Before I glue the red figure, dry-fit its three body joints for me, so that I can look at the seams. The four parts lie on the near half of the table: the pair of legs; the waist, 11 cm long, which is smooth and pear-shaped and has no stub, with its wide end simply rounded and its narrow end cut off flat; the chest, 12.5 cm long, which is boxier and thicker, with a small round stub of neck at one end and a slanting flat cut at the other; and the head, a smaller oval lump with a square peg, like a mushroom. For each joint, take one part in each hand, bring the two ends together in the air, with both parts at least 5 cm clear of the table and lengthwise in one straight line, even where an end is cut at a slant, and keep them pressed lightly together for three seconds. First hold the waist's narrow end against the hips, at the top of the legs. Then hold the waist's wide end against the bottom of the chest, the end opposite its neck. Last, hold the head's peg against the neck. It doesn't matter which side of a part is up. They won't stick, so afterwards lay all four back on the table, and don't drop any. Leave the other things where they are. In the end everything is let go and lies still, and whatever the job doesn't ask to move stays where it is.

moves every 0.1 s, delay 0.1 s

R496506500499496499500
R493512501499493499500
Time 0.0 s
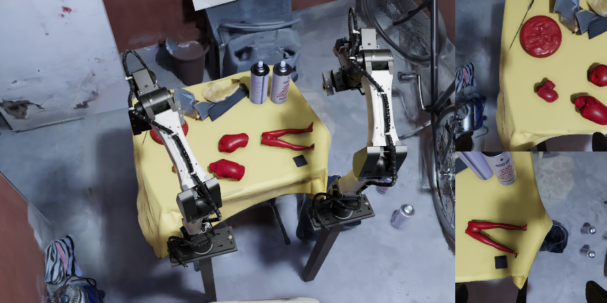C557 R577738469485586548596502526094 L444740432489590542596498529094

R479532502498479497500
R467546504498467497500
R456556505500456498500
R452555508503451500500
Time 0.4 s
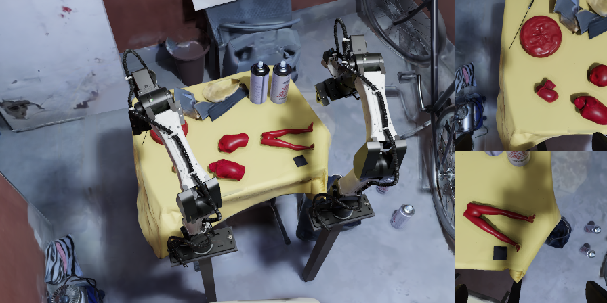C557 R570755468479592534587502549094 L444740432489590542596498529094

R449556511505449502500
R447558513506448503500
R446562514506447505500
R446562513506447507500
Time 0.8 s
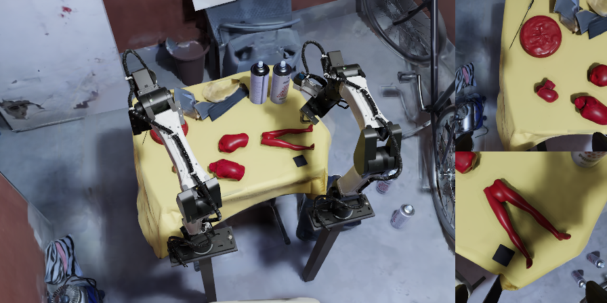C557 R557774467467592519559504581094 L444740432489590542596498529094

R448558512507450509500
R450554510507453511500
R461537507507464511500
R471523505506474510500
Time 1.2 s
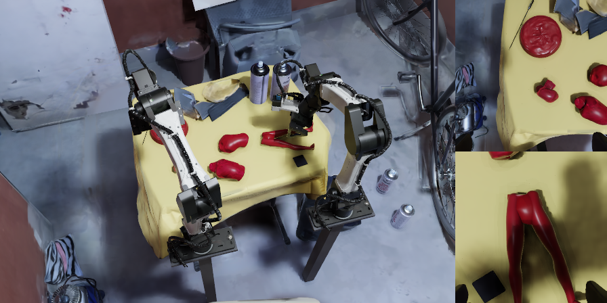C557 R543794468458591502515505599094 L444740432489590542596498529094

R482508502504485508500
R487501499502491506500
R490501496499495505500
R492501494498496504500
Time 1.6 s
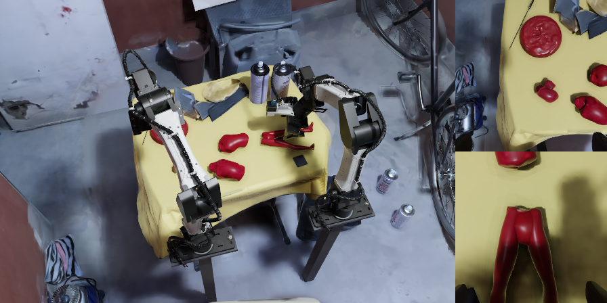C557 R539798470454589501500499600094 L444740432489590542596498529094

R493501494497497504500
R493502493497497503500
R494502494497498503500
R496502495497499502500
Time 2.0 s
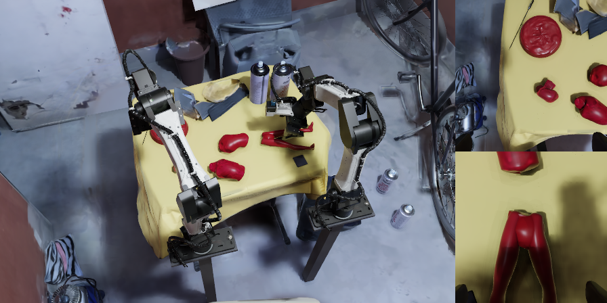C557 R538798469452588500498499600094 L444740432489590542596498529094

R499501496
R500501497
R501501498
hold
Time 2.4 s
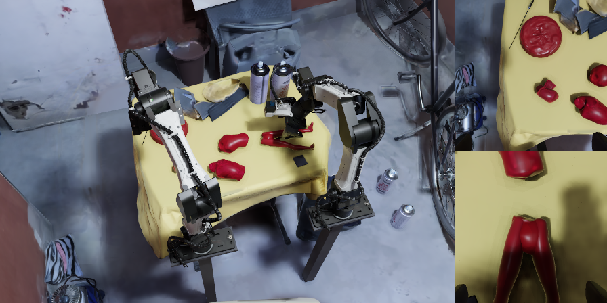C557 R537798468451587498497501600094 L444740432489590542596498529094

hold
R499507497
R497513495
R492522495
R487524501
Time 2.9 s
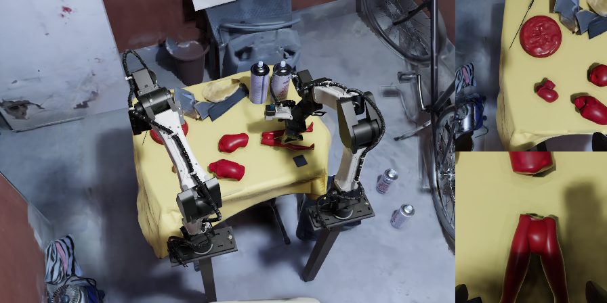C557 R537802465451587495496503600094 L444740432489590542596498529094

R485524506502502500500
R489516509503503500500
R491512510504503500500
R492510510504503500500
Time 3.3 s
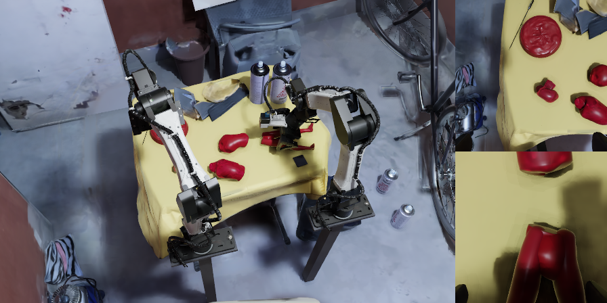C557 R533808464451587494495504600094 L444740432489590542596498529094

R493511508503503499500
R494511507502503499500
R496509507502503499500
R497509507502503499500
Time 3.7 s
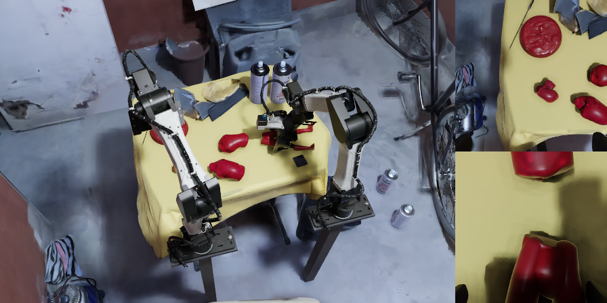C557 R531812465451587494495503600094 L444740432489590542596498529094

R498507507502503499500
R497507506502503498500
R497506506502503498500
R498505506502503498500
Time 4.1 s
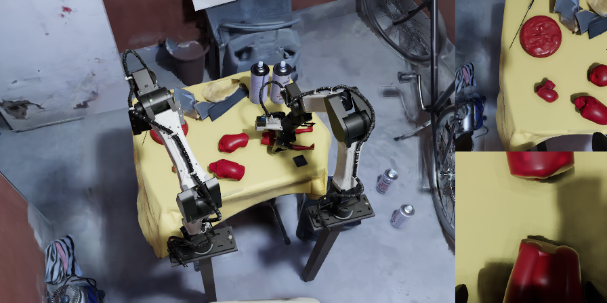C557 R530813465450587495495503600094 L444740432489590542596499529094

R501504506502503498500
R502503506502503498500
R502502506502503498500
R502502506502503498500
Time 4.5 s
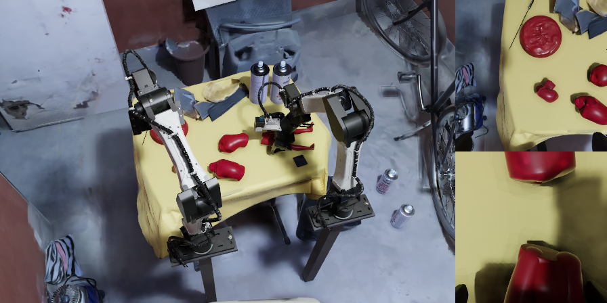C557 R529814465450587495495503600094 L444740432489590542596499529094

R502502506502503498500
R502502505501502498500
R502501503
R501501502501501499460
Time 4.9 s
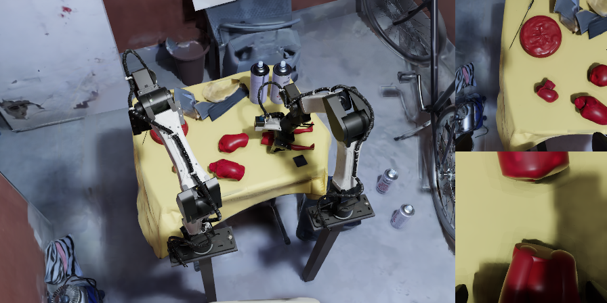C557 R529814466451587497497502600094 L444740432489590542596499529094

R500499502501500499460
R500499501500500500460
R500499500500500500460
R500499500500500500460
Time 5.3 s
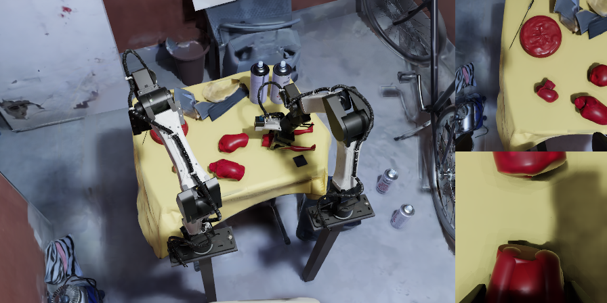C557 R530815466452588498498502600064 L444740432489590542596499529094

R500499500500500500460
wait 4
R500496500 L504504502499503500500
R500492500 L507509505498507501500
R500479500 L519525513496520502500
R499465500 L531539521494532503500
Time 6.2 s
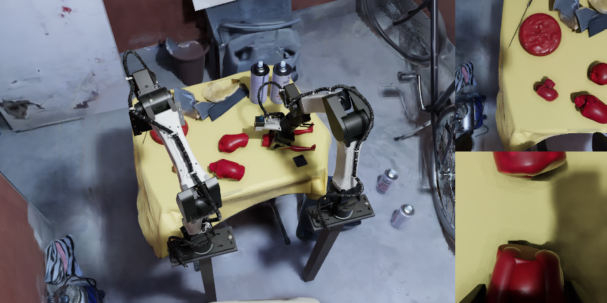C557 R530815466452588497498502600064 L445742433490591540597499526094

R500449503505499501490 L541548528493543504500
R500437507510498503490 L545550533495548504500
R503435510519495504490 L546551537497551503500
R507439513526493504490 L547553537498552502500
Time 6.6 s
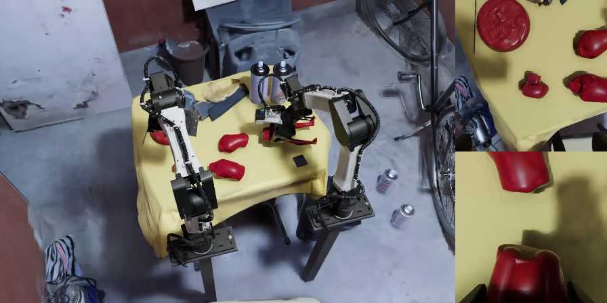C557 R529801468450587503497495600064 L459760441504596529598502481094

R511444517533492503490 L548552537500553501500
R512447519537492503490 L550552536501553500500
R514451523540493502490 L550552535502554498500
R512450528543494502490 L551553534502554497500
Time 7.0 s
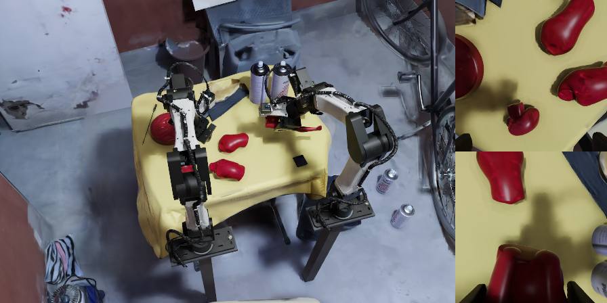C557 R532788470447582521491470595064 L470776450514597520580500440094

R509451530542495501490 L548550531502551496500
R508452529539496501490 L547546528502548495500
R506460525531498501490 L536528522504536495500
R505468521524499501490 L526511519506526494500
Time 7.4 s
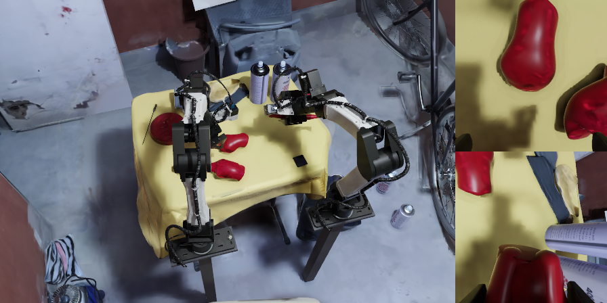C557 R534779474445572543487442581064 L483796459523597506543496410094

R503475516517500501490 L516498511505516495500
R503480512513500501490 L512494507504510495500
R503481510511500502490 L510495503501506496500
R503482509511500502490 L510496501500504496500
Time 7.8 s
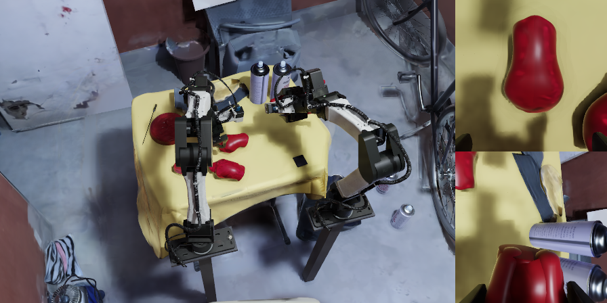C557 R534776476445568548486435575064 L486798463525597508529500404094

R503482509510500502490 L509496501499503496500
R501484507509500502490 L510496501499503496500
R500488506506500501490 L508497500499503497500
R500494503503500501490 L506499496498502498500
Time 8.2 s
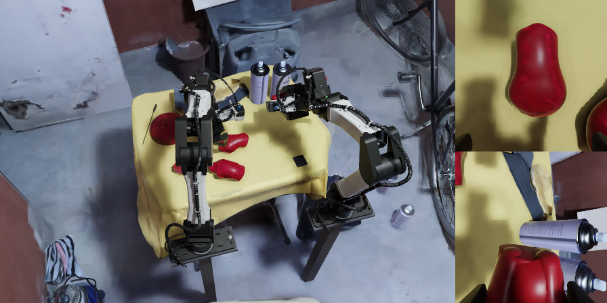C557 R535772478444563553487429570064 L488797464527596509527501404094

L503500495
L500501495
L499501497
L499501498
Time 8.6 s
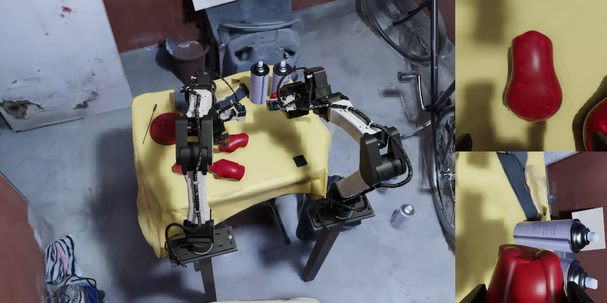C557 R535772479443562554487428569064 L489797463529596507526499403094

hold
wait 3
L503505502
L508511504
L512522505
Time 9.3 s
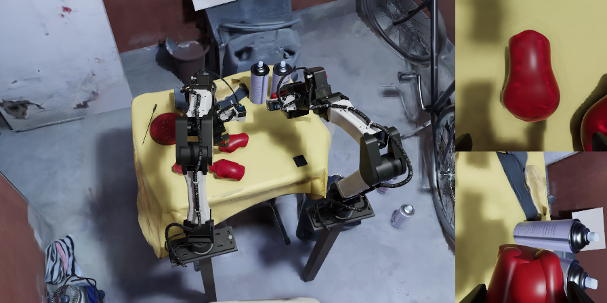C557 R535772479443562554487428569064 L489797463529596506525498403094

L513529506
L511532506
L506527504
L505523505502497500500
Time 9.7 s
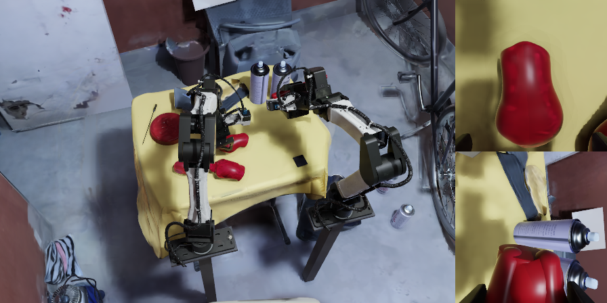C557 R535772479443562554487428569064 L493804464529596504523497403094

L504520505502497500500
L504520503501497500500
L504519501
L504518500
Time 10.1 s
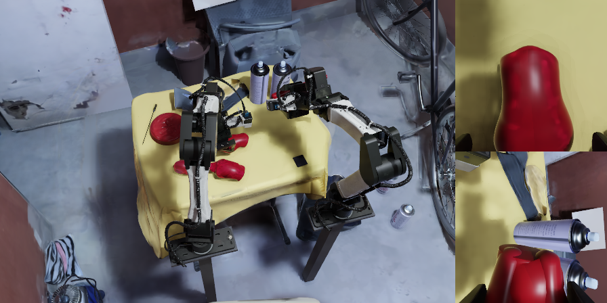C557 R535772479443562554487428569064 L495809465529595506523499403094

L504516500
L503515500
L503515500
L503515499
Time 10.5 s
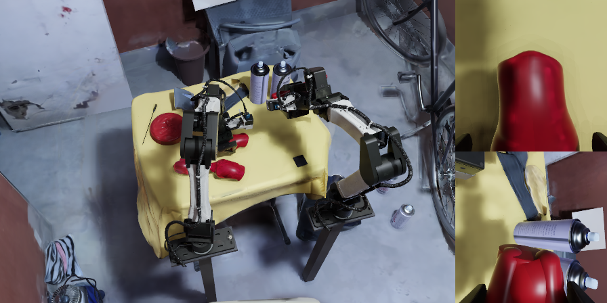C557 R535772479443562554487428569064 L496811465529595506523499403094

L502513498
L501511498
L500509498
L500508498
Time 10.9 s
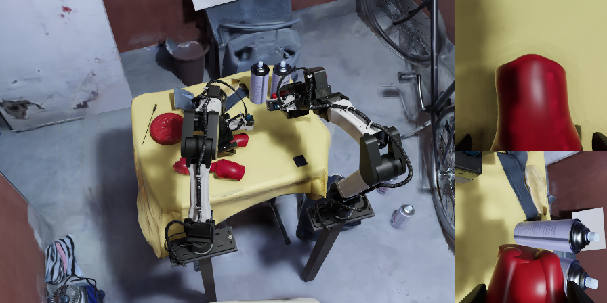C557 R535772479443562554487428569064 L496813466529595506523499403094

L500508498
L500508497
L500507498
L500504499
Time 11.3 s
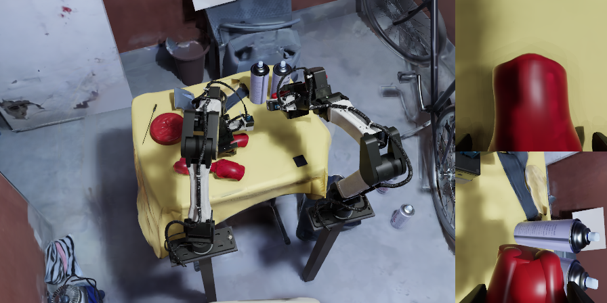C557 R535772479444562554487429569064 L496814465529595506525499403094

L499502501501499501460
L499501500501500501460
L499500500500500501460
L498500499500500501460
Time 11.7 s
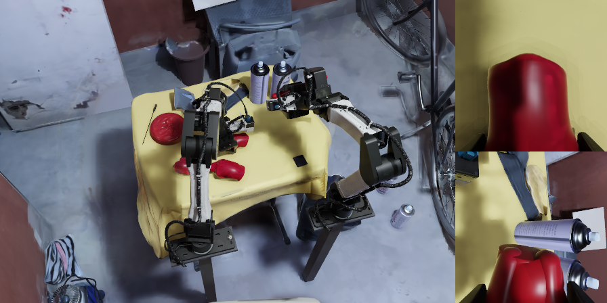C557 R535772479444562554487429569064 L496815465530595506526499403071

L498500499500500501460
L499500500500500501460
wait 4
R497501499501499500490 L499493500
R495502497 L499486500
R485508491503493501490 L498464497499499500490
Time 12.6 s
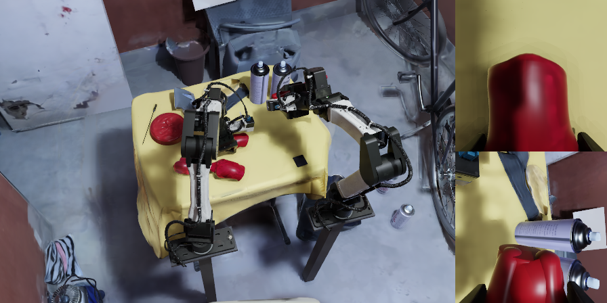C557 R535773478444563554487429569064 L496815465529595506526499403071

R475511487506489501490 L497442495497498500490
R465513483509484503490 L493421485490493497490
R459510483512481504490 L491407477485487494490
R465502490512483504490 L496419471482486493490
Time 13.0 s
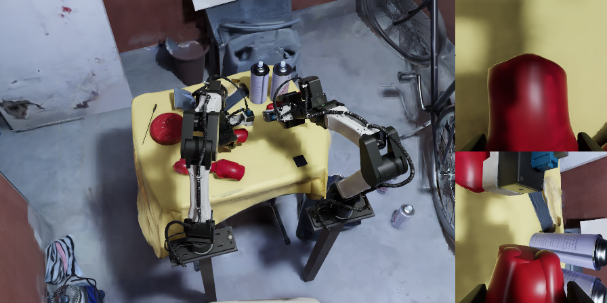C557 R530780472439564548481430569064 L496804465528596502528494404071

R472496496512487504490 L503437468480486492490
R480493502510491503490 L509459473484490493490
R486496503507494502490 L511472480489493493490
R489498503505495501490 L509480487493496494490
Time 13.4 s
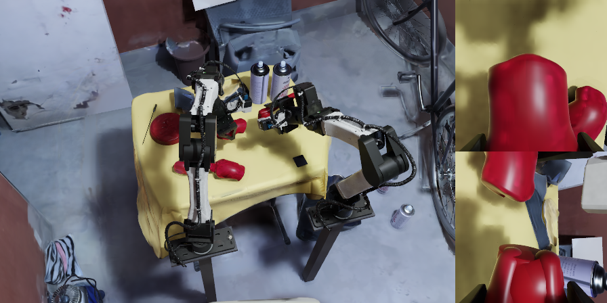C557 R525781469433558545477425562064 L494789460529595493539482410071

R491499502504496501490 L508482492496497494490
R492500502504496500490 L508482496499498494490
R492501502504496500490 L508483497500499494490
R493501502503497500490 L508483498500499494490
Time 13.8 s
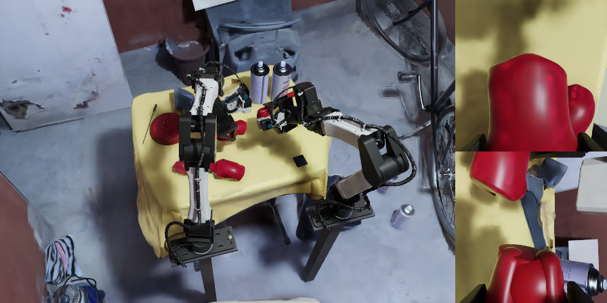C557 R524780469431557546477424560064 L494788458530595490541478412071

R495501501 L508484498500500494490
R498500501 L507485498500500495490
L504489498500500496490
L502493498
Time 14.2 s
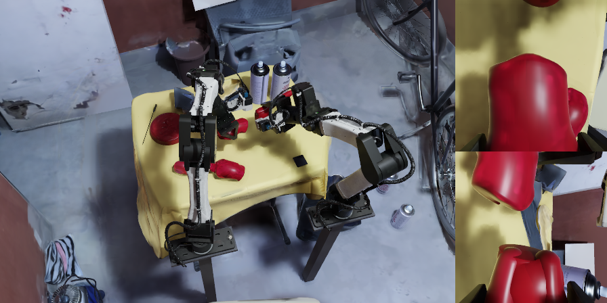C557 R522780469430556545475422558064 L496786458533594490541476412071

L500496499
L499497500
L499497501
L498497501
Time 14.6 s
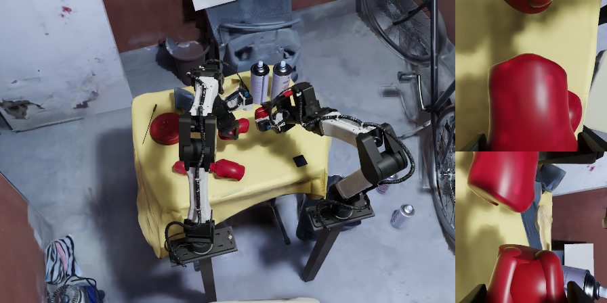C557 R522780469430555545475422557064 L497785457535593488540474412071

L498498501
L498499501
hold
hold
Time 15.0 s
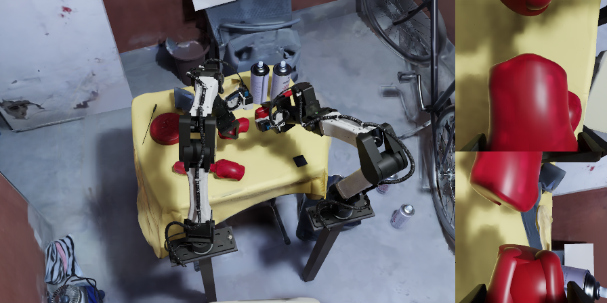C557 R522780469430556545475422557064 L497784457535593489540475412071

hold
R499502498 L501500502
R497502497 L503499503
R495503496 L505498504
R493502496 L506499505
R493501498 L508500503
R495500500500503500490 L508502502
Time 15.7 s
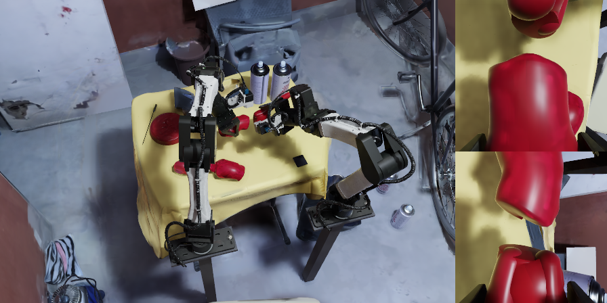C557 R521781467429556543474423558064 L497782459535593492540477411071

R497499502501504500490 L507505500497499501490
R499499504501504500490 L505507500496498501490
R500498504501504500490 L504509499496498501490
R501498505501504500490 L503509499496499501490
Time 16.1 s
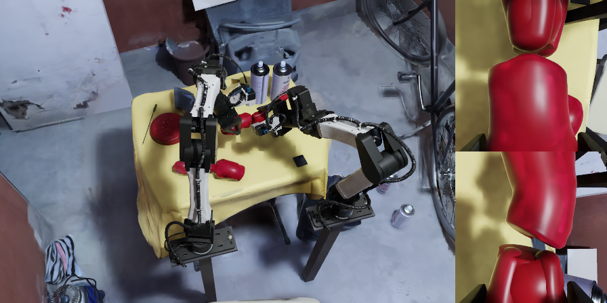C557 R519782466429557543473423558064 L499781460535593493540478411071

R501498504501504500490 L502509499496499501490
R500498504501503501490 L502509500496499501490
R500498503 L502509499496499501490
R500498503 L502508500497499501490
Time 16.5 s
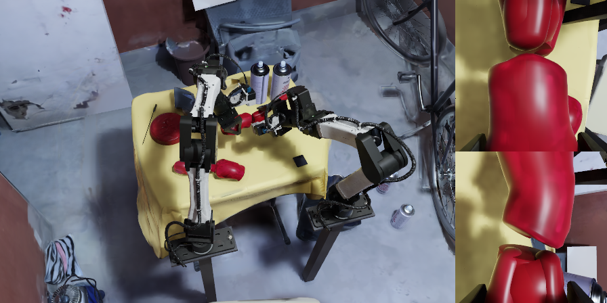C557 R519782467430556544475423558064 L499781460535593493540478411071

L501509500497500501490
L500508500
L499505500
hold
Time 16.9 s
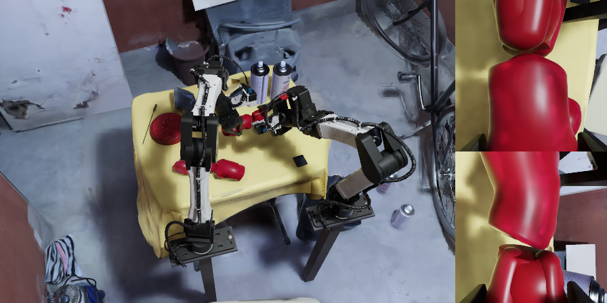C557 R519781467431556546476422558064 L500783459535593490540475412071

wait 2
R499500499 L500500501
R498500499 L502500501
R496500498 L503500501
R496500498 L504500502
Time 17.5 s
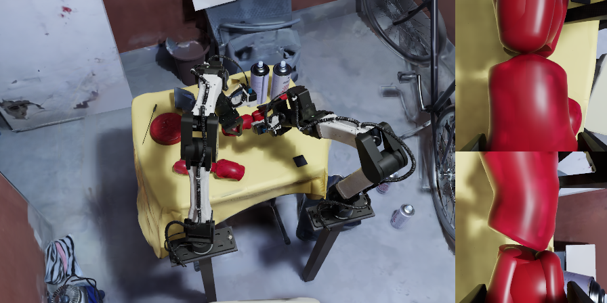C557 R519782467430556545476422558064 L500783460535593490540476412071

R497500498 L503500502
R497500499 L503500502
R498500498 L502500502
R498500498 L502500502
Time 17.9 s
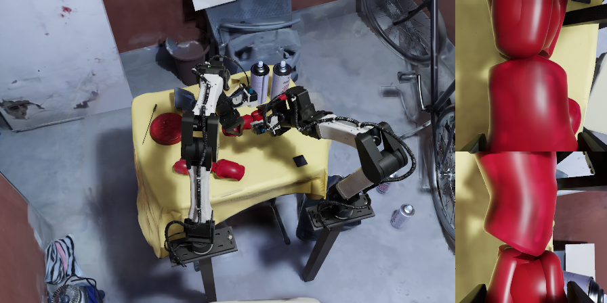C557 R519782467431556546476422558064 L500783459534594490541476412071

R498500498 L503500502
R498500498 L503500502
R498500498 L503500502
R498500498 L503500502
R499500498 L503500502
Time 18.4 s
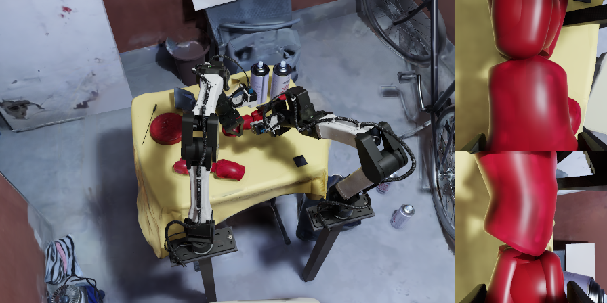C557 R519782468431556546476422558064 L500783459534594489541475412071

R499500498 L503500502
R499500498 L503500502
R499500498 L502500502
R499500498 L502500502
R499500499 L502499502
L502500502
L502500502
R499499499 L502499502
R499499498 L502499501
R499499499 L502499501
L502499501
L502499501
R499499499 L502499501
R499499499
L502499500
hold
hold
R499499499
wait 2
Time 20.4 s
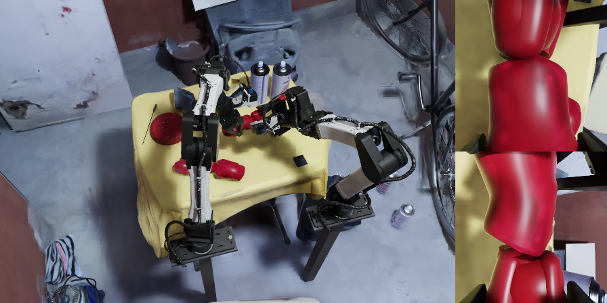C557 R519782467431556546476422558064 L500783459534594489541475412071

hold
hold
hold
hold
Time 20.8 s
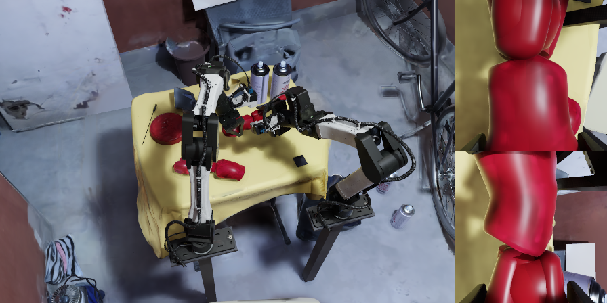C557 R519782467431556546476422558064 L500783459534594489541475412071

hold
hold
hold
hold
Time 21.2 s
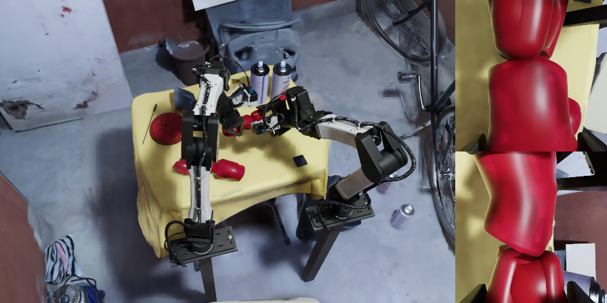C557 R519782467431556546476422558064 L500783459534594489541475412071

hold
hold
hold
hold
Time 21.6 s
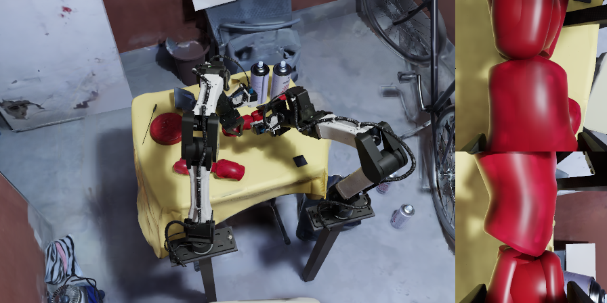C557 R519782467431556546476422558064 L500783459534594489541475412071

hold
hold
hold
hold
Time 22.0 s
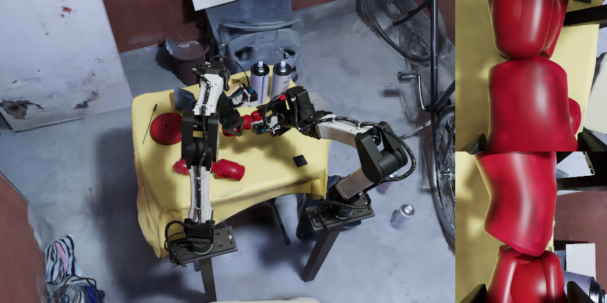C557 R519782467431556546476422558064 L500783459534594489541475412071

hold
hold
hold
hold
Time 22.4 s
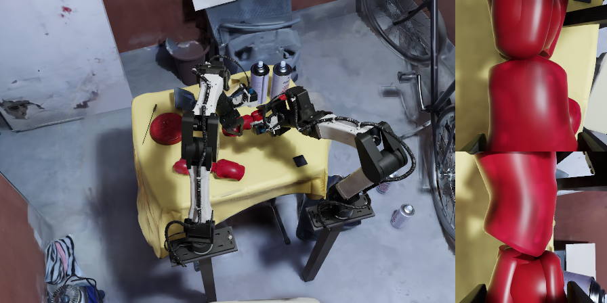C557 R519782467431556546476422558064 L500783459534594489541475412071

hold
hold
hold
hold
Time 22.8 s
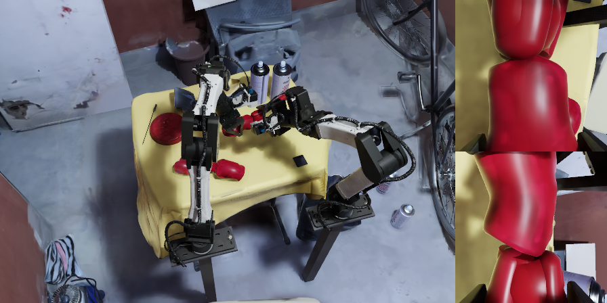C557 R519782467431556546476422558064 L500783459534594489541475412071

hold
hold
R505499502 L495499498
R511499504 L489500495
R510499504 L489500495
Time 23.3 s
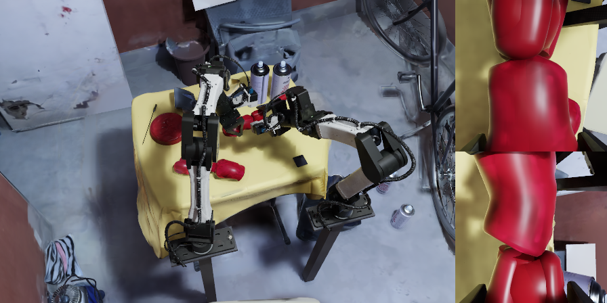C557 R519781468430555545476422558064 L501783459535593489541475412071

R508500503 L488500495
R507501503501502497490 L486501495
R507501503501503497490 L486501495
R507501503501503497490 L486501495
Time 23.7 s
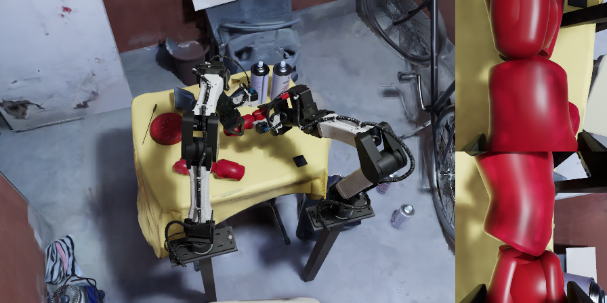C557 R520781468428555544476422558064 L501783460536593489540475412071

R507501503501503497490 L486501495
R506500504501503497490 L488500495
R506499505502503498490 L488498497501499503490
R505498505502503499490 L489497497501499503490
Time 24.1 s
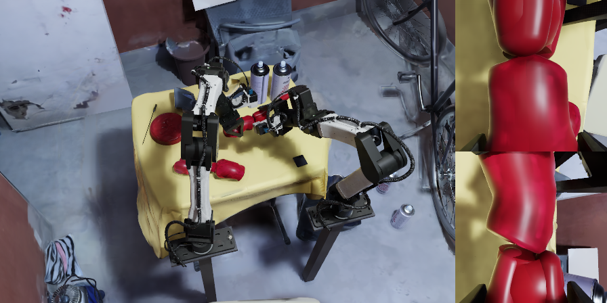C557 R520782467429557542474424559064 L500784459537592490539474412071

R504496506502503499490 L492497496500499503490
R503496506503503500490 L495500496499500503490
R503496506502503500490 L496503496498500503490
R506496507502503500490 L493504495497500503490
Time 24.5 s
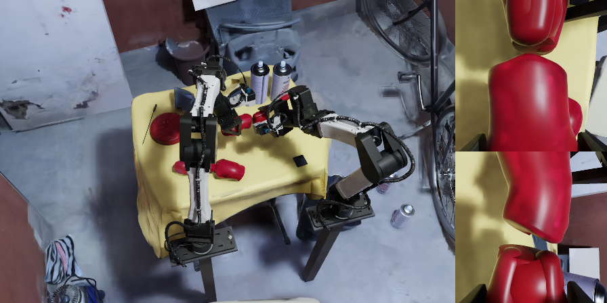C557 R520782467430557542474424559064 L499782459537593492540477411071

R508497507 L491504493497499502490
R516502508495503499490 L485503496496494498490
R521508508489504499490 L479502499495488495490
R518518502476506498490 L484498512492478488490
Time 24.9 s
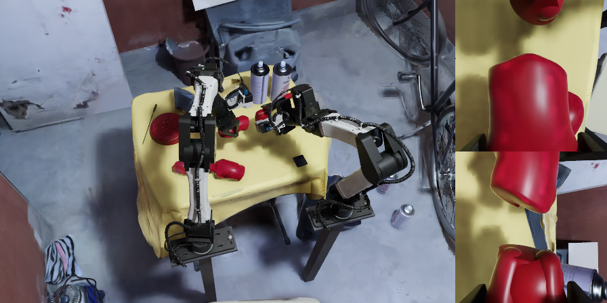C557 R524782469432557545476424560064 L495784459536593491543475413071

R510530493465507497490 L494496523489470482490
R504543484455510495490 L505495533486465477490
R505551479449513494490 L510497542484462473490
R508553475447516493490 L510500545482463472490
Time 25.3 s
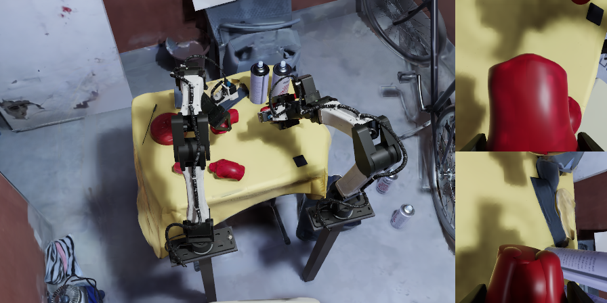C557 R527785472438570536479441578064 L490782463549587496560463429071

R509551474447518492490 L509499546481463471490
R509553474453517492490 L509497540484470475490
R508555474459515492490 L509496533487476478490
R507554476469511495490 L509497524491485484490
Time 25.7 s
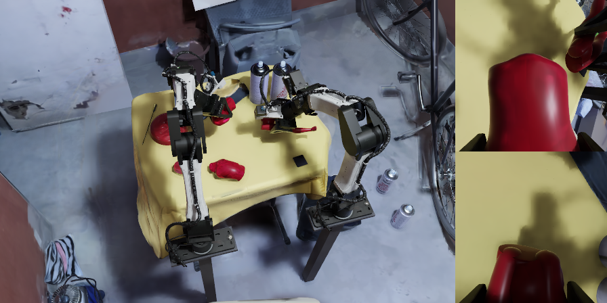C557 R528797471448585513490479597064 L490783473566575503569441458071

R505550480478508497490 L508498518495491488490
R503541484485505499490 L506500515497495492490
R502538486489503501490 L505502513498496493490
R502532487490502501490 L504503512498497494490
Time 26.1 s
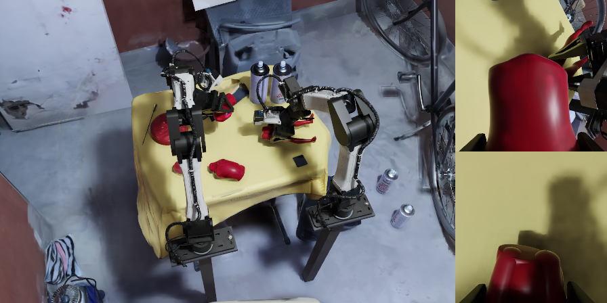C557 R529808469453588503495494600064 L491782475571570505567434467071

R502526487491502501490 L503503511498497495490
R501520487491502501490 L502503509499498496490
R502518486491502501490 L502501505
R502519485491502501490 L501499503
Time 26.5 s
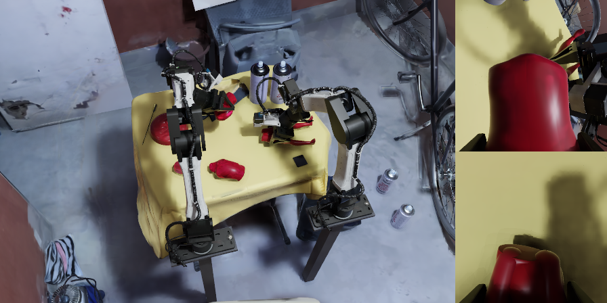C557 R529810470453588503496494600064 L492783477574567506565431469071

R502519484490502501490 L500499502
R503516486491501500490
R501509492494501500490
R500502496498500501531
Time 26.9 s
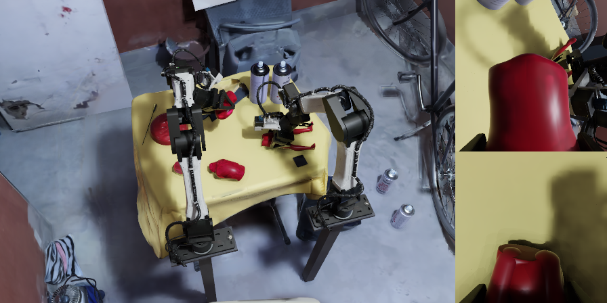C557 R529815467453588498497500600064 L492783478575566507565430469071

R500501496499500500531
R501501497499500500527
hold
hold
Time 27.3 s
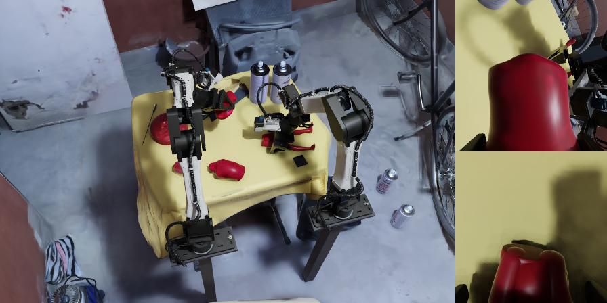C557 R529815466452588497498502600093 L492783478575566507565430469071

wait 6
R504494500
R507488500
R512471498
R515454496500500499500
R495450483500501496500
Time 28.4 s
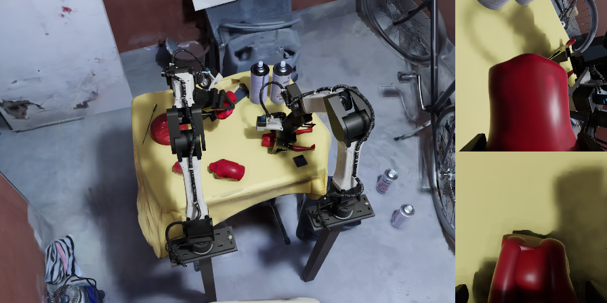C557 R532813465453588496500505600093 L492783478575566507565430469071

R474454472500502493500
R454471455498505490500
R445482448497510488500
R444485453500516489500
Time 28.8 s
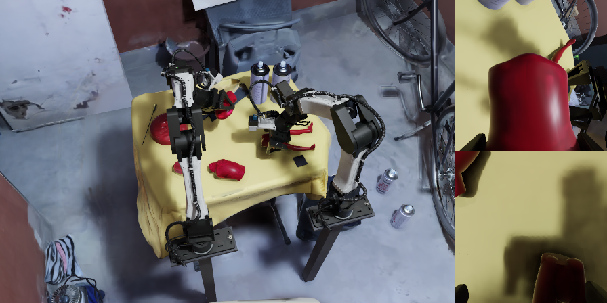C557 R522803455457590494498505600093 L492783478575566507565430469071

R444483459503520491500
R445480467506522495500
R446479472507523499500
R461485484506520500500
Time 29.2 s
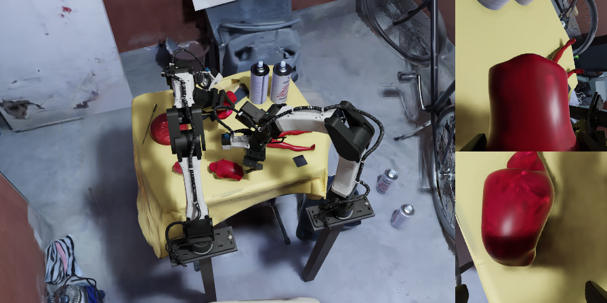C557 R504801436465594496506507600093 L492783478575566507565430469071

R473491496506517500500
R485495507505513500500
R489495512506509501500
R490493511506505502500
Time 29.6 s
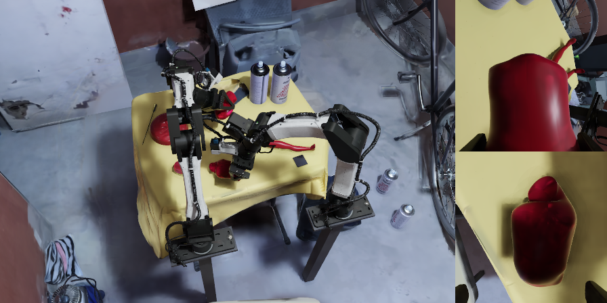C557 R498800431467594501520506598094 L492783478575566507565430469071

R490492510506503502500
R489492509506502502500
R489492509506501502500
R490493507505501502500
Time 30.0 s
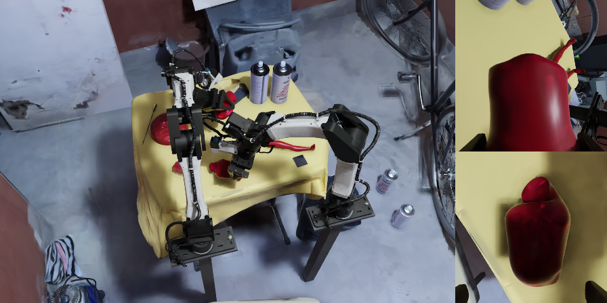C557 R497798432466594504522504597094 L492783478575566507565430469071

R494497504503500502500
R497499502
R498500501
hold
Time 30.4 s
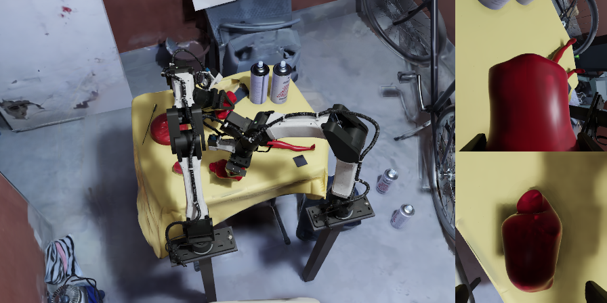C557 R495797433465593506522502597094 L492783478574566507565430469071

hold
hold
hold
R499507499
R497513498
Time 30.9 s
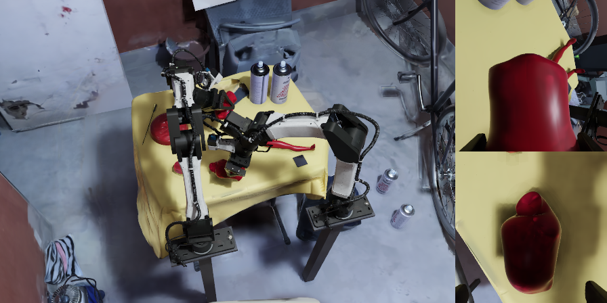C557 R495797434464593507523502597094 L492783478574566507565430469071

R494524499500500499500
R493531499
R495534500
R498526500
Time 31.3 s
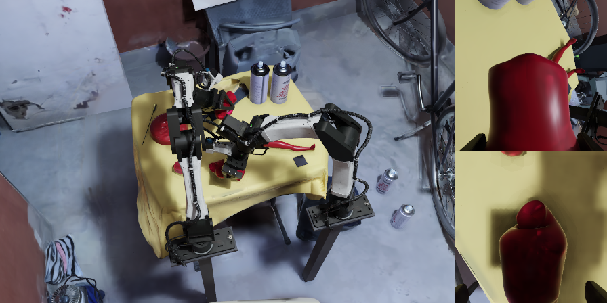C557 R491805434465593506522501598094 L492783478574566507565430469071

R498520501
R498516501500502501500
R499518500
R502518498
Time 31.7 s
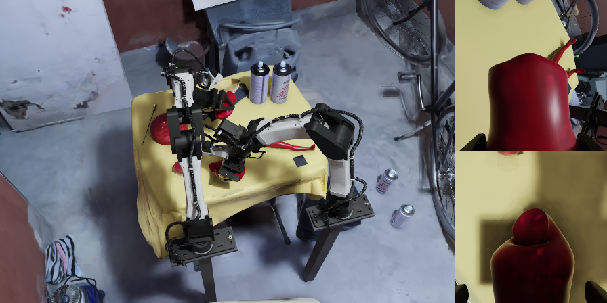C557 R489808435464593507522501598094 L492783478574566507565430469071

R502517498
R503515498
R504513498
R505513498
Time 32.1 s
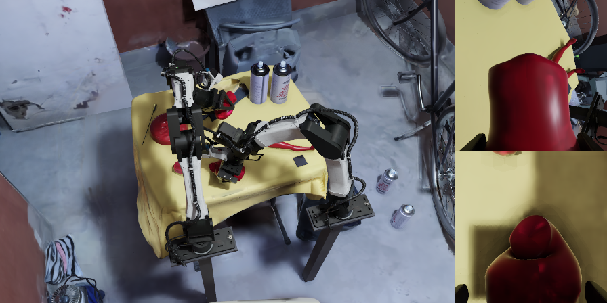C557 R488812435463593507523501597094 L492783478574566507565430469071

R504514498
R505512498
R506511497499501497500
R507508497
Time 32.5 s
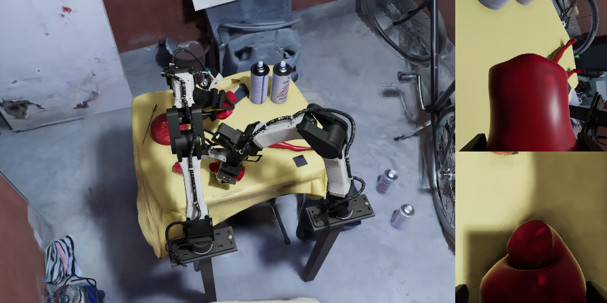C557 R487813435463593507523501597094 L492783478574566507565430469071

R507507497
R507507497
R507507497
R507506498
R505505498
R503503499499500499460
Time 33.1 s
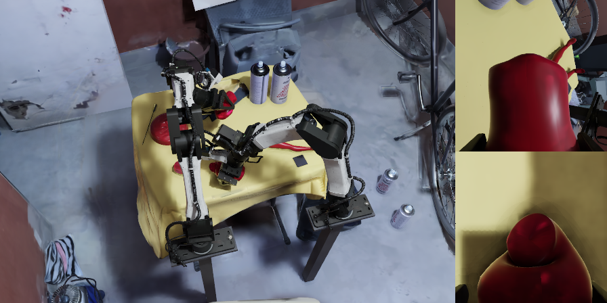C557 R489815435465593507523501597094 L492783478574566507565430469071

R502501499500500500460
R501501499500500500460
R501501499499500500460
R501501499499500500460
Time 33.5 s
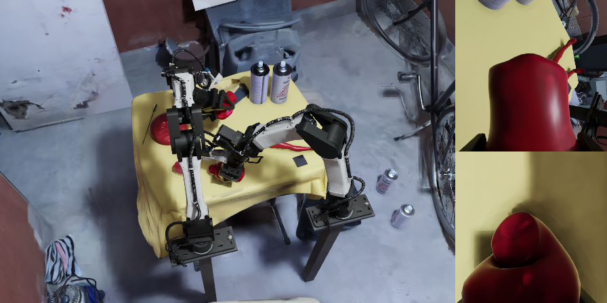C557 R489815435465593508524501597067 L492783478574566507565430469071

R501501499499500500460
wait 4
R501495499 L502500499
R501490499 L504499499500501500490
R501472499500499500490 L515498496500505500490
R501454500501498501490 L526495495501508499490
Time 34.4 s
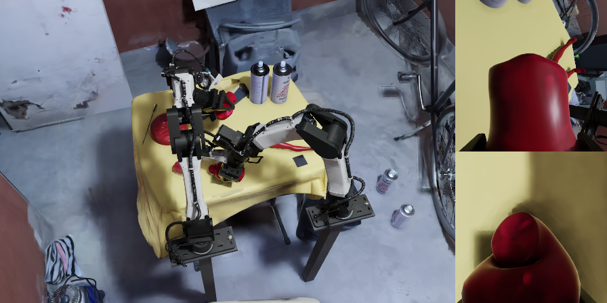C557 R489815435465593508524501597067 L492783478575566506565430469071

R499445502505491507490 L540494491502512499490
R495438505511484514490 L552491489503516498490
R492444509518476521490 L550490486504516498490
R492456509522470524490 L543489486504514497490
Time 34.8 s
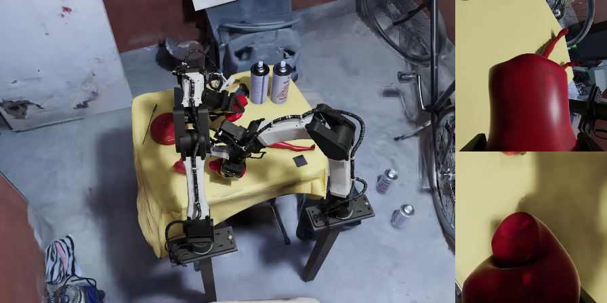C557 R490805434461592509517497599067 L503784475575566498561430462071

R490465512527468525490 L526489487503510497490
R483463514531466527490 L515490486503507497490
R476455515536466530490 L507490488502504497490
R473448517540466532490 L505490488502503497490
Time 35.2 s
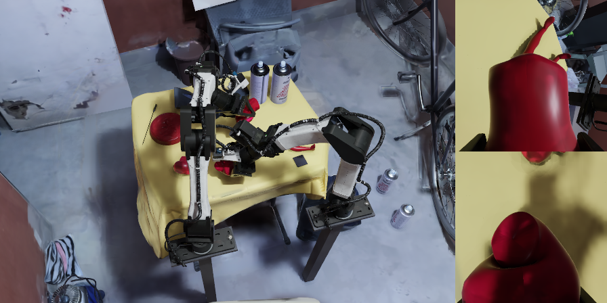C557 R494804434446583512491480598067 L510784472574566491557430456071

R473444517544468532490 L505485493503502497490
R473442518547470532490 L506482495504502497490
R474440517550472531490 L506480497505502497490
R475438517553474531490 L506480497505501497490
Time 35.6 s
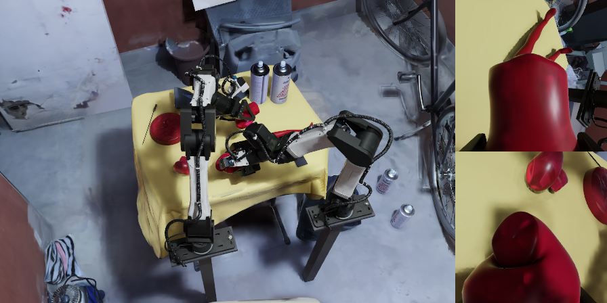C557 R493801436425564518470443577067 L510786470574566489556430456071

R477436517556476531490 L506480497504501497490
R478437516557478529490 L506480497504501497490
R481443515556482526490 L505480498504501497490
R483444513554485525490 L505484498504501498490
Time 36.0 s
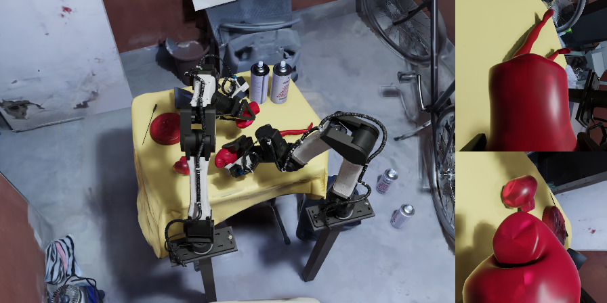C557 R491797438412542523470415543067 L510785470575566490556430455071

R486446510544489522490 L504490498
R489449507535492519490 L503497499
R492452505525494516490
R494461503517496513490 L499503500
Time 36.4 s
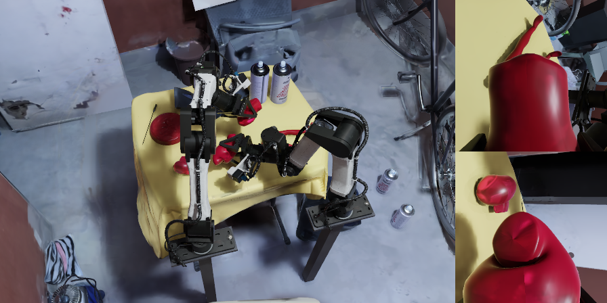C557 R488791440405522524480402508067 L511781469576565491554430453071

R496470503512497510490 L499503501
R497476503509498508490 L499503500
R497478503508498507490 L499502501
R497481503506498506490 L499503501
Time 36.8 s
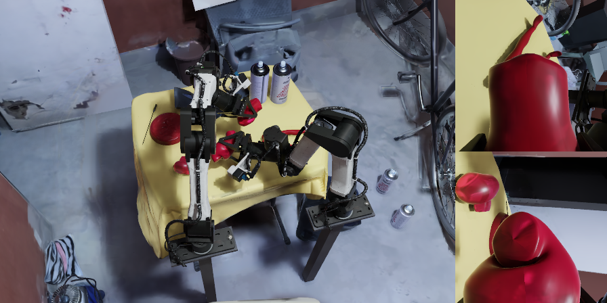C557 R488788440404516524484401502067 L511781469576565491554430452071

R497485502504499504490 L499502501
R497489501502499503490 L499502501
R497491501 L499502500
R498492502 L499502500
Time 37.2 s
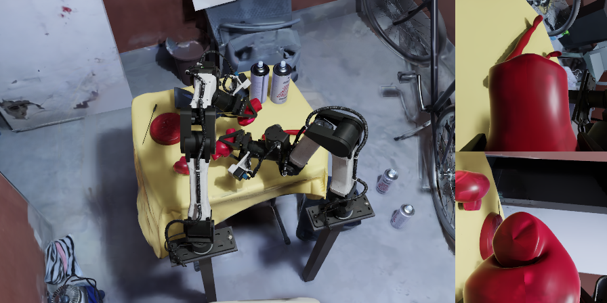C557 R488786440403513523486401498067 L511781469576565491554430452071

R498493502 L499502500
R499494502 L499502500
R500496501 L499502500
R500497501 L499502500
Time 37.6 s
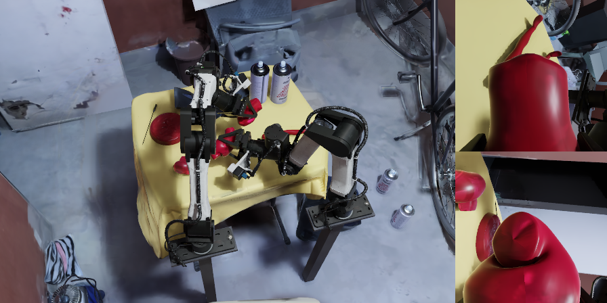C557 R487785441403512522487401497067 L511781469576565491554430452071

R500497501 L499502500
R500497500 L499502500
R500498500 L499502500
L500502500
L500502500
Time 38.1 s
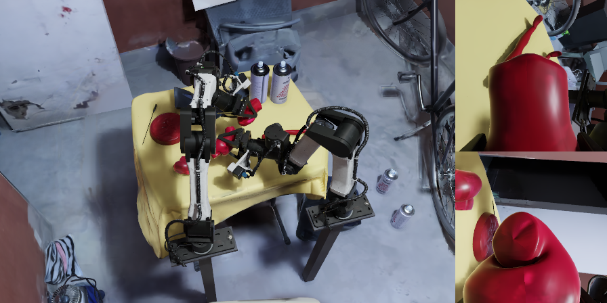C557 R487784441403511522488401497067 L511781469576565491554430452071

hold
L499502500
L500502500
L500502500
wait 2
R502502501 L498501499
R503502503 L497501498
R505503505500501500490 L495500496
R506504506 L494499494499499500490
R506504505 L493497493
R505505503500500500490 L492495494
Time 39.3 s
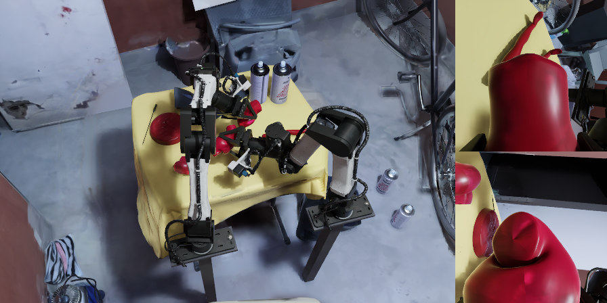C557 R488784443404511525488401497067 L511783468576564489554429454071

R504505501 L493491496
R503505499 L495489498503499499490
R503505498 L497488498503500499490
R503505498 L498488498504500499490
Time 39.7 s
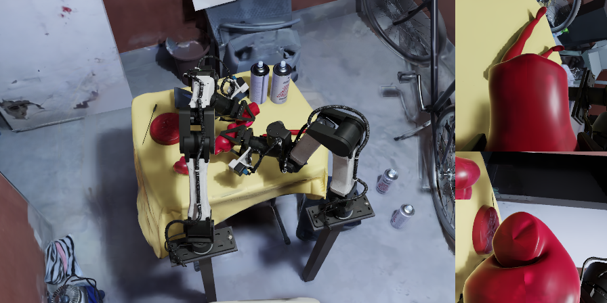C557 R488784444404511525488401497067 L509784467576564489554429456071

R503505498 L498487499504500499490
R503506498 L498487499504499499490
R502508498 L498487499504499499490
R502509498 L499489500503500500490
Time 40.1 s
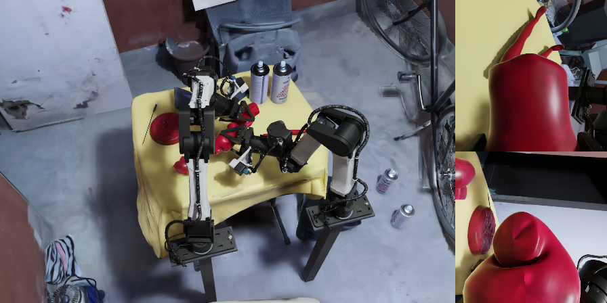C557 R489782444403508524491401496067 L509783467576564490554429455071

R502513500498501496490 L500492501
R503515501497502495490 L500496501
R503515501497502495490 L500496501
R502514500496501495490 L500496501
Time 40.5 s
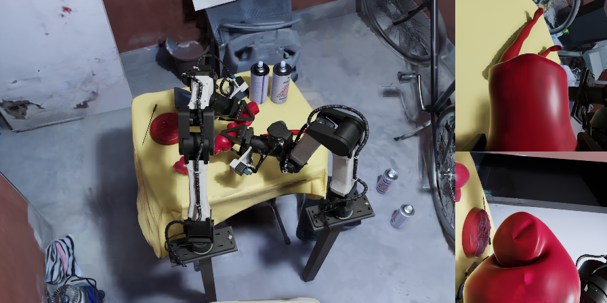C557 R489781443403506523493400494067 L509781467576565491554430454071

R502514501496502496490 L500496501
R502513502496502496490 L500496501
R502513502497502496490 L500496501
R500502503 L500498500
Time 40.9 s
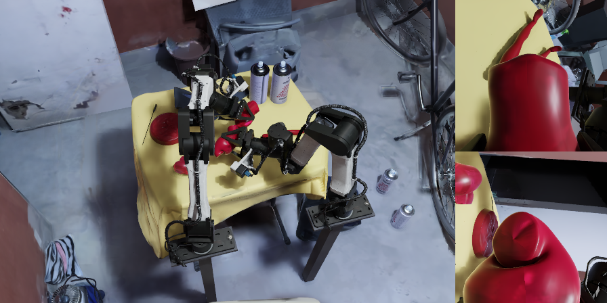C557 R490788443404514523485401499067 L509780467576565491554430453071

R497487503502500504490
R496480502504499506490 L501502502
R495480501504499506490 L501503502
R495480501504499506490 L500503502
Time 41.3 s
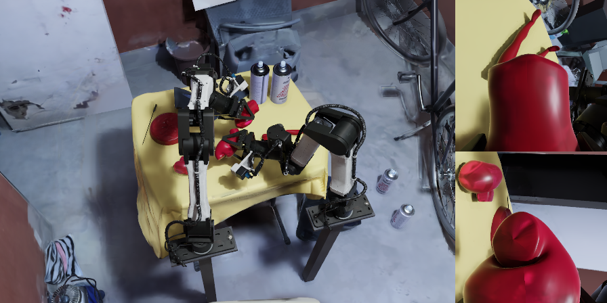C557 R490790443404517524483401501067 L509780467576565491554430453071

R496481501504499506490 L500503501
R496482500504499506490 L500503501
R497484500504499505490 L500503501
R498488500503499503490 L500503501
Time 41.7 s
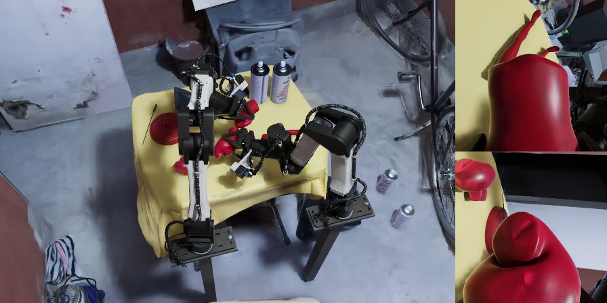C557 R490788443404514525485401500067 L509779467576564491554430453071

R498490500503499503490 L500503501
R499491500502499502490 L500504501
R499494500 L500504501
R500496500 L500504501
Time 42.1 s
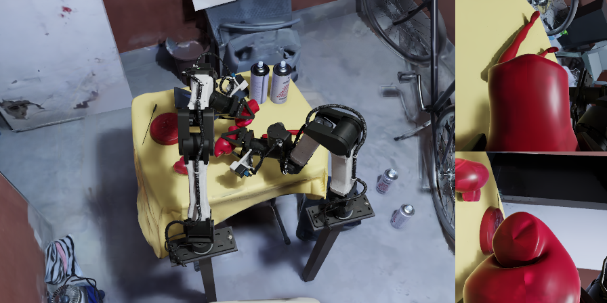C557 R489786443404512524487401499067 L509779467576564491553430453071

L499504501
L499505501
L499504501
L499504501
R501500502 L498505500
R502500503 L497505498
R503500504 L497506497
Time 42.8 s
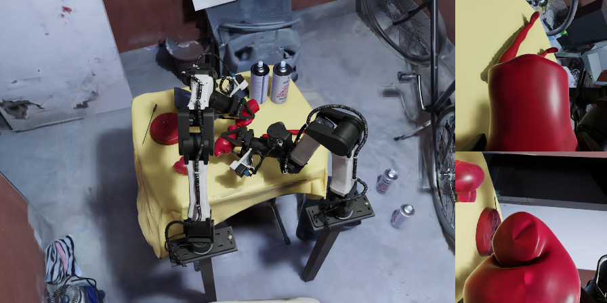C557 R489785443403511523488401498066 L509779467576564492553430453071

R504500505 L496506496
R503500505 L496506495
R503500504 L496506495
R502501504 L496505493
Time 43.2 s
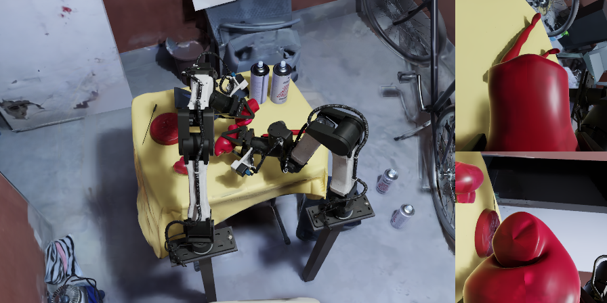C557 R490784443403510522489401498066 L509779468576564493554431452071

R502502504 L497505493
R502502504 L497505493497500500490
R502502505 L497505493
R502502505 L497504493
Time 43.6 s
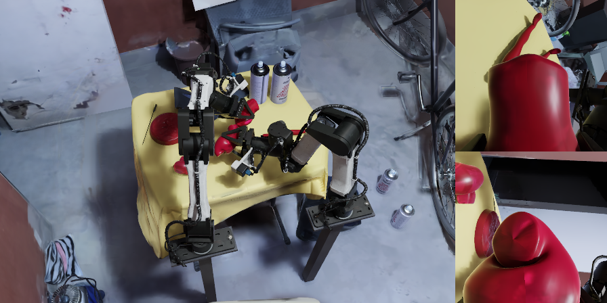C557 R490784443403511521489401498066 L509780468576565493554431452071

R502500505501503500490 L497502493
R502499506501503500490 L498501494
R502498506502504500490 L498500494
R502498506502504501490 L498500494
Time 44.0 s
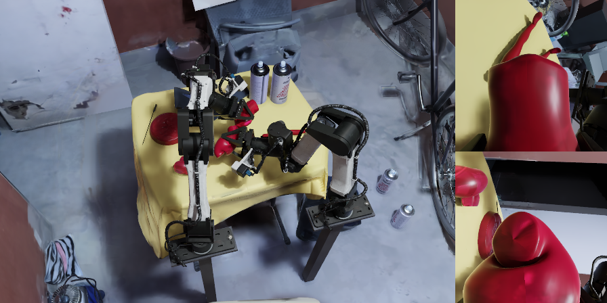C557 R490785442403512520488401498066 L509781467577564492553430452071

R502498506502504501490 L498500494
R502498506501504501490 L498500494
R502498506501504501490 L498500495
R502498506501503501490 L498500494
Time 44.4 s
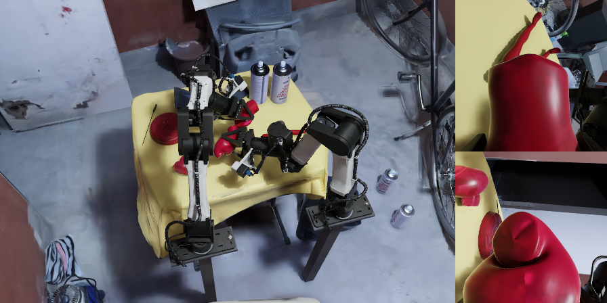C557 R490785442403512520487401498066 L509781467577564492553430452071

R502498506501503501490 L498500494
R502498506501503501490 L498500494
R502498506501503501490 L498500494
R502498506501503501490 L498500494
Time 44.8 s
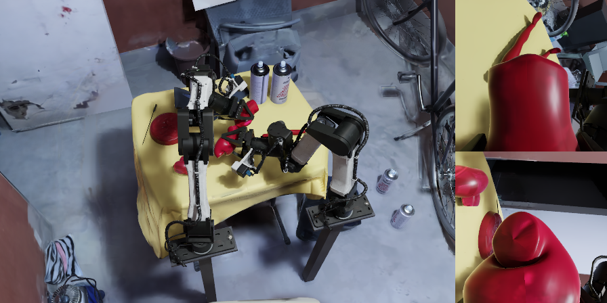C557 R490785442403512520487401498066 L509781467577563493553430452071

R502498506501503501490 L498500494
R502498506501503501490 L498500494
R502498506501503501490 L498500494
R502498506501503501490 L498500494
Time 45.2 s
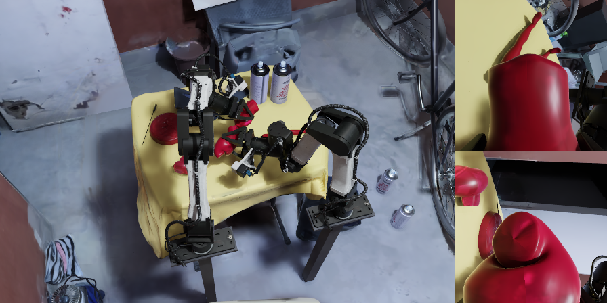C557 R490785443403512520487401498066 L509781467577563493553430452071

R502498506501503501490 L498500494
R502498506501503501490 L498500494
R502498506501503501490 L498500494
R502498506501503501490 L498500494
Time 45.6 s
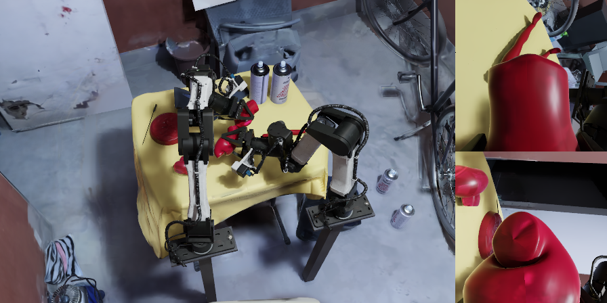C557 R490785443403512520487401498066 L509781467577563493553430452071

R502498506501503501490 L498500494
R502498506501503501490 L498500494
R502498506501503501490 L498500494
R502498506501503501490 L498500494
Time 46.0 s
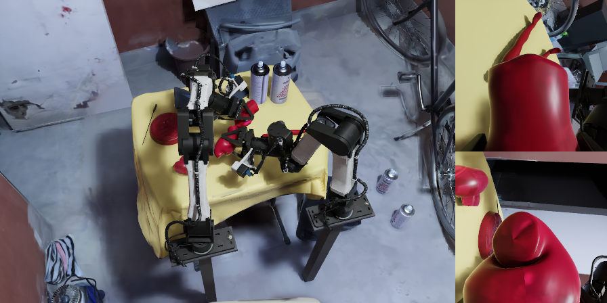C557 R490785443403512520487401498066 L509781467577563493553430452071

R502498506501503501490 L498500494
R502498506501503501490 L498500494
R502498506501503501490 L498500494
R502498506501503501490 L498500494
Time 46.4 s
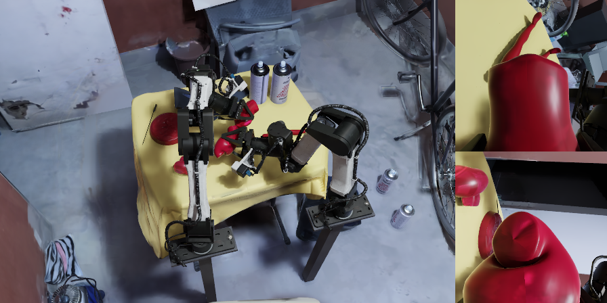C557 R490785443403512520487401498066 L509781467577563493553430452071

R502498506501503501490 L498500494
R502498506501503501490 L498500494
R502498505501503501490 L498500494
R502498505501503501490 L498500494
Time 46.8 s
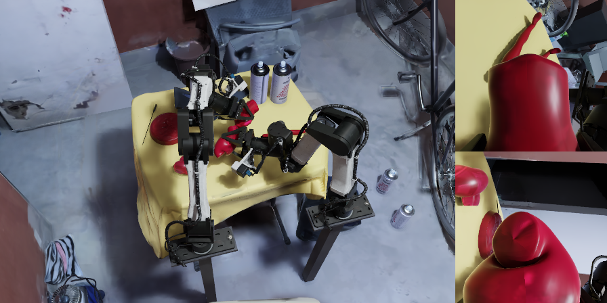C557 R490785443403512520487401498066 L509781467577563493553430452071

R502498505501503501490 L498500494497500502490
R502498505501503501490 L498500494497500502490
R502498505501503501490 L498500494497500502490
R502498505501503501490 L498500494497500502490
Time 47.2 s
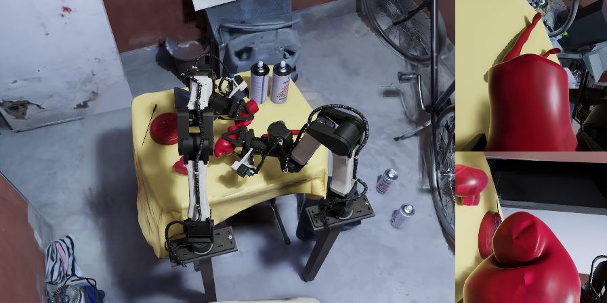C557 R490785443403512520487401498066 L509781467577563493553430452071

R498499500501503501490 L502499499497500502490
R495500494501503501490 L505498505497500502490
R495499495501503501490 L505498504497500502490
R496501494 L505499504497500502490
R497504492 L504503502497499501490
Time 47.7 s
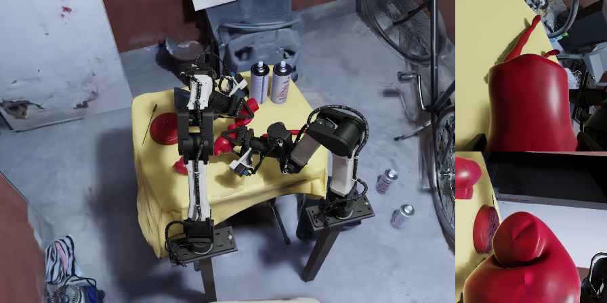C557 R489784444404510526489401497066 L509779468577564493553431451071

R497505491499497499490 L504503502496499501490
R497505491499496499490 L504503502496499501490
R497505491499496499490 L504504502496499501490
R497505490498496499490 L503503502497500501490
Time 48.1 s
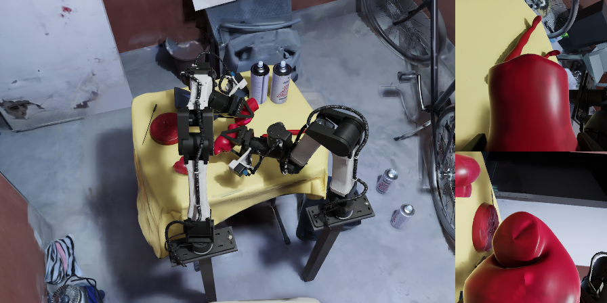C557 R489784444404510527489401496066 L509779468577564493554430452071

R497505491498496499490 L503502501
R498506492498497499490 L503500501
R498507493498497498490 L504497501
R498509493498497498490 L503495502
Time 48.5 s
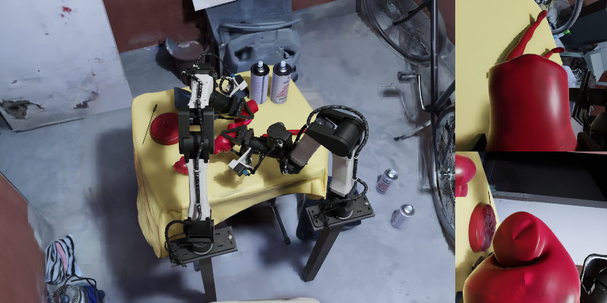C557 R489783444404508527490401495066 L508781468575565491555430455071

R499510494497497497490 L503495502
R497510491497498497490 L505494506
R496510489497498497490 L507494509
R501503485494502492490 L507500516505501503490
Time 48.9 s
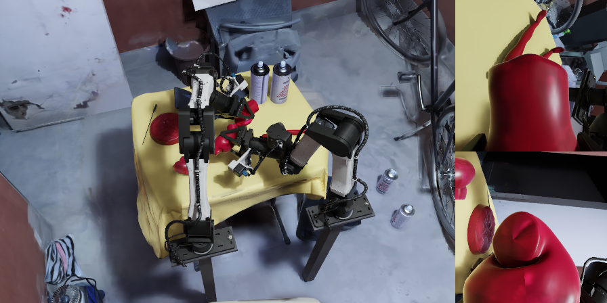C557 R488782442403508525491401495066 L509780469575566491555431454071

R509497484491506488490 L506509519506502507490
R528482494486512480490 L493526513513504519490
R545474505481517474490 L480540507520506528490
R556480520475520467490 L468549497526507536490
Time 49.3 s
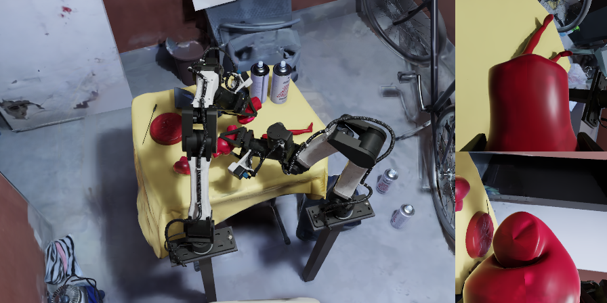C557 R491770437405514529485401499066 L510787471566575492562440449071

R561489529469522461490 L461544492533509540490
R568497537463523456490 L462533496537510537490
R577494538460523455490 L464530504537509533490
R580486539459522458490 L472531514530506524490
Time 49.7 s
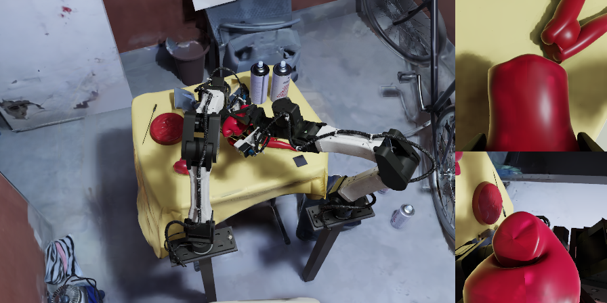C557 R501759449418540540465408520066 L501803460535594501571474435071

R580482538458521462490 L480533519524504516490
R566499524462515467490 L488525523519502509490
R551517505465508473490 L493519522516502505490
R533530483472501481490 L496512519512502503490
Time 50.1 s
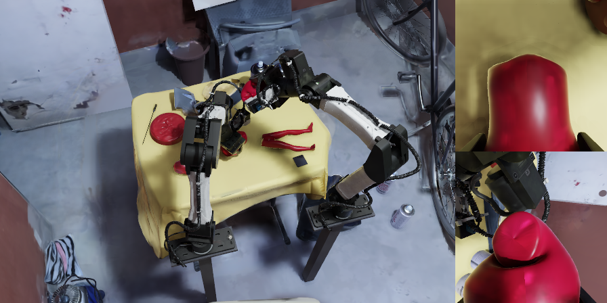C557 R515745467438563546456423545066 L497812461525596511572490431071

R520531474479497487490 L497511514509502503490
R512521476485496492490 L497508509507502503490
R507513483489497495490 L497506506506502503490
R505509486491497497490 L497506505505502502490
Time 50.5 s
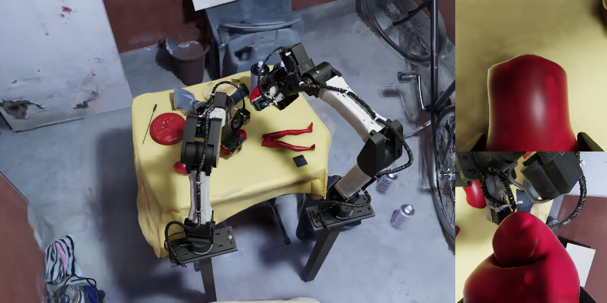C557 R521750465446576537448436556066 L497814463524596516572494431071

R503507488493497498490 L497505504505502502490
R503506490494498498490 L497505504505502502490
R503505493495499499490 L497504504504501502490
R502503496497500499490 L498501505504501501524
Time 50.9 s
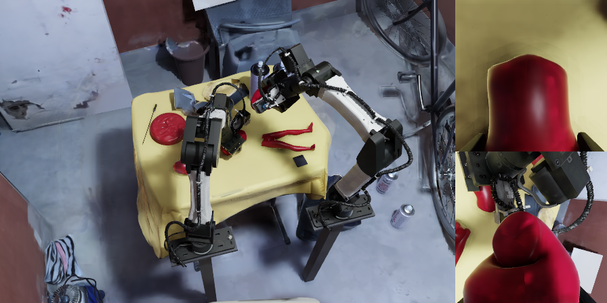C557 R522751462447579532446440559066 L497815463523596517571495430071

R502502498 L498501505504501501524
L498501505503501501521
L498499503
L499499502
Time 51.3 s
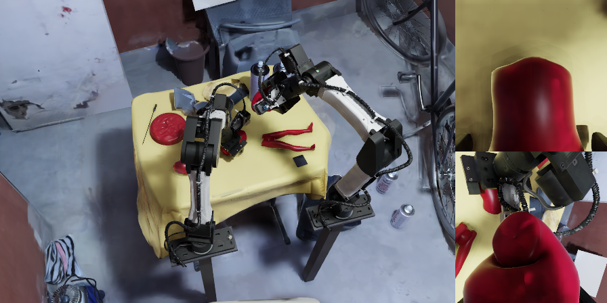C557 R522752461447579530445441560066 L497815464523596519570497429093

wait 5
L498494498
L496488497
L490471491500498500500
L484454485
L468449474503490499500
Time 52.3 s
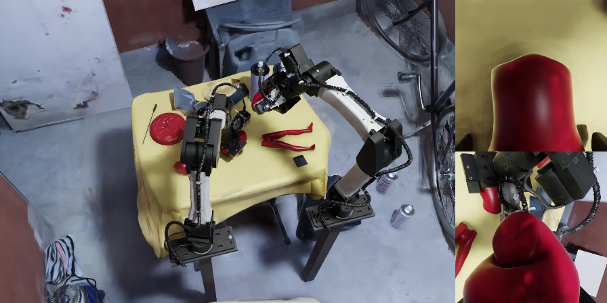C557 R522752461447579530445441560066 L496814463522596519570497429093

L454453464504484498500
L444472451503477496500
L440487444501474495500
L441494444502472495500
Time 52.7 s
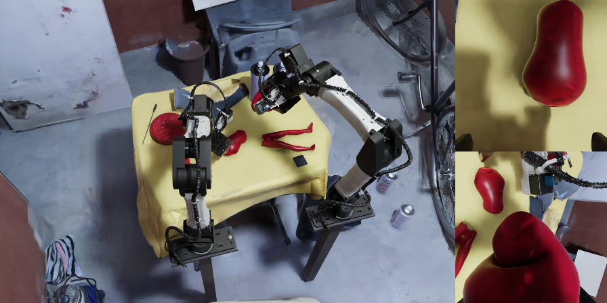C557 R522752461447579530445441560066 L480801453518594529581502442093

L443492448504471494500
L448490454506473494500
L453490457506475494500
L471493468504484495500
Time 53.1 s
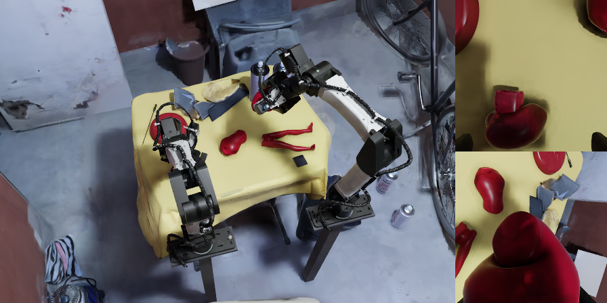C557 R522752461447579530445441560066 L458799436509592537596502472093

L487496478503492495500
L502498489502499496500
L507498493501501496500
L508497495501501496500
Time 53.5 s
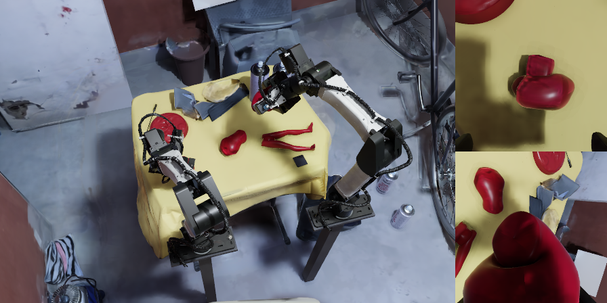C557 R522752461447579530445441560066 L451799430505592540599501484093

L507496497502501497500
L506496497502501497500
L506496497502501497500
L506497497
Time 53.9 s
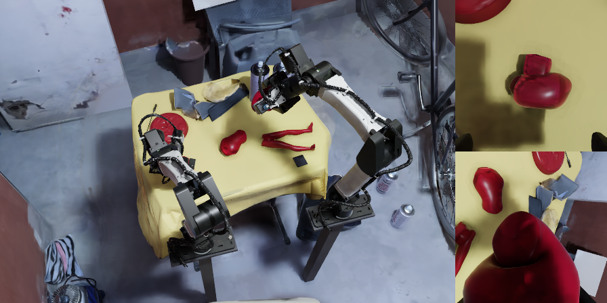C557 R522752461447579531446441559066 L451798429506591541599500483093

L505499497
L503501498
hold
hold
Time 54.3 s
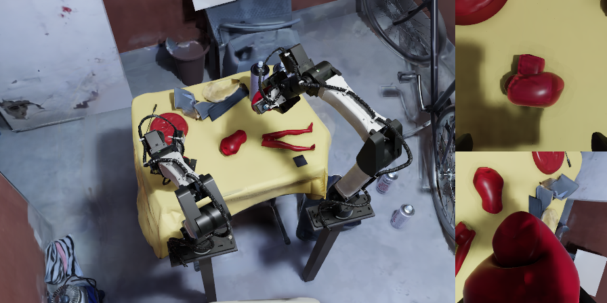C557 R522752461447579531446441560066 L452798429509591541598498482093

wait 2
L500506504
L501511508
L502521514
L500526520
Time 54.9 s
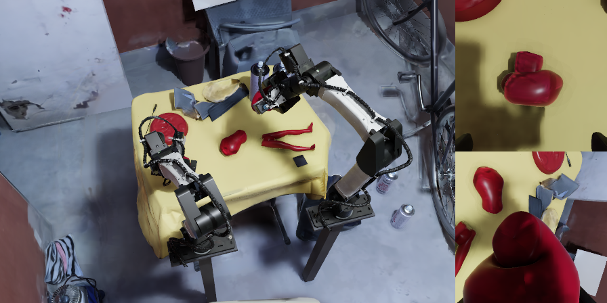C557 R522752461447579531446441560066 L453801429510591540598497482093

L500526522
L496517521503498503500
L494512521504498504500
L494511519503497504500
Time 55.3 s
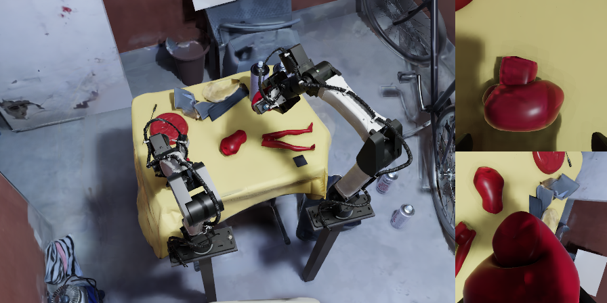C557 R522752461447579531446441560066 L455808432512591540598496480093

L495513516502497503500
L495512514501497503500
L495511513501497503500
L496510512501498503500
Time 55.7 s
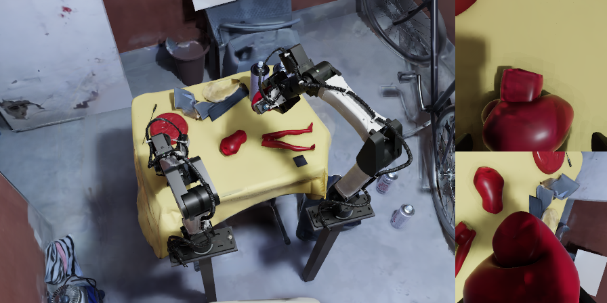C557 R522752461447579531446441560066 L455811434512591540598496480093

L496508511501498503500
L496508510501497502500
L496508510501497502500
L497508508501497502500
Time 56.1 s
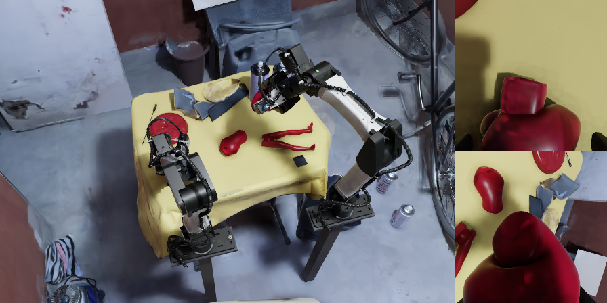C557 R522752461447579531446441560066 L455813436511591540598497480093

L497506507501498502500
L497504507500498502500
L497503507500498502500
L497503506500498502500
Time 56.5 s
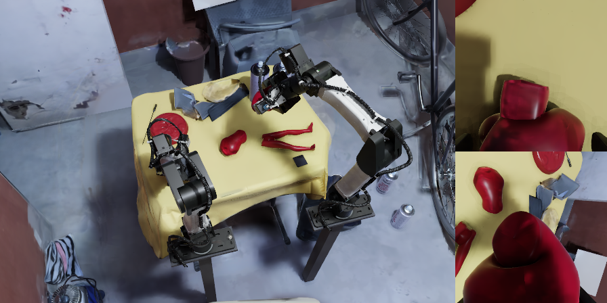C557 R522752461447579531446441560066 L455814436511591541598497480093

L497502507500498502500
L497501506501498502500
L496500505
L497498504501498502460
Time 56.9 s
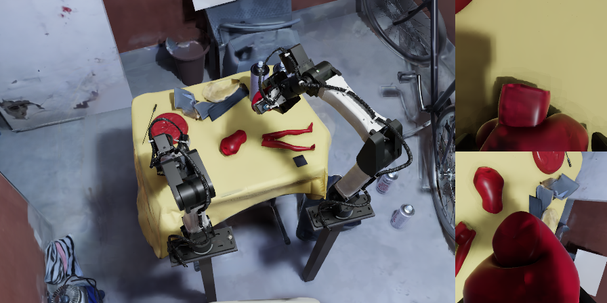C557 R522752461447579531446441560066 L455815437510591540598497481093

L498499502500499501460
L499499501500500500460
L499499501500500500460
L499499501500500500460
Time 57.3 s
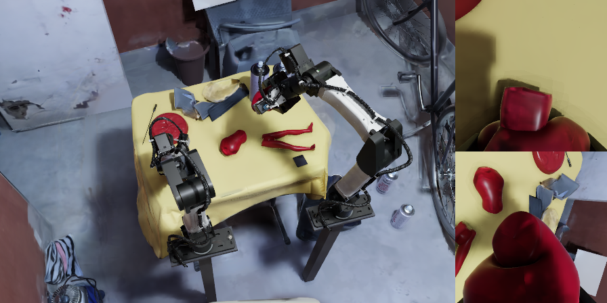C557 R522752461447579531446441560066 L454815437509591541598499482076

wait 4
R498503501500499501490 L500493501
R497506502 L500487500
R490518505501496504490 L503468500500502499490
R482527508502494507490 L507451499500503499490
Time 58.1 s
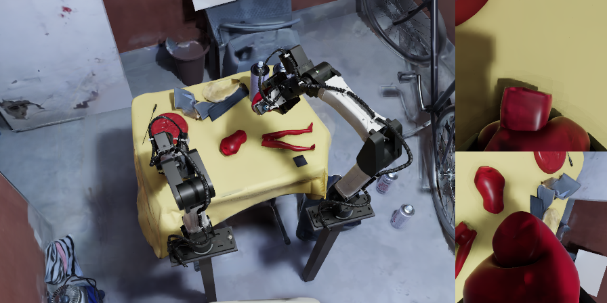C557 R522754462448579531446441560066 L454814438509591540598498482076

R474539511503491511490 L527444502501512496490
R466541515504489514490 L549450502500520493490
R461541518506487517490 L572465499496529489490
R458541521508486518490 L582472498494534486490
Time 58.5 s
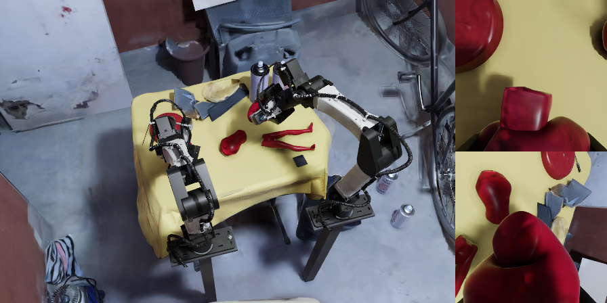C557 R518769463442577527447439559066 L460797443514589543596499472076

R460539520507486516490 L580473499495533486490
R463533518507487515490 L575475499495532486490
R470516514507489513490 L555484495495524489490
R478506510507491510490 L538488492496517491490
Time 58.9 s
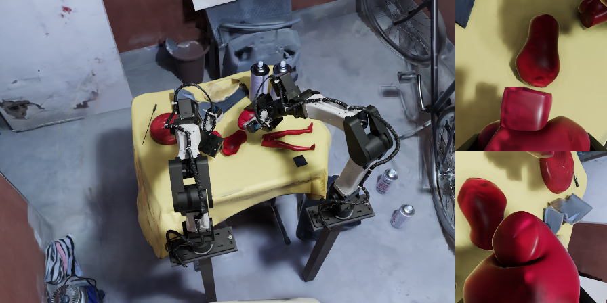C557 R510783467431569524450432553066 L482789448535588533582489443076

R484499506505493507490 L521494490496510493490
R489500503503495505490 L514496490497507495490
R492505500500495503490 L510497492498506496490
R494508499499496501490 L509496492499505497490
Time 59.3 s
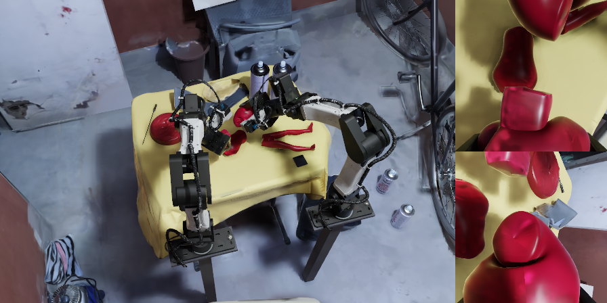C557 R507782469426562526453425547066 L487788448541587528577484438076

R494509498498496501490 L509496493499505497490
R495509498498496500490 L509496494500505497490
R496508498499496500490 L507496495500504497490
R497504498 L504497497500503498490
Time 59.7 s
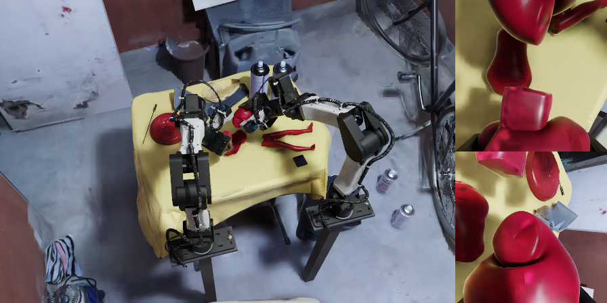C557 R506784469425562523452426547066 L489787446543587526574482436076

R498500499 L502497498
L501498499
hold
hold
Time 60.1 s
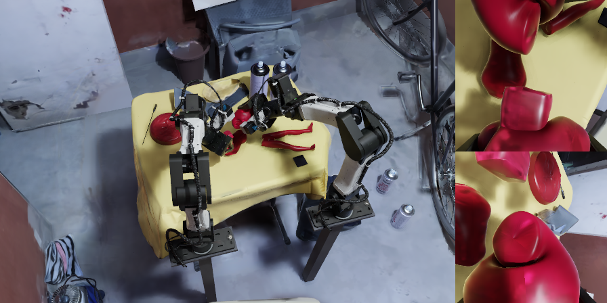C557 R506784469425562522452425545066 L489787446544586525573481434076

hold
R498501498 L501499502
R497502496 L503499505
R497502495 L503498505
R497503494 L503499507
R496503493499501500490 L502501507
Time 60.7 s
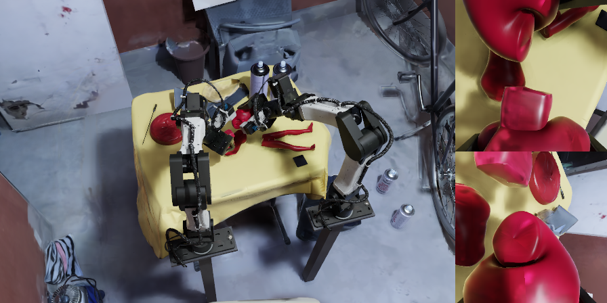C557 R506784468424562522452425545066 L491785447545586525572482433076

R496502494 L501503506
R498501496 L500503504
R499500498 L499503503499497500490
L499503503499497500490
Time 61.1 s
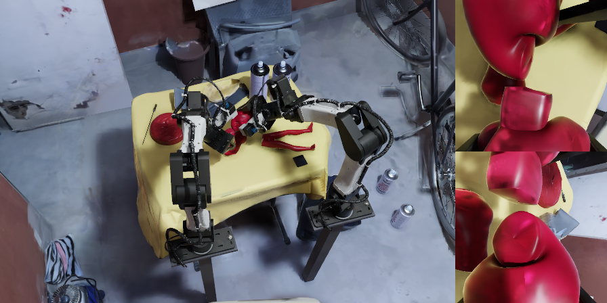C557 R505785467424561521452425545066 L491785448545586525571482432076

L498503503499497500490
L498503503499497500490
L499503503
L499503503
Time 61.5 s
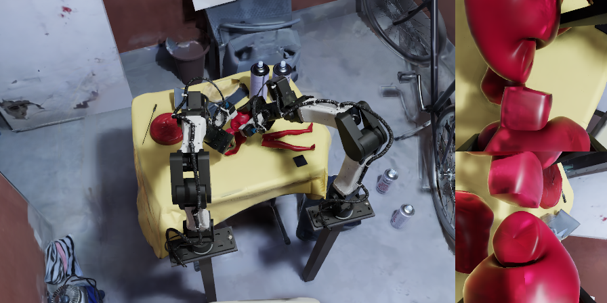C557 R504785467424562521452425546066 L491785448545586525572482433076

R501498501 L499502503
R500497501 L498502502
R500497500 L498501502
R500497500 L499501501
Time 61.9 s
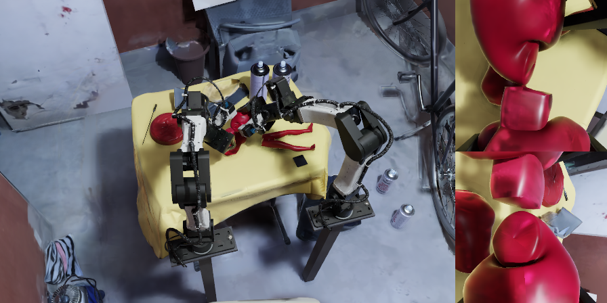C557 R505786467425562522452426547066 L491786448545586525573481434076

R500497500 L499502500
R500497500
R500497500
R500497500 L500501499
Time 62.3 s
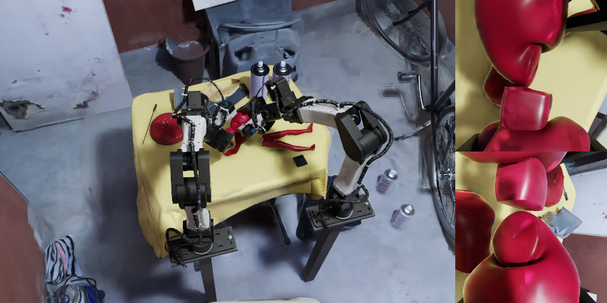C557 R505786467425562522452426547066 L491786449545586526573482434076

R500497500 L500501498
R500497500 L500501498
hold
L500501498
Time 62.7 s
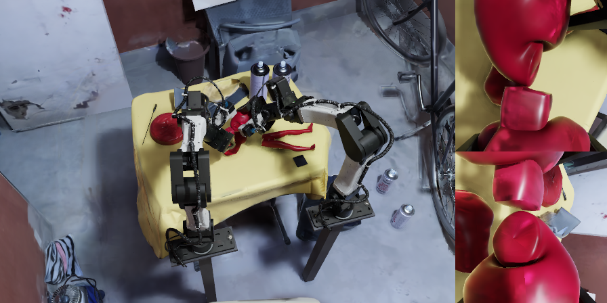C557 R505785467425562522452425546066 L491786449544586526573482434076

L500501498
L500501498
L500501498
L500501498
L500501498
R499500499 L501501500
R498500498 L502501501
R497499497 L503501502
R496499496 L503501503
R497499497 L502501503
R498500499 L501500503
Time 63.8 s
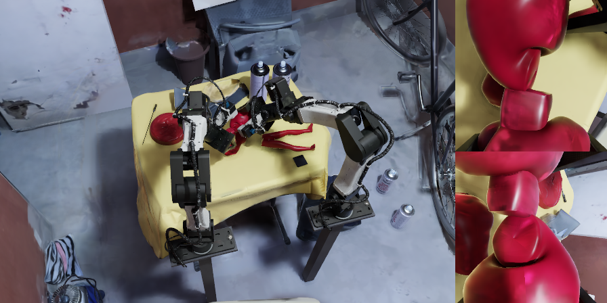C557 R504785466425562522452425546066 L492786449544586525573482434076

L501499503
L501499503
L501499503
L501499503
L501498503
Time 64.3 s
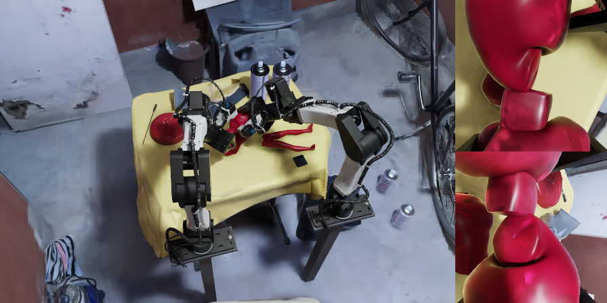C557 R504785466425562523452425545066 L491787449544586525573481434076

L501498503
L501497503
L501497503
R499499499 L501497503
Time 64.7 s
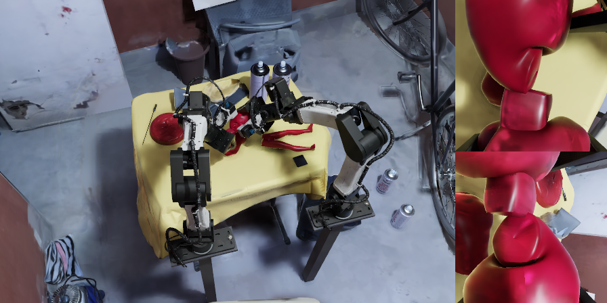C557 R504785466425562523452425546066 L491787449544586525573481435076

L501497503
L501497503
R499499499 L501497503
R499499498 L501497503
R499499498 L501497502
R499500498 L501497502
R499500498 L501498502
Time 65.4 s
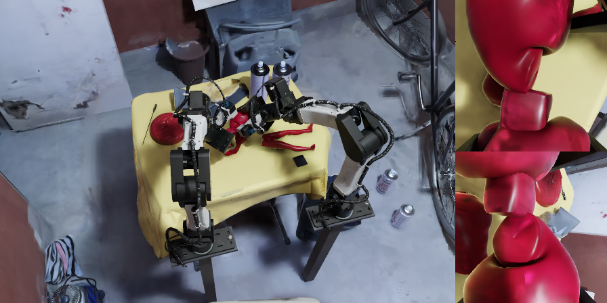C557 R504785467425562524452425546066 L491787449544586525574482435076

R499500498 L501498501
R499500497 L502498501
R499500497 L502498501
R500501497 L502498501
R500501497 L501498501
R499501497 L501499501
R499501498 L501499501
R499501498
R499501498 L501498501
R499501498 L501499501
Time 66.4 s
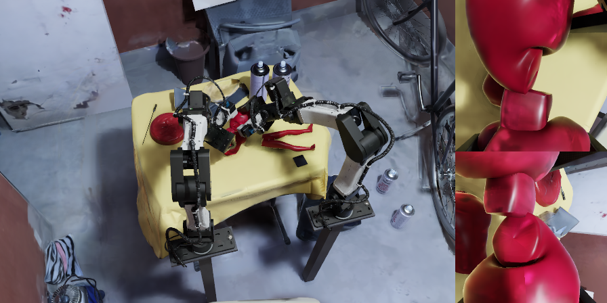C557 R504785467425562524453425546066 L491787449544586525574482435076

R499501498 L501499501
R499501498
R499501498
R499501498
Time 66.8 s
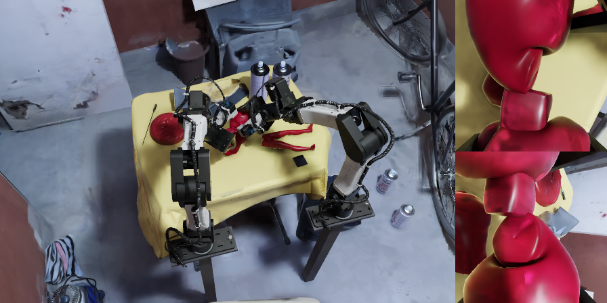C557 R504785467425562524453425546066 L491787449544586525574482435076

R499501498
R499501498
R499501498
R499501498
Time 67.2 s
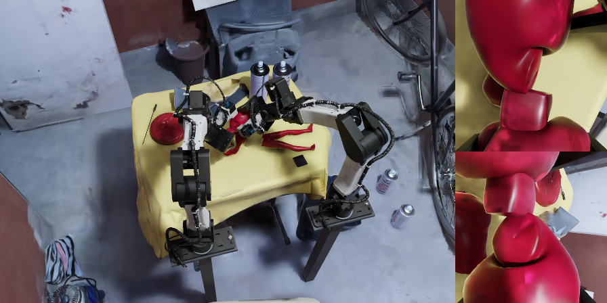C557 R504785467425562524453425546066 L491787449544586525574482435076

hold
hold
hold
hold
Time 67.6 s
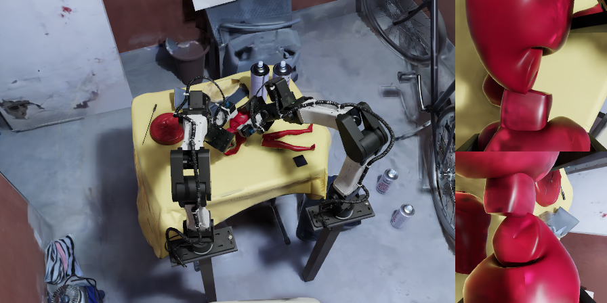C557 R504785467425562524453425546066 L491787449544586525574482435076

hold
hold
hold
hold
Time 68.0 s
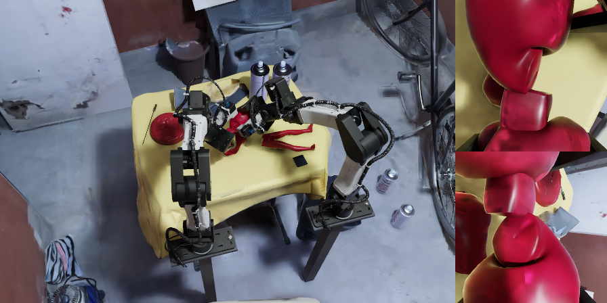C557 R504785467425562524453425546066 L491787449544586525574482435076

hold
hold
hold
hold
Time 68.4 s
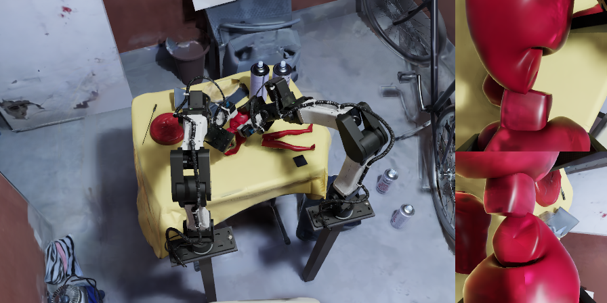C557 R504785467425562524453425546066 L491787449544586525574482435076

hold
hold
hold
hold
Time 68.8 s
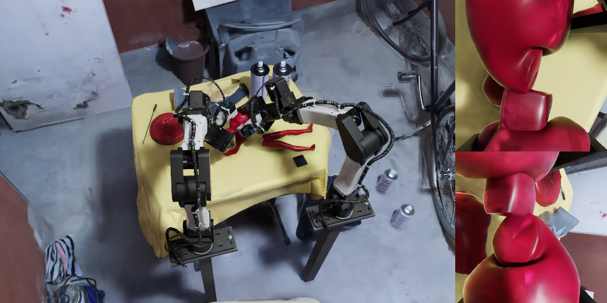C557 R504785467425562524453425546066 L491787449544586525574482435076

hold
hold
hold
hold
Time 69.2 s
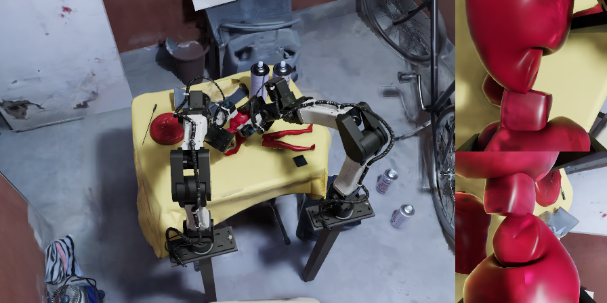C557 R504784467425562524453425546066 L491787449544586525573482435076

R504500503 L496499496
R508500508 L492499491
R508500508 L492500491
R507501507 L492501491
R506502508 L492502491
R506502508501501497490 L492503491
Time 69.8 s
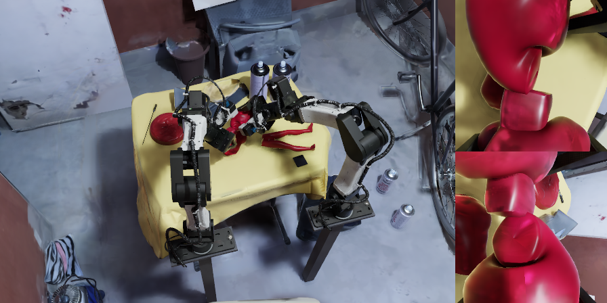C557 R504784466423560521454425546066 L492786449546585525572481434076

R506502508501501497490 L492503491
R506503508501501497490 L492503491
R506503509502502497490 L493504491
R506503510502503497490 L494506492497499502490
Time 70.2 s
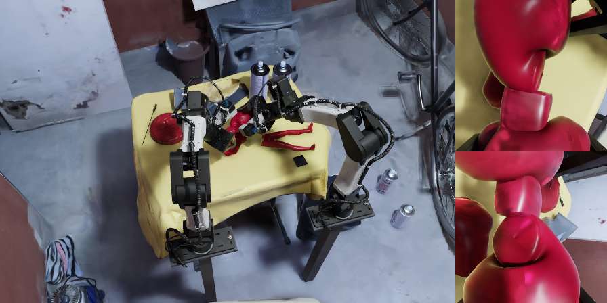C557 R504784465422560519453425546066 L491785449546584527572482433076

R505502511502504497490 L495508492496499502490
R504502511502504497490 L496508493495499502490
R504502510502504498490 L497507493495499502490
R504504508501504498490 L497505494496499502490
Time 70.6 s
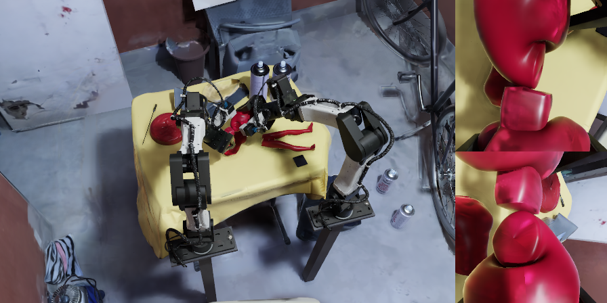C557 R505784466423561519452425545066 L491785448546584527572482433076

R506503508501503498490 L495505493496499502490
R507502508 L494505492497499502490
R510504504493503498490 L483507487498497502490
R513507498486505497490 L473509481498494503490
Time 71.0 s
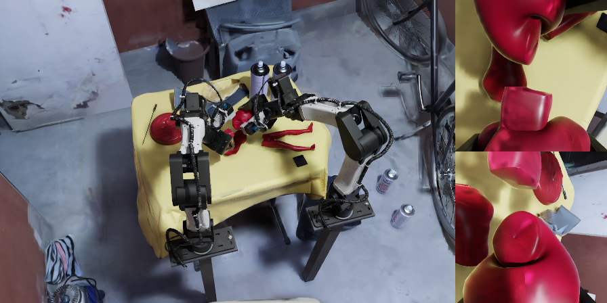C557 R507785469425563522452426547066 L489787446545586526573481434076

R509515478475509492490 L458513482500486506490
R504523458464514489490 L451517486501481509490
R502530443459518484490 L445523490501476511490
R500534435457521481490 L440524498502472512490
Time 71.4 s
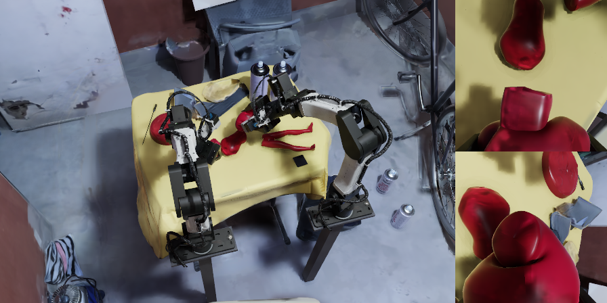C557 R509787465432571515452440564066 L477792439537588529583483446076

R504536435459525476490 L440525503504471513490
R507536437461528473490 L442526506504471513490
R509538446469526474490 L455527508505477511490
R511541454475524475490 L465528511506483509490
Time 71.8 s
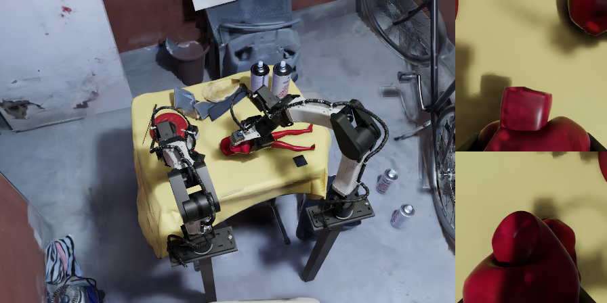C557 R506796447449586497457478587066 L461802435519592535595492470076

R512543470483518482490 L477527513505489506490
R511543481489513487490 L484527514504492504490
R510538488494509492490 L488521514504494503490
R507534491496505495490 L490516513505495503490
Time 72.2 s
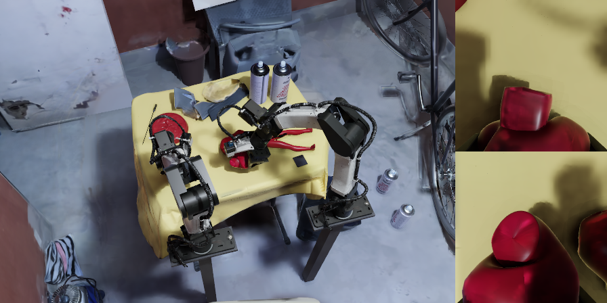C557 R508809440465593489470499595066 L456812435512592537598496479076

R503523492498503498490 L491509512504496502490
R501515493 L492505511504496502490
R502510492 L493502510503496502490
R503509491 L494502507502497501490
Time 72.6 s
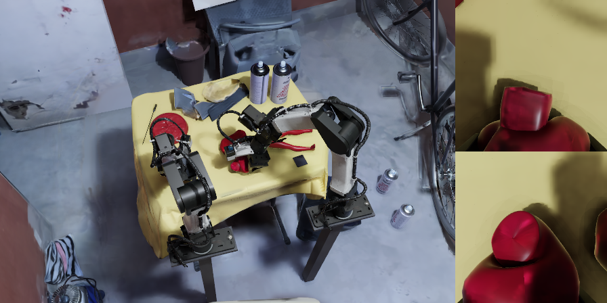C557 R507813440465593490472500596066 L456814436511591539598498479076

R505509490 L495502506501497501490
R506509489498500498490 L495503505501497501490
R506509489498500498490 L496502504501497501490
R505507491498500498490 L497501503
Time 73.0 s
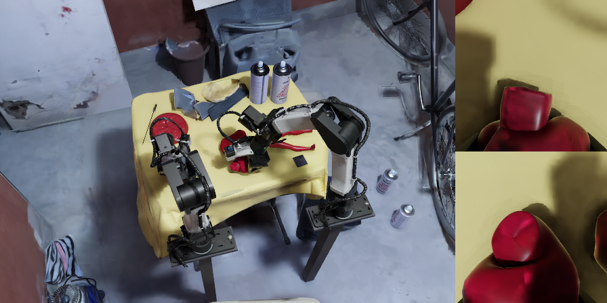C557 R508814440465593490472500596066 L455815437509591540598499480076

R502503496499501499529 L498500501500498500519
R502502496499501499529 L500501500500499500519
R502502496499500499525 L500501499499500500517
hold
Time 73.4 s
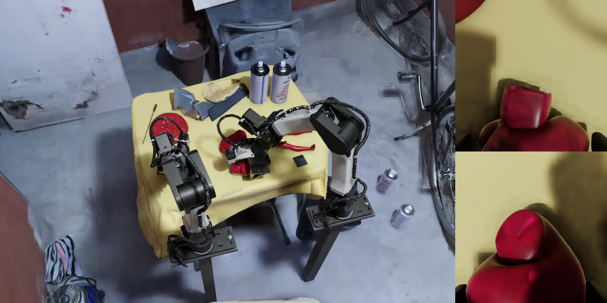C557 R508815438466593489472501596093 L454815438508591542598500482093

hold
hold
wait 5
R502493501 L501496497
R504488502 L500492495
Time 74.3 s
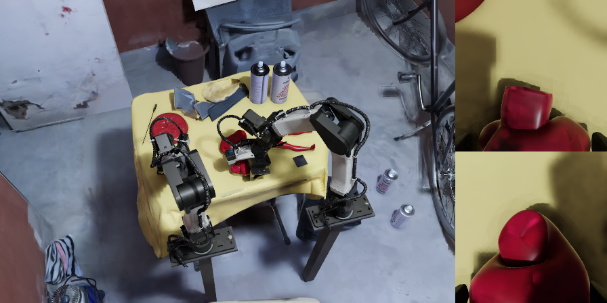C557 R508815438466593489472501596093 L454815438508591541598499483093

R511469505 L498476489
R516449509501501501500 L495460485
R523433524504506503500 L490441491503501502500
R527428534506510504500 L489432497503502503500
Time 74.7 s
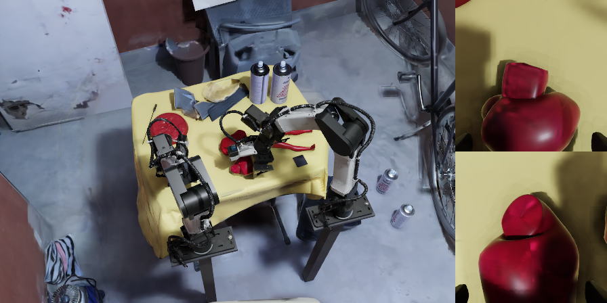C557 R511809440466594490475501597093 L453810433507592539599499485093

R533438537505512501500 L490436503501502503500
R534449536504513499500 L492444504500502503500
R527465524503509498500 L495461502
R520475514502506498500 L497475499
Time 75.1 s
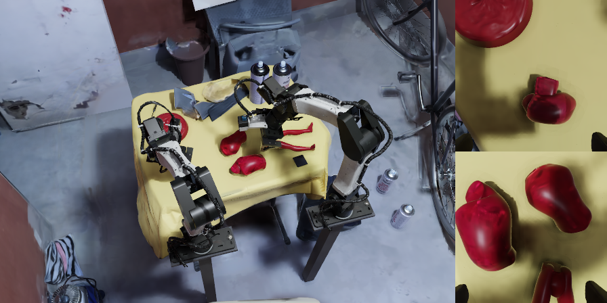C557 R520789456461592503492494599093 L448789437504590543599504484093

R512484503 L499487496
R506486501 L499492497
R504487502 L497491500
R503487503503499501500 L496490502502501502500
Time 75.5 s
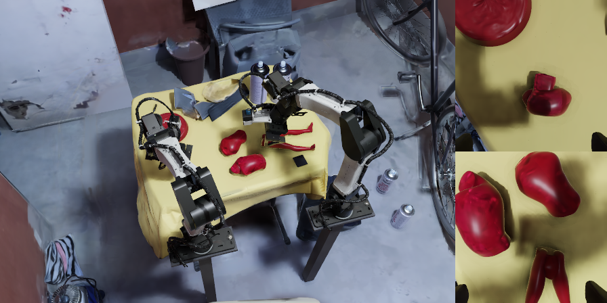C557 R522788456463593502494496600094 L449788435505592540599502484093

R502487503504500501500 L496490503502501503500
R502487503504500501500 L496489504502501503500
R501489503504500501500 L497491504502501502500
R501492502 L499494502
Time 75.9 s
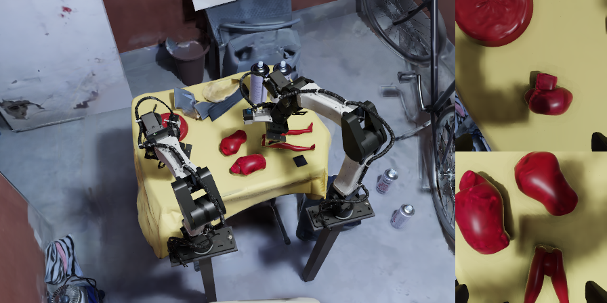C557 R522786456463593504494493600094 L448786436503591541599504484093

R501498501 L500498500
hold
hold
hold
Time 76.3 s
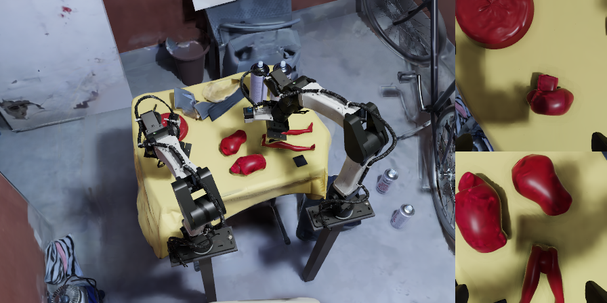C557 R523785457463593505494492599094 L448786436503591541598504483093

hold
hold
hold
hold
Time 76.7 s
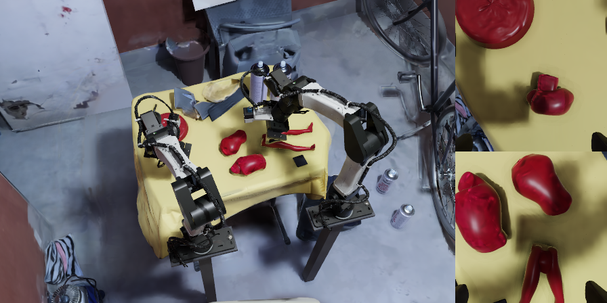C557 R523785457463593505494492599094 L448786436503591541598504483093

hold
hold
hold
hold
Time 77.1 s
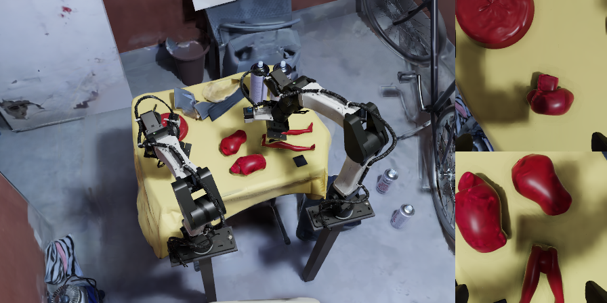C557 R523785457463593505494492599094 L448786436503591541598504483093

hold
hold
hold
hold
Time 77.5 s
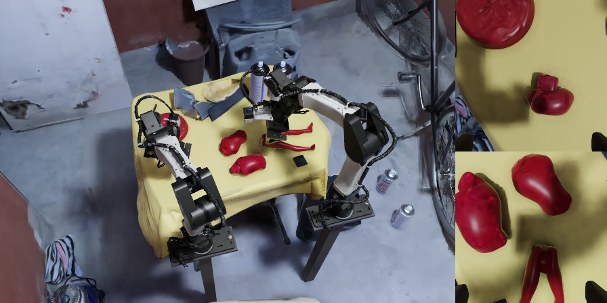C557 R523785457463593505494492599094 L448786436503591541598504483093

done
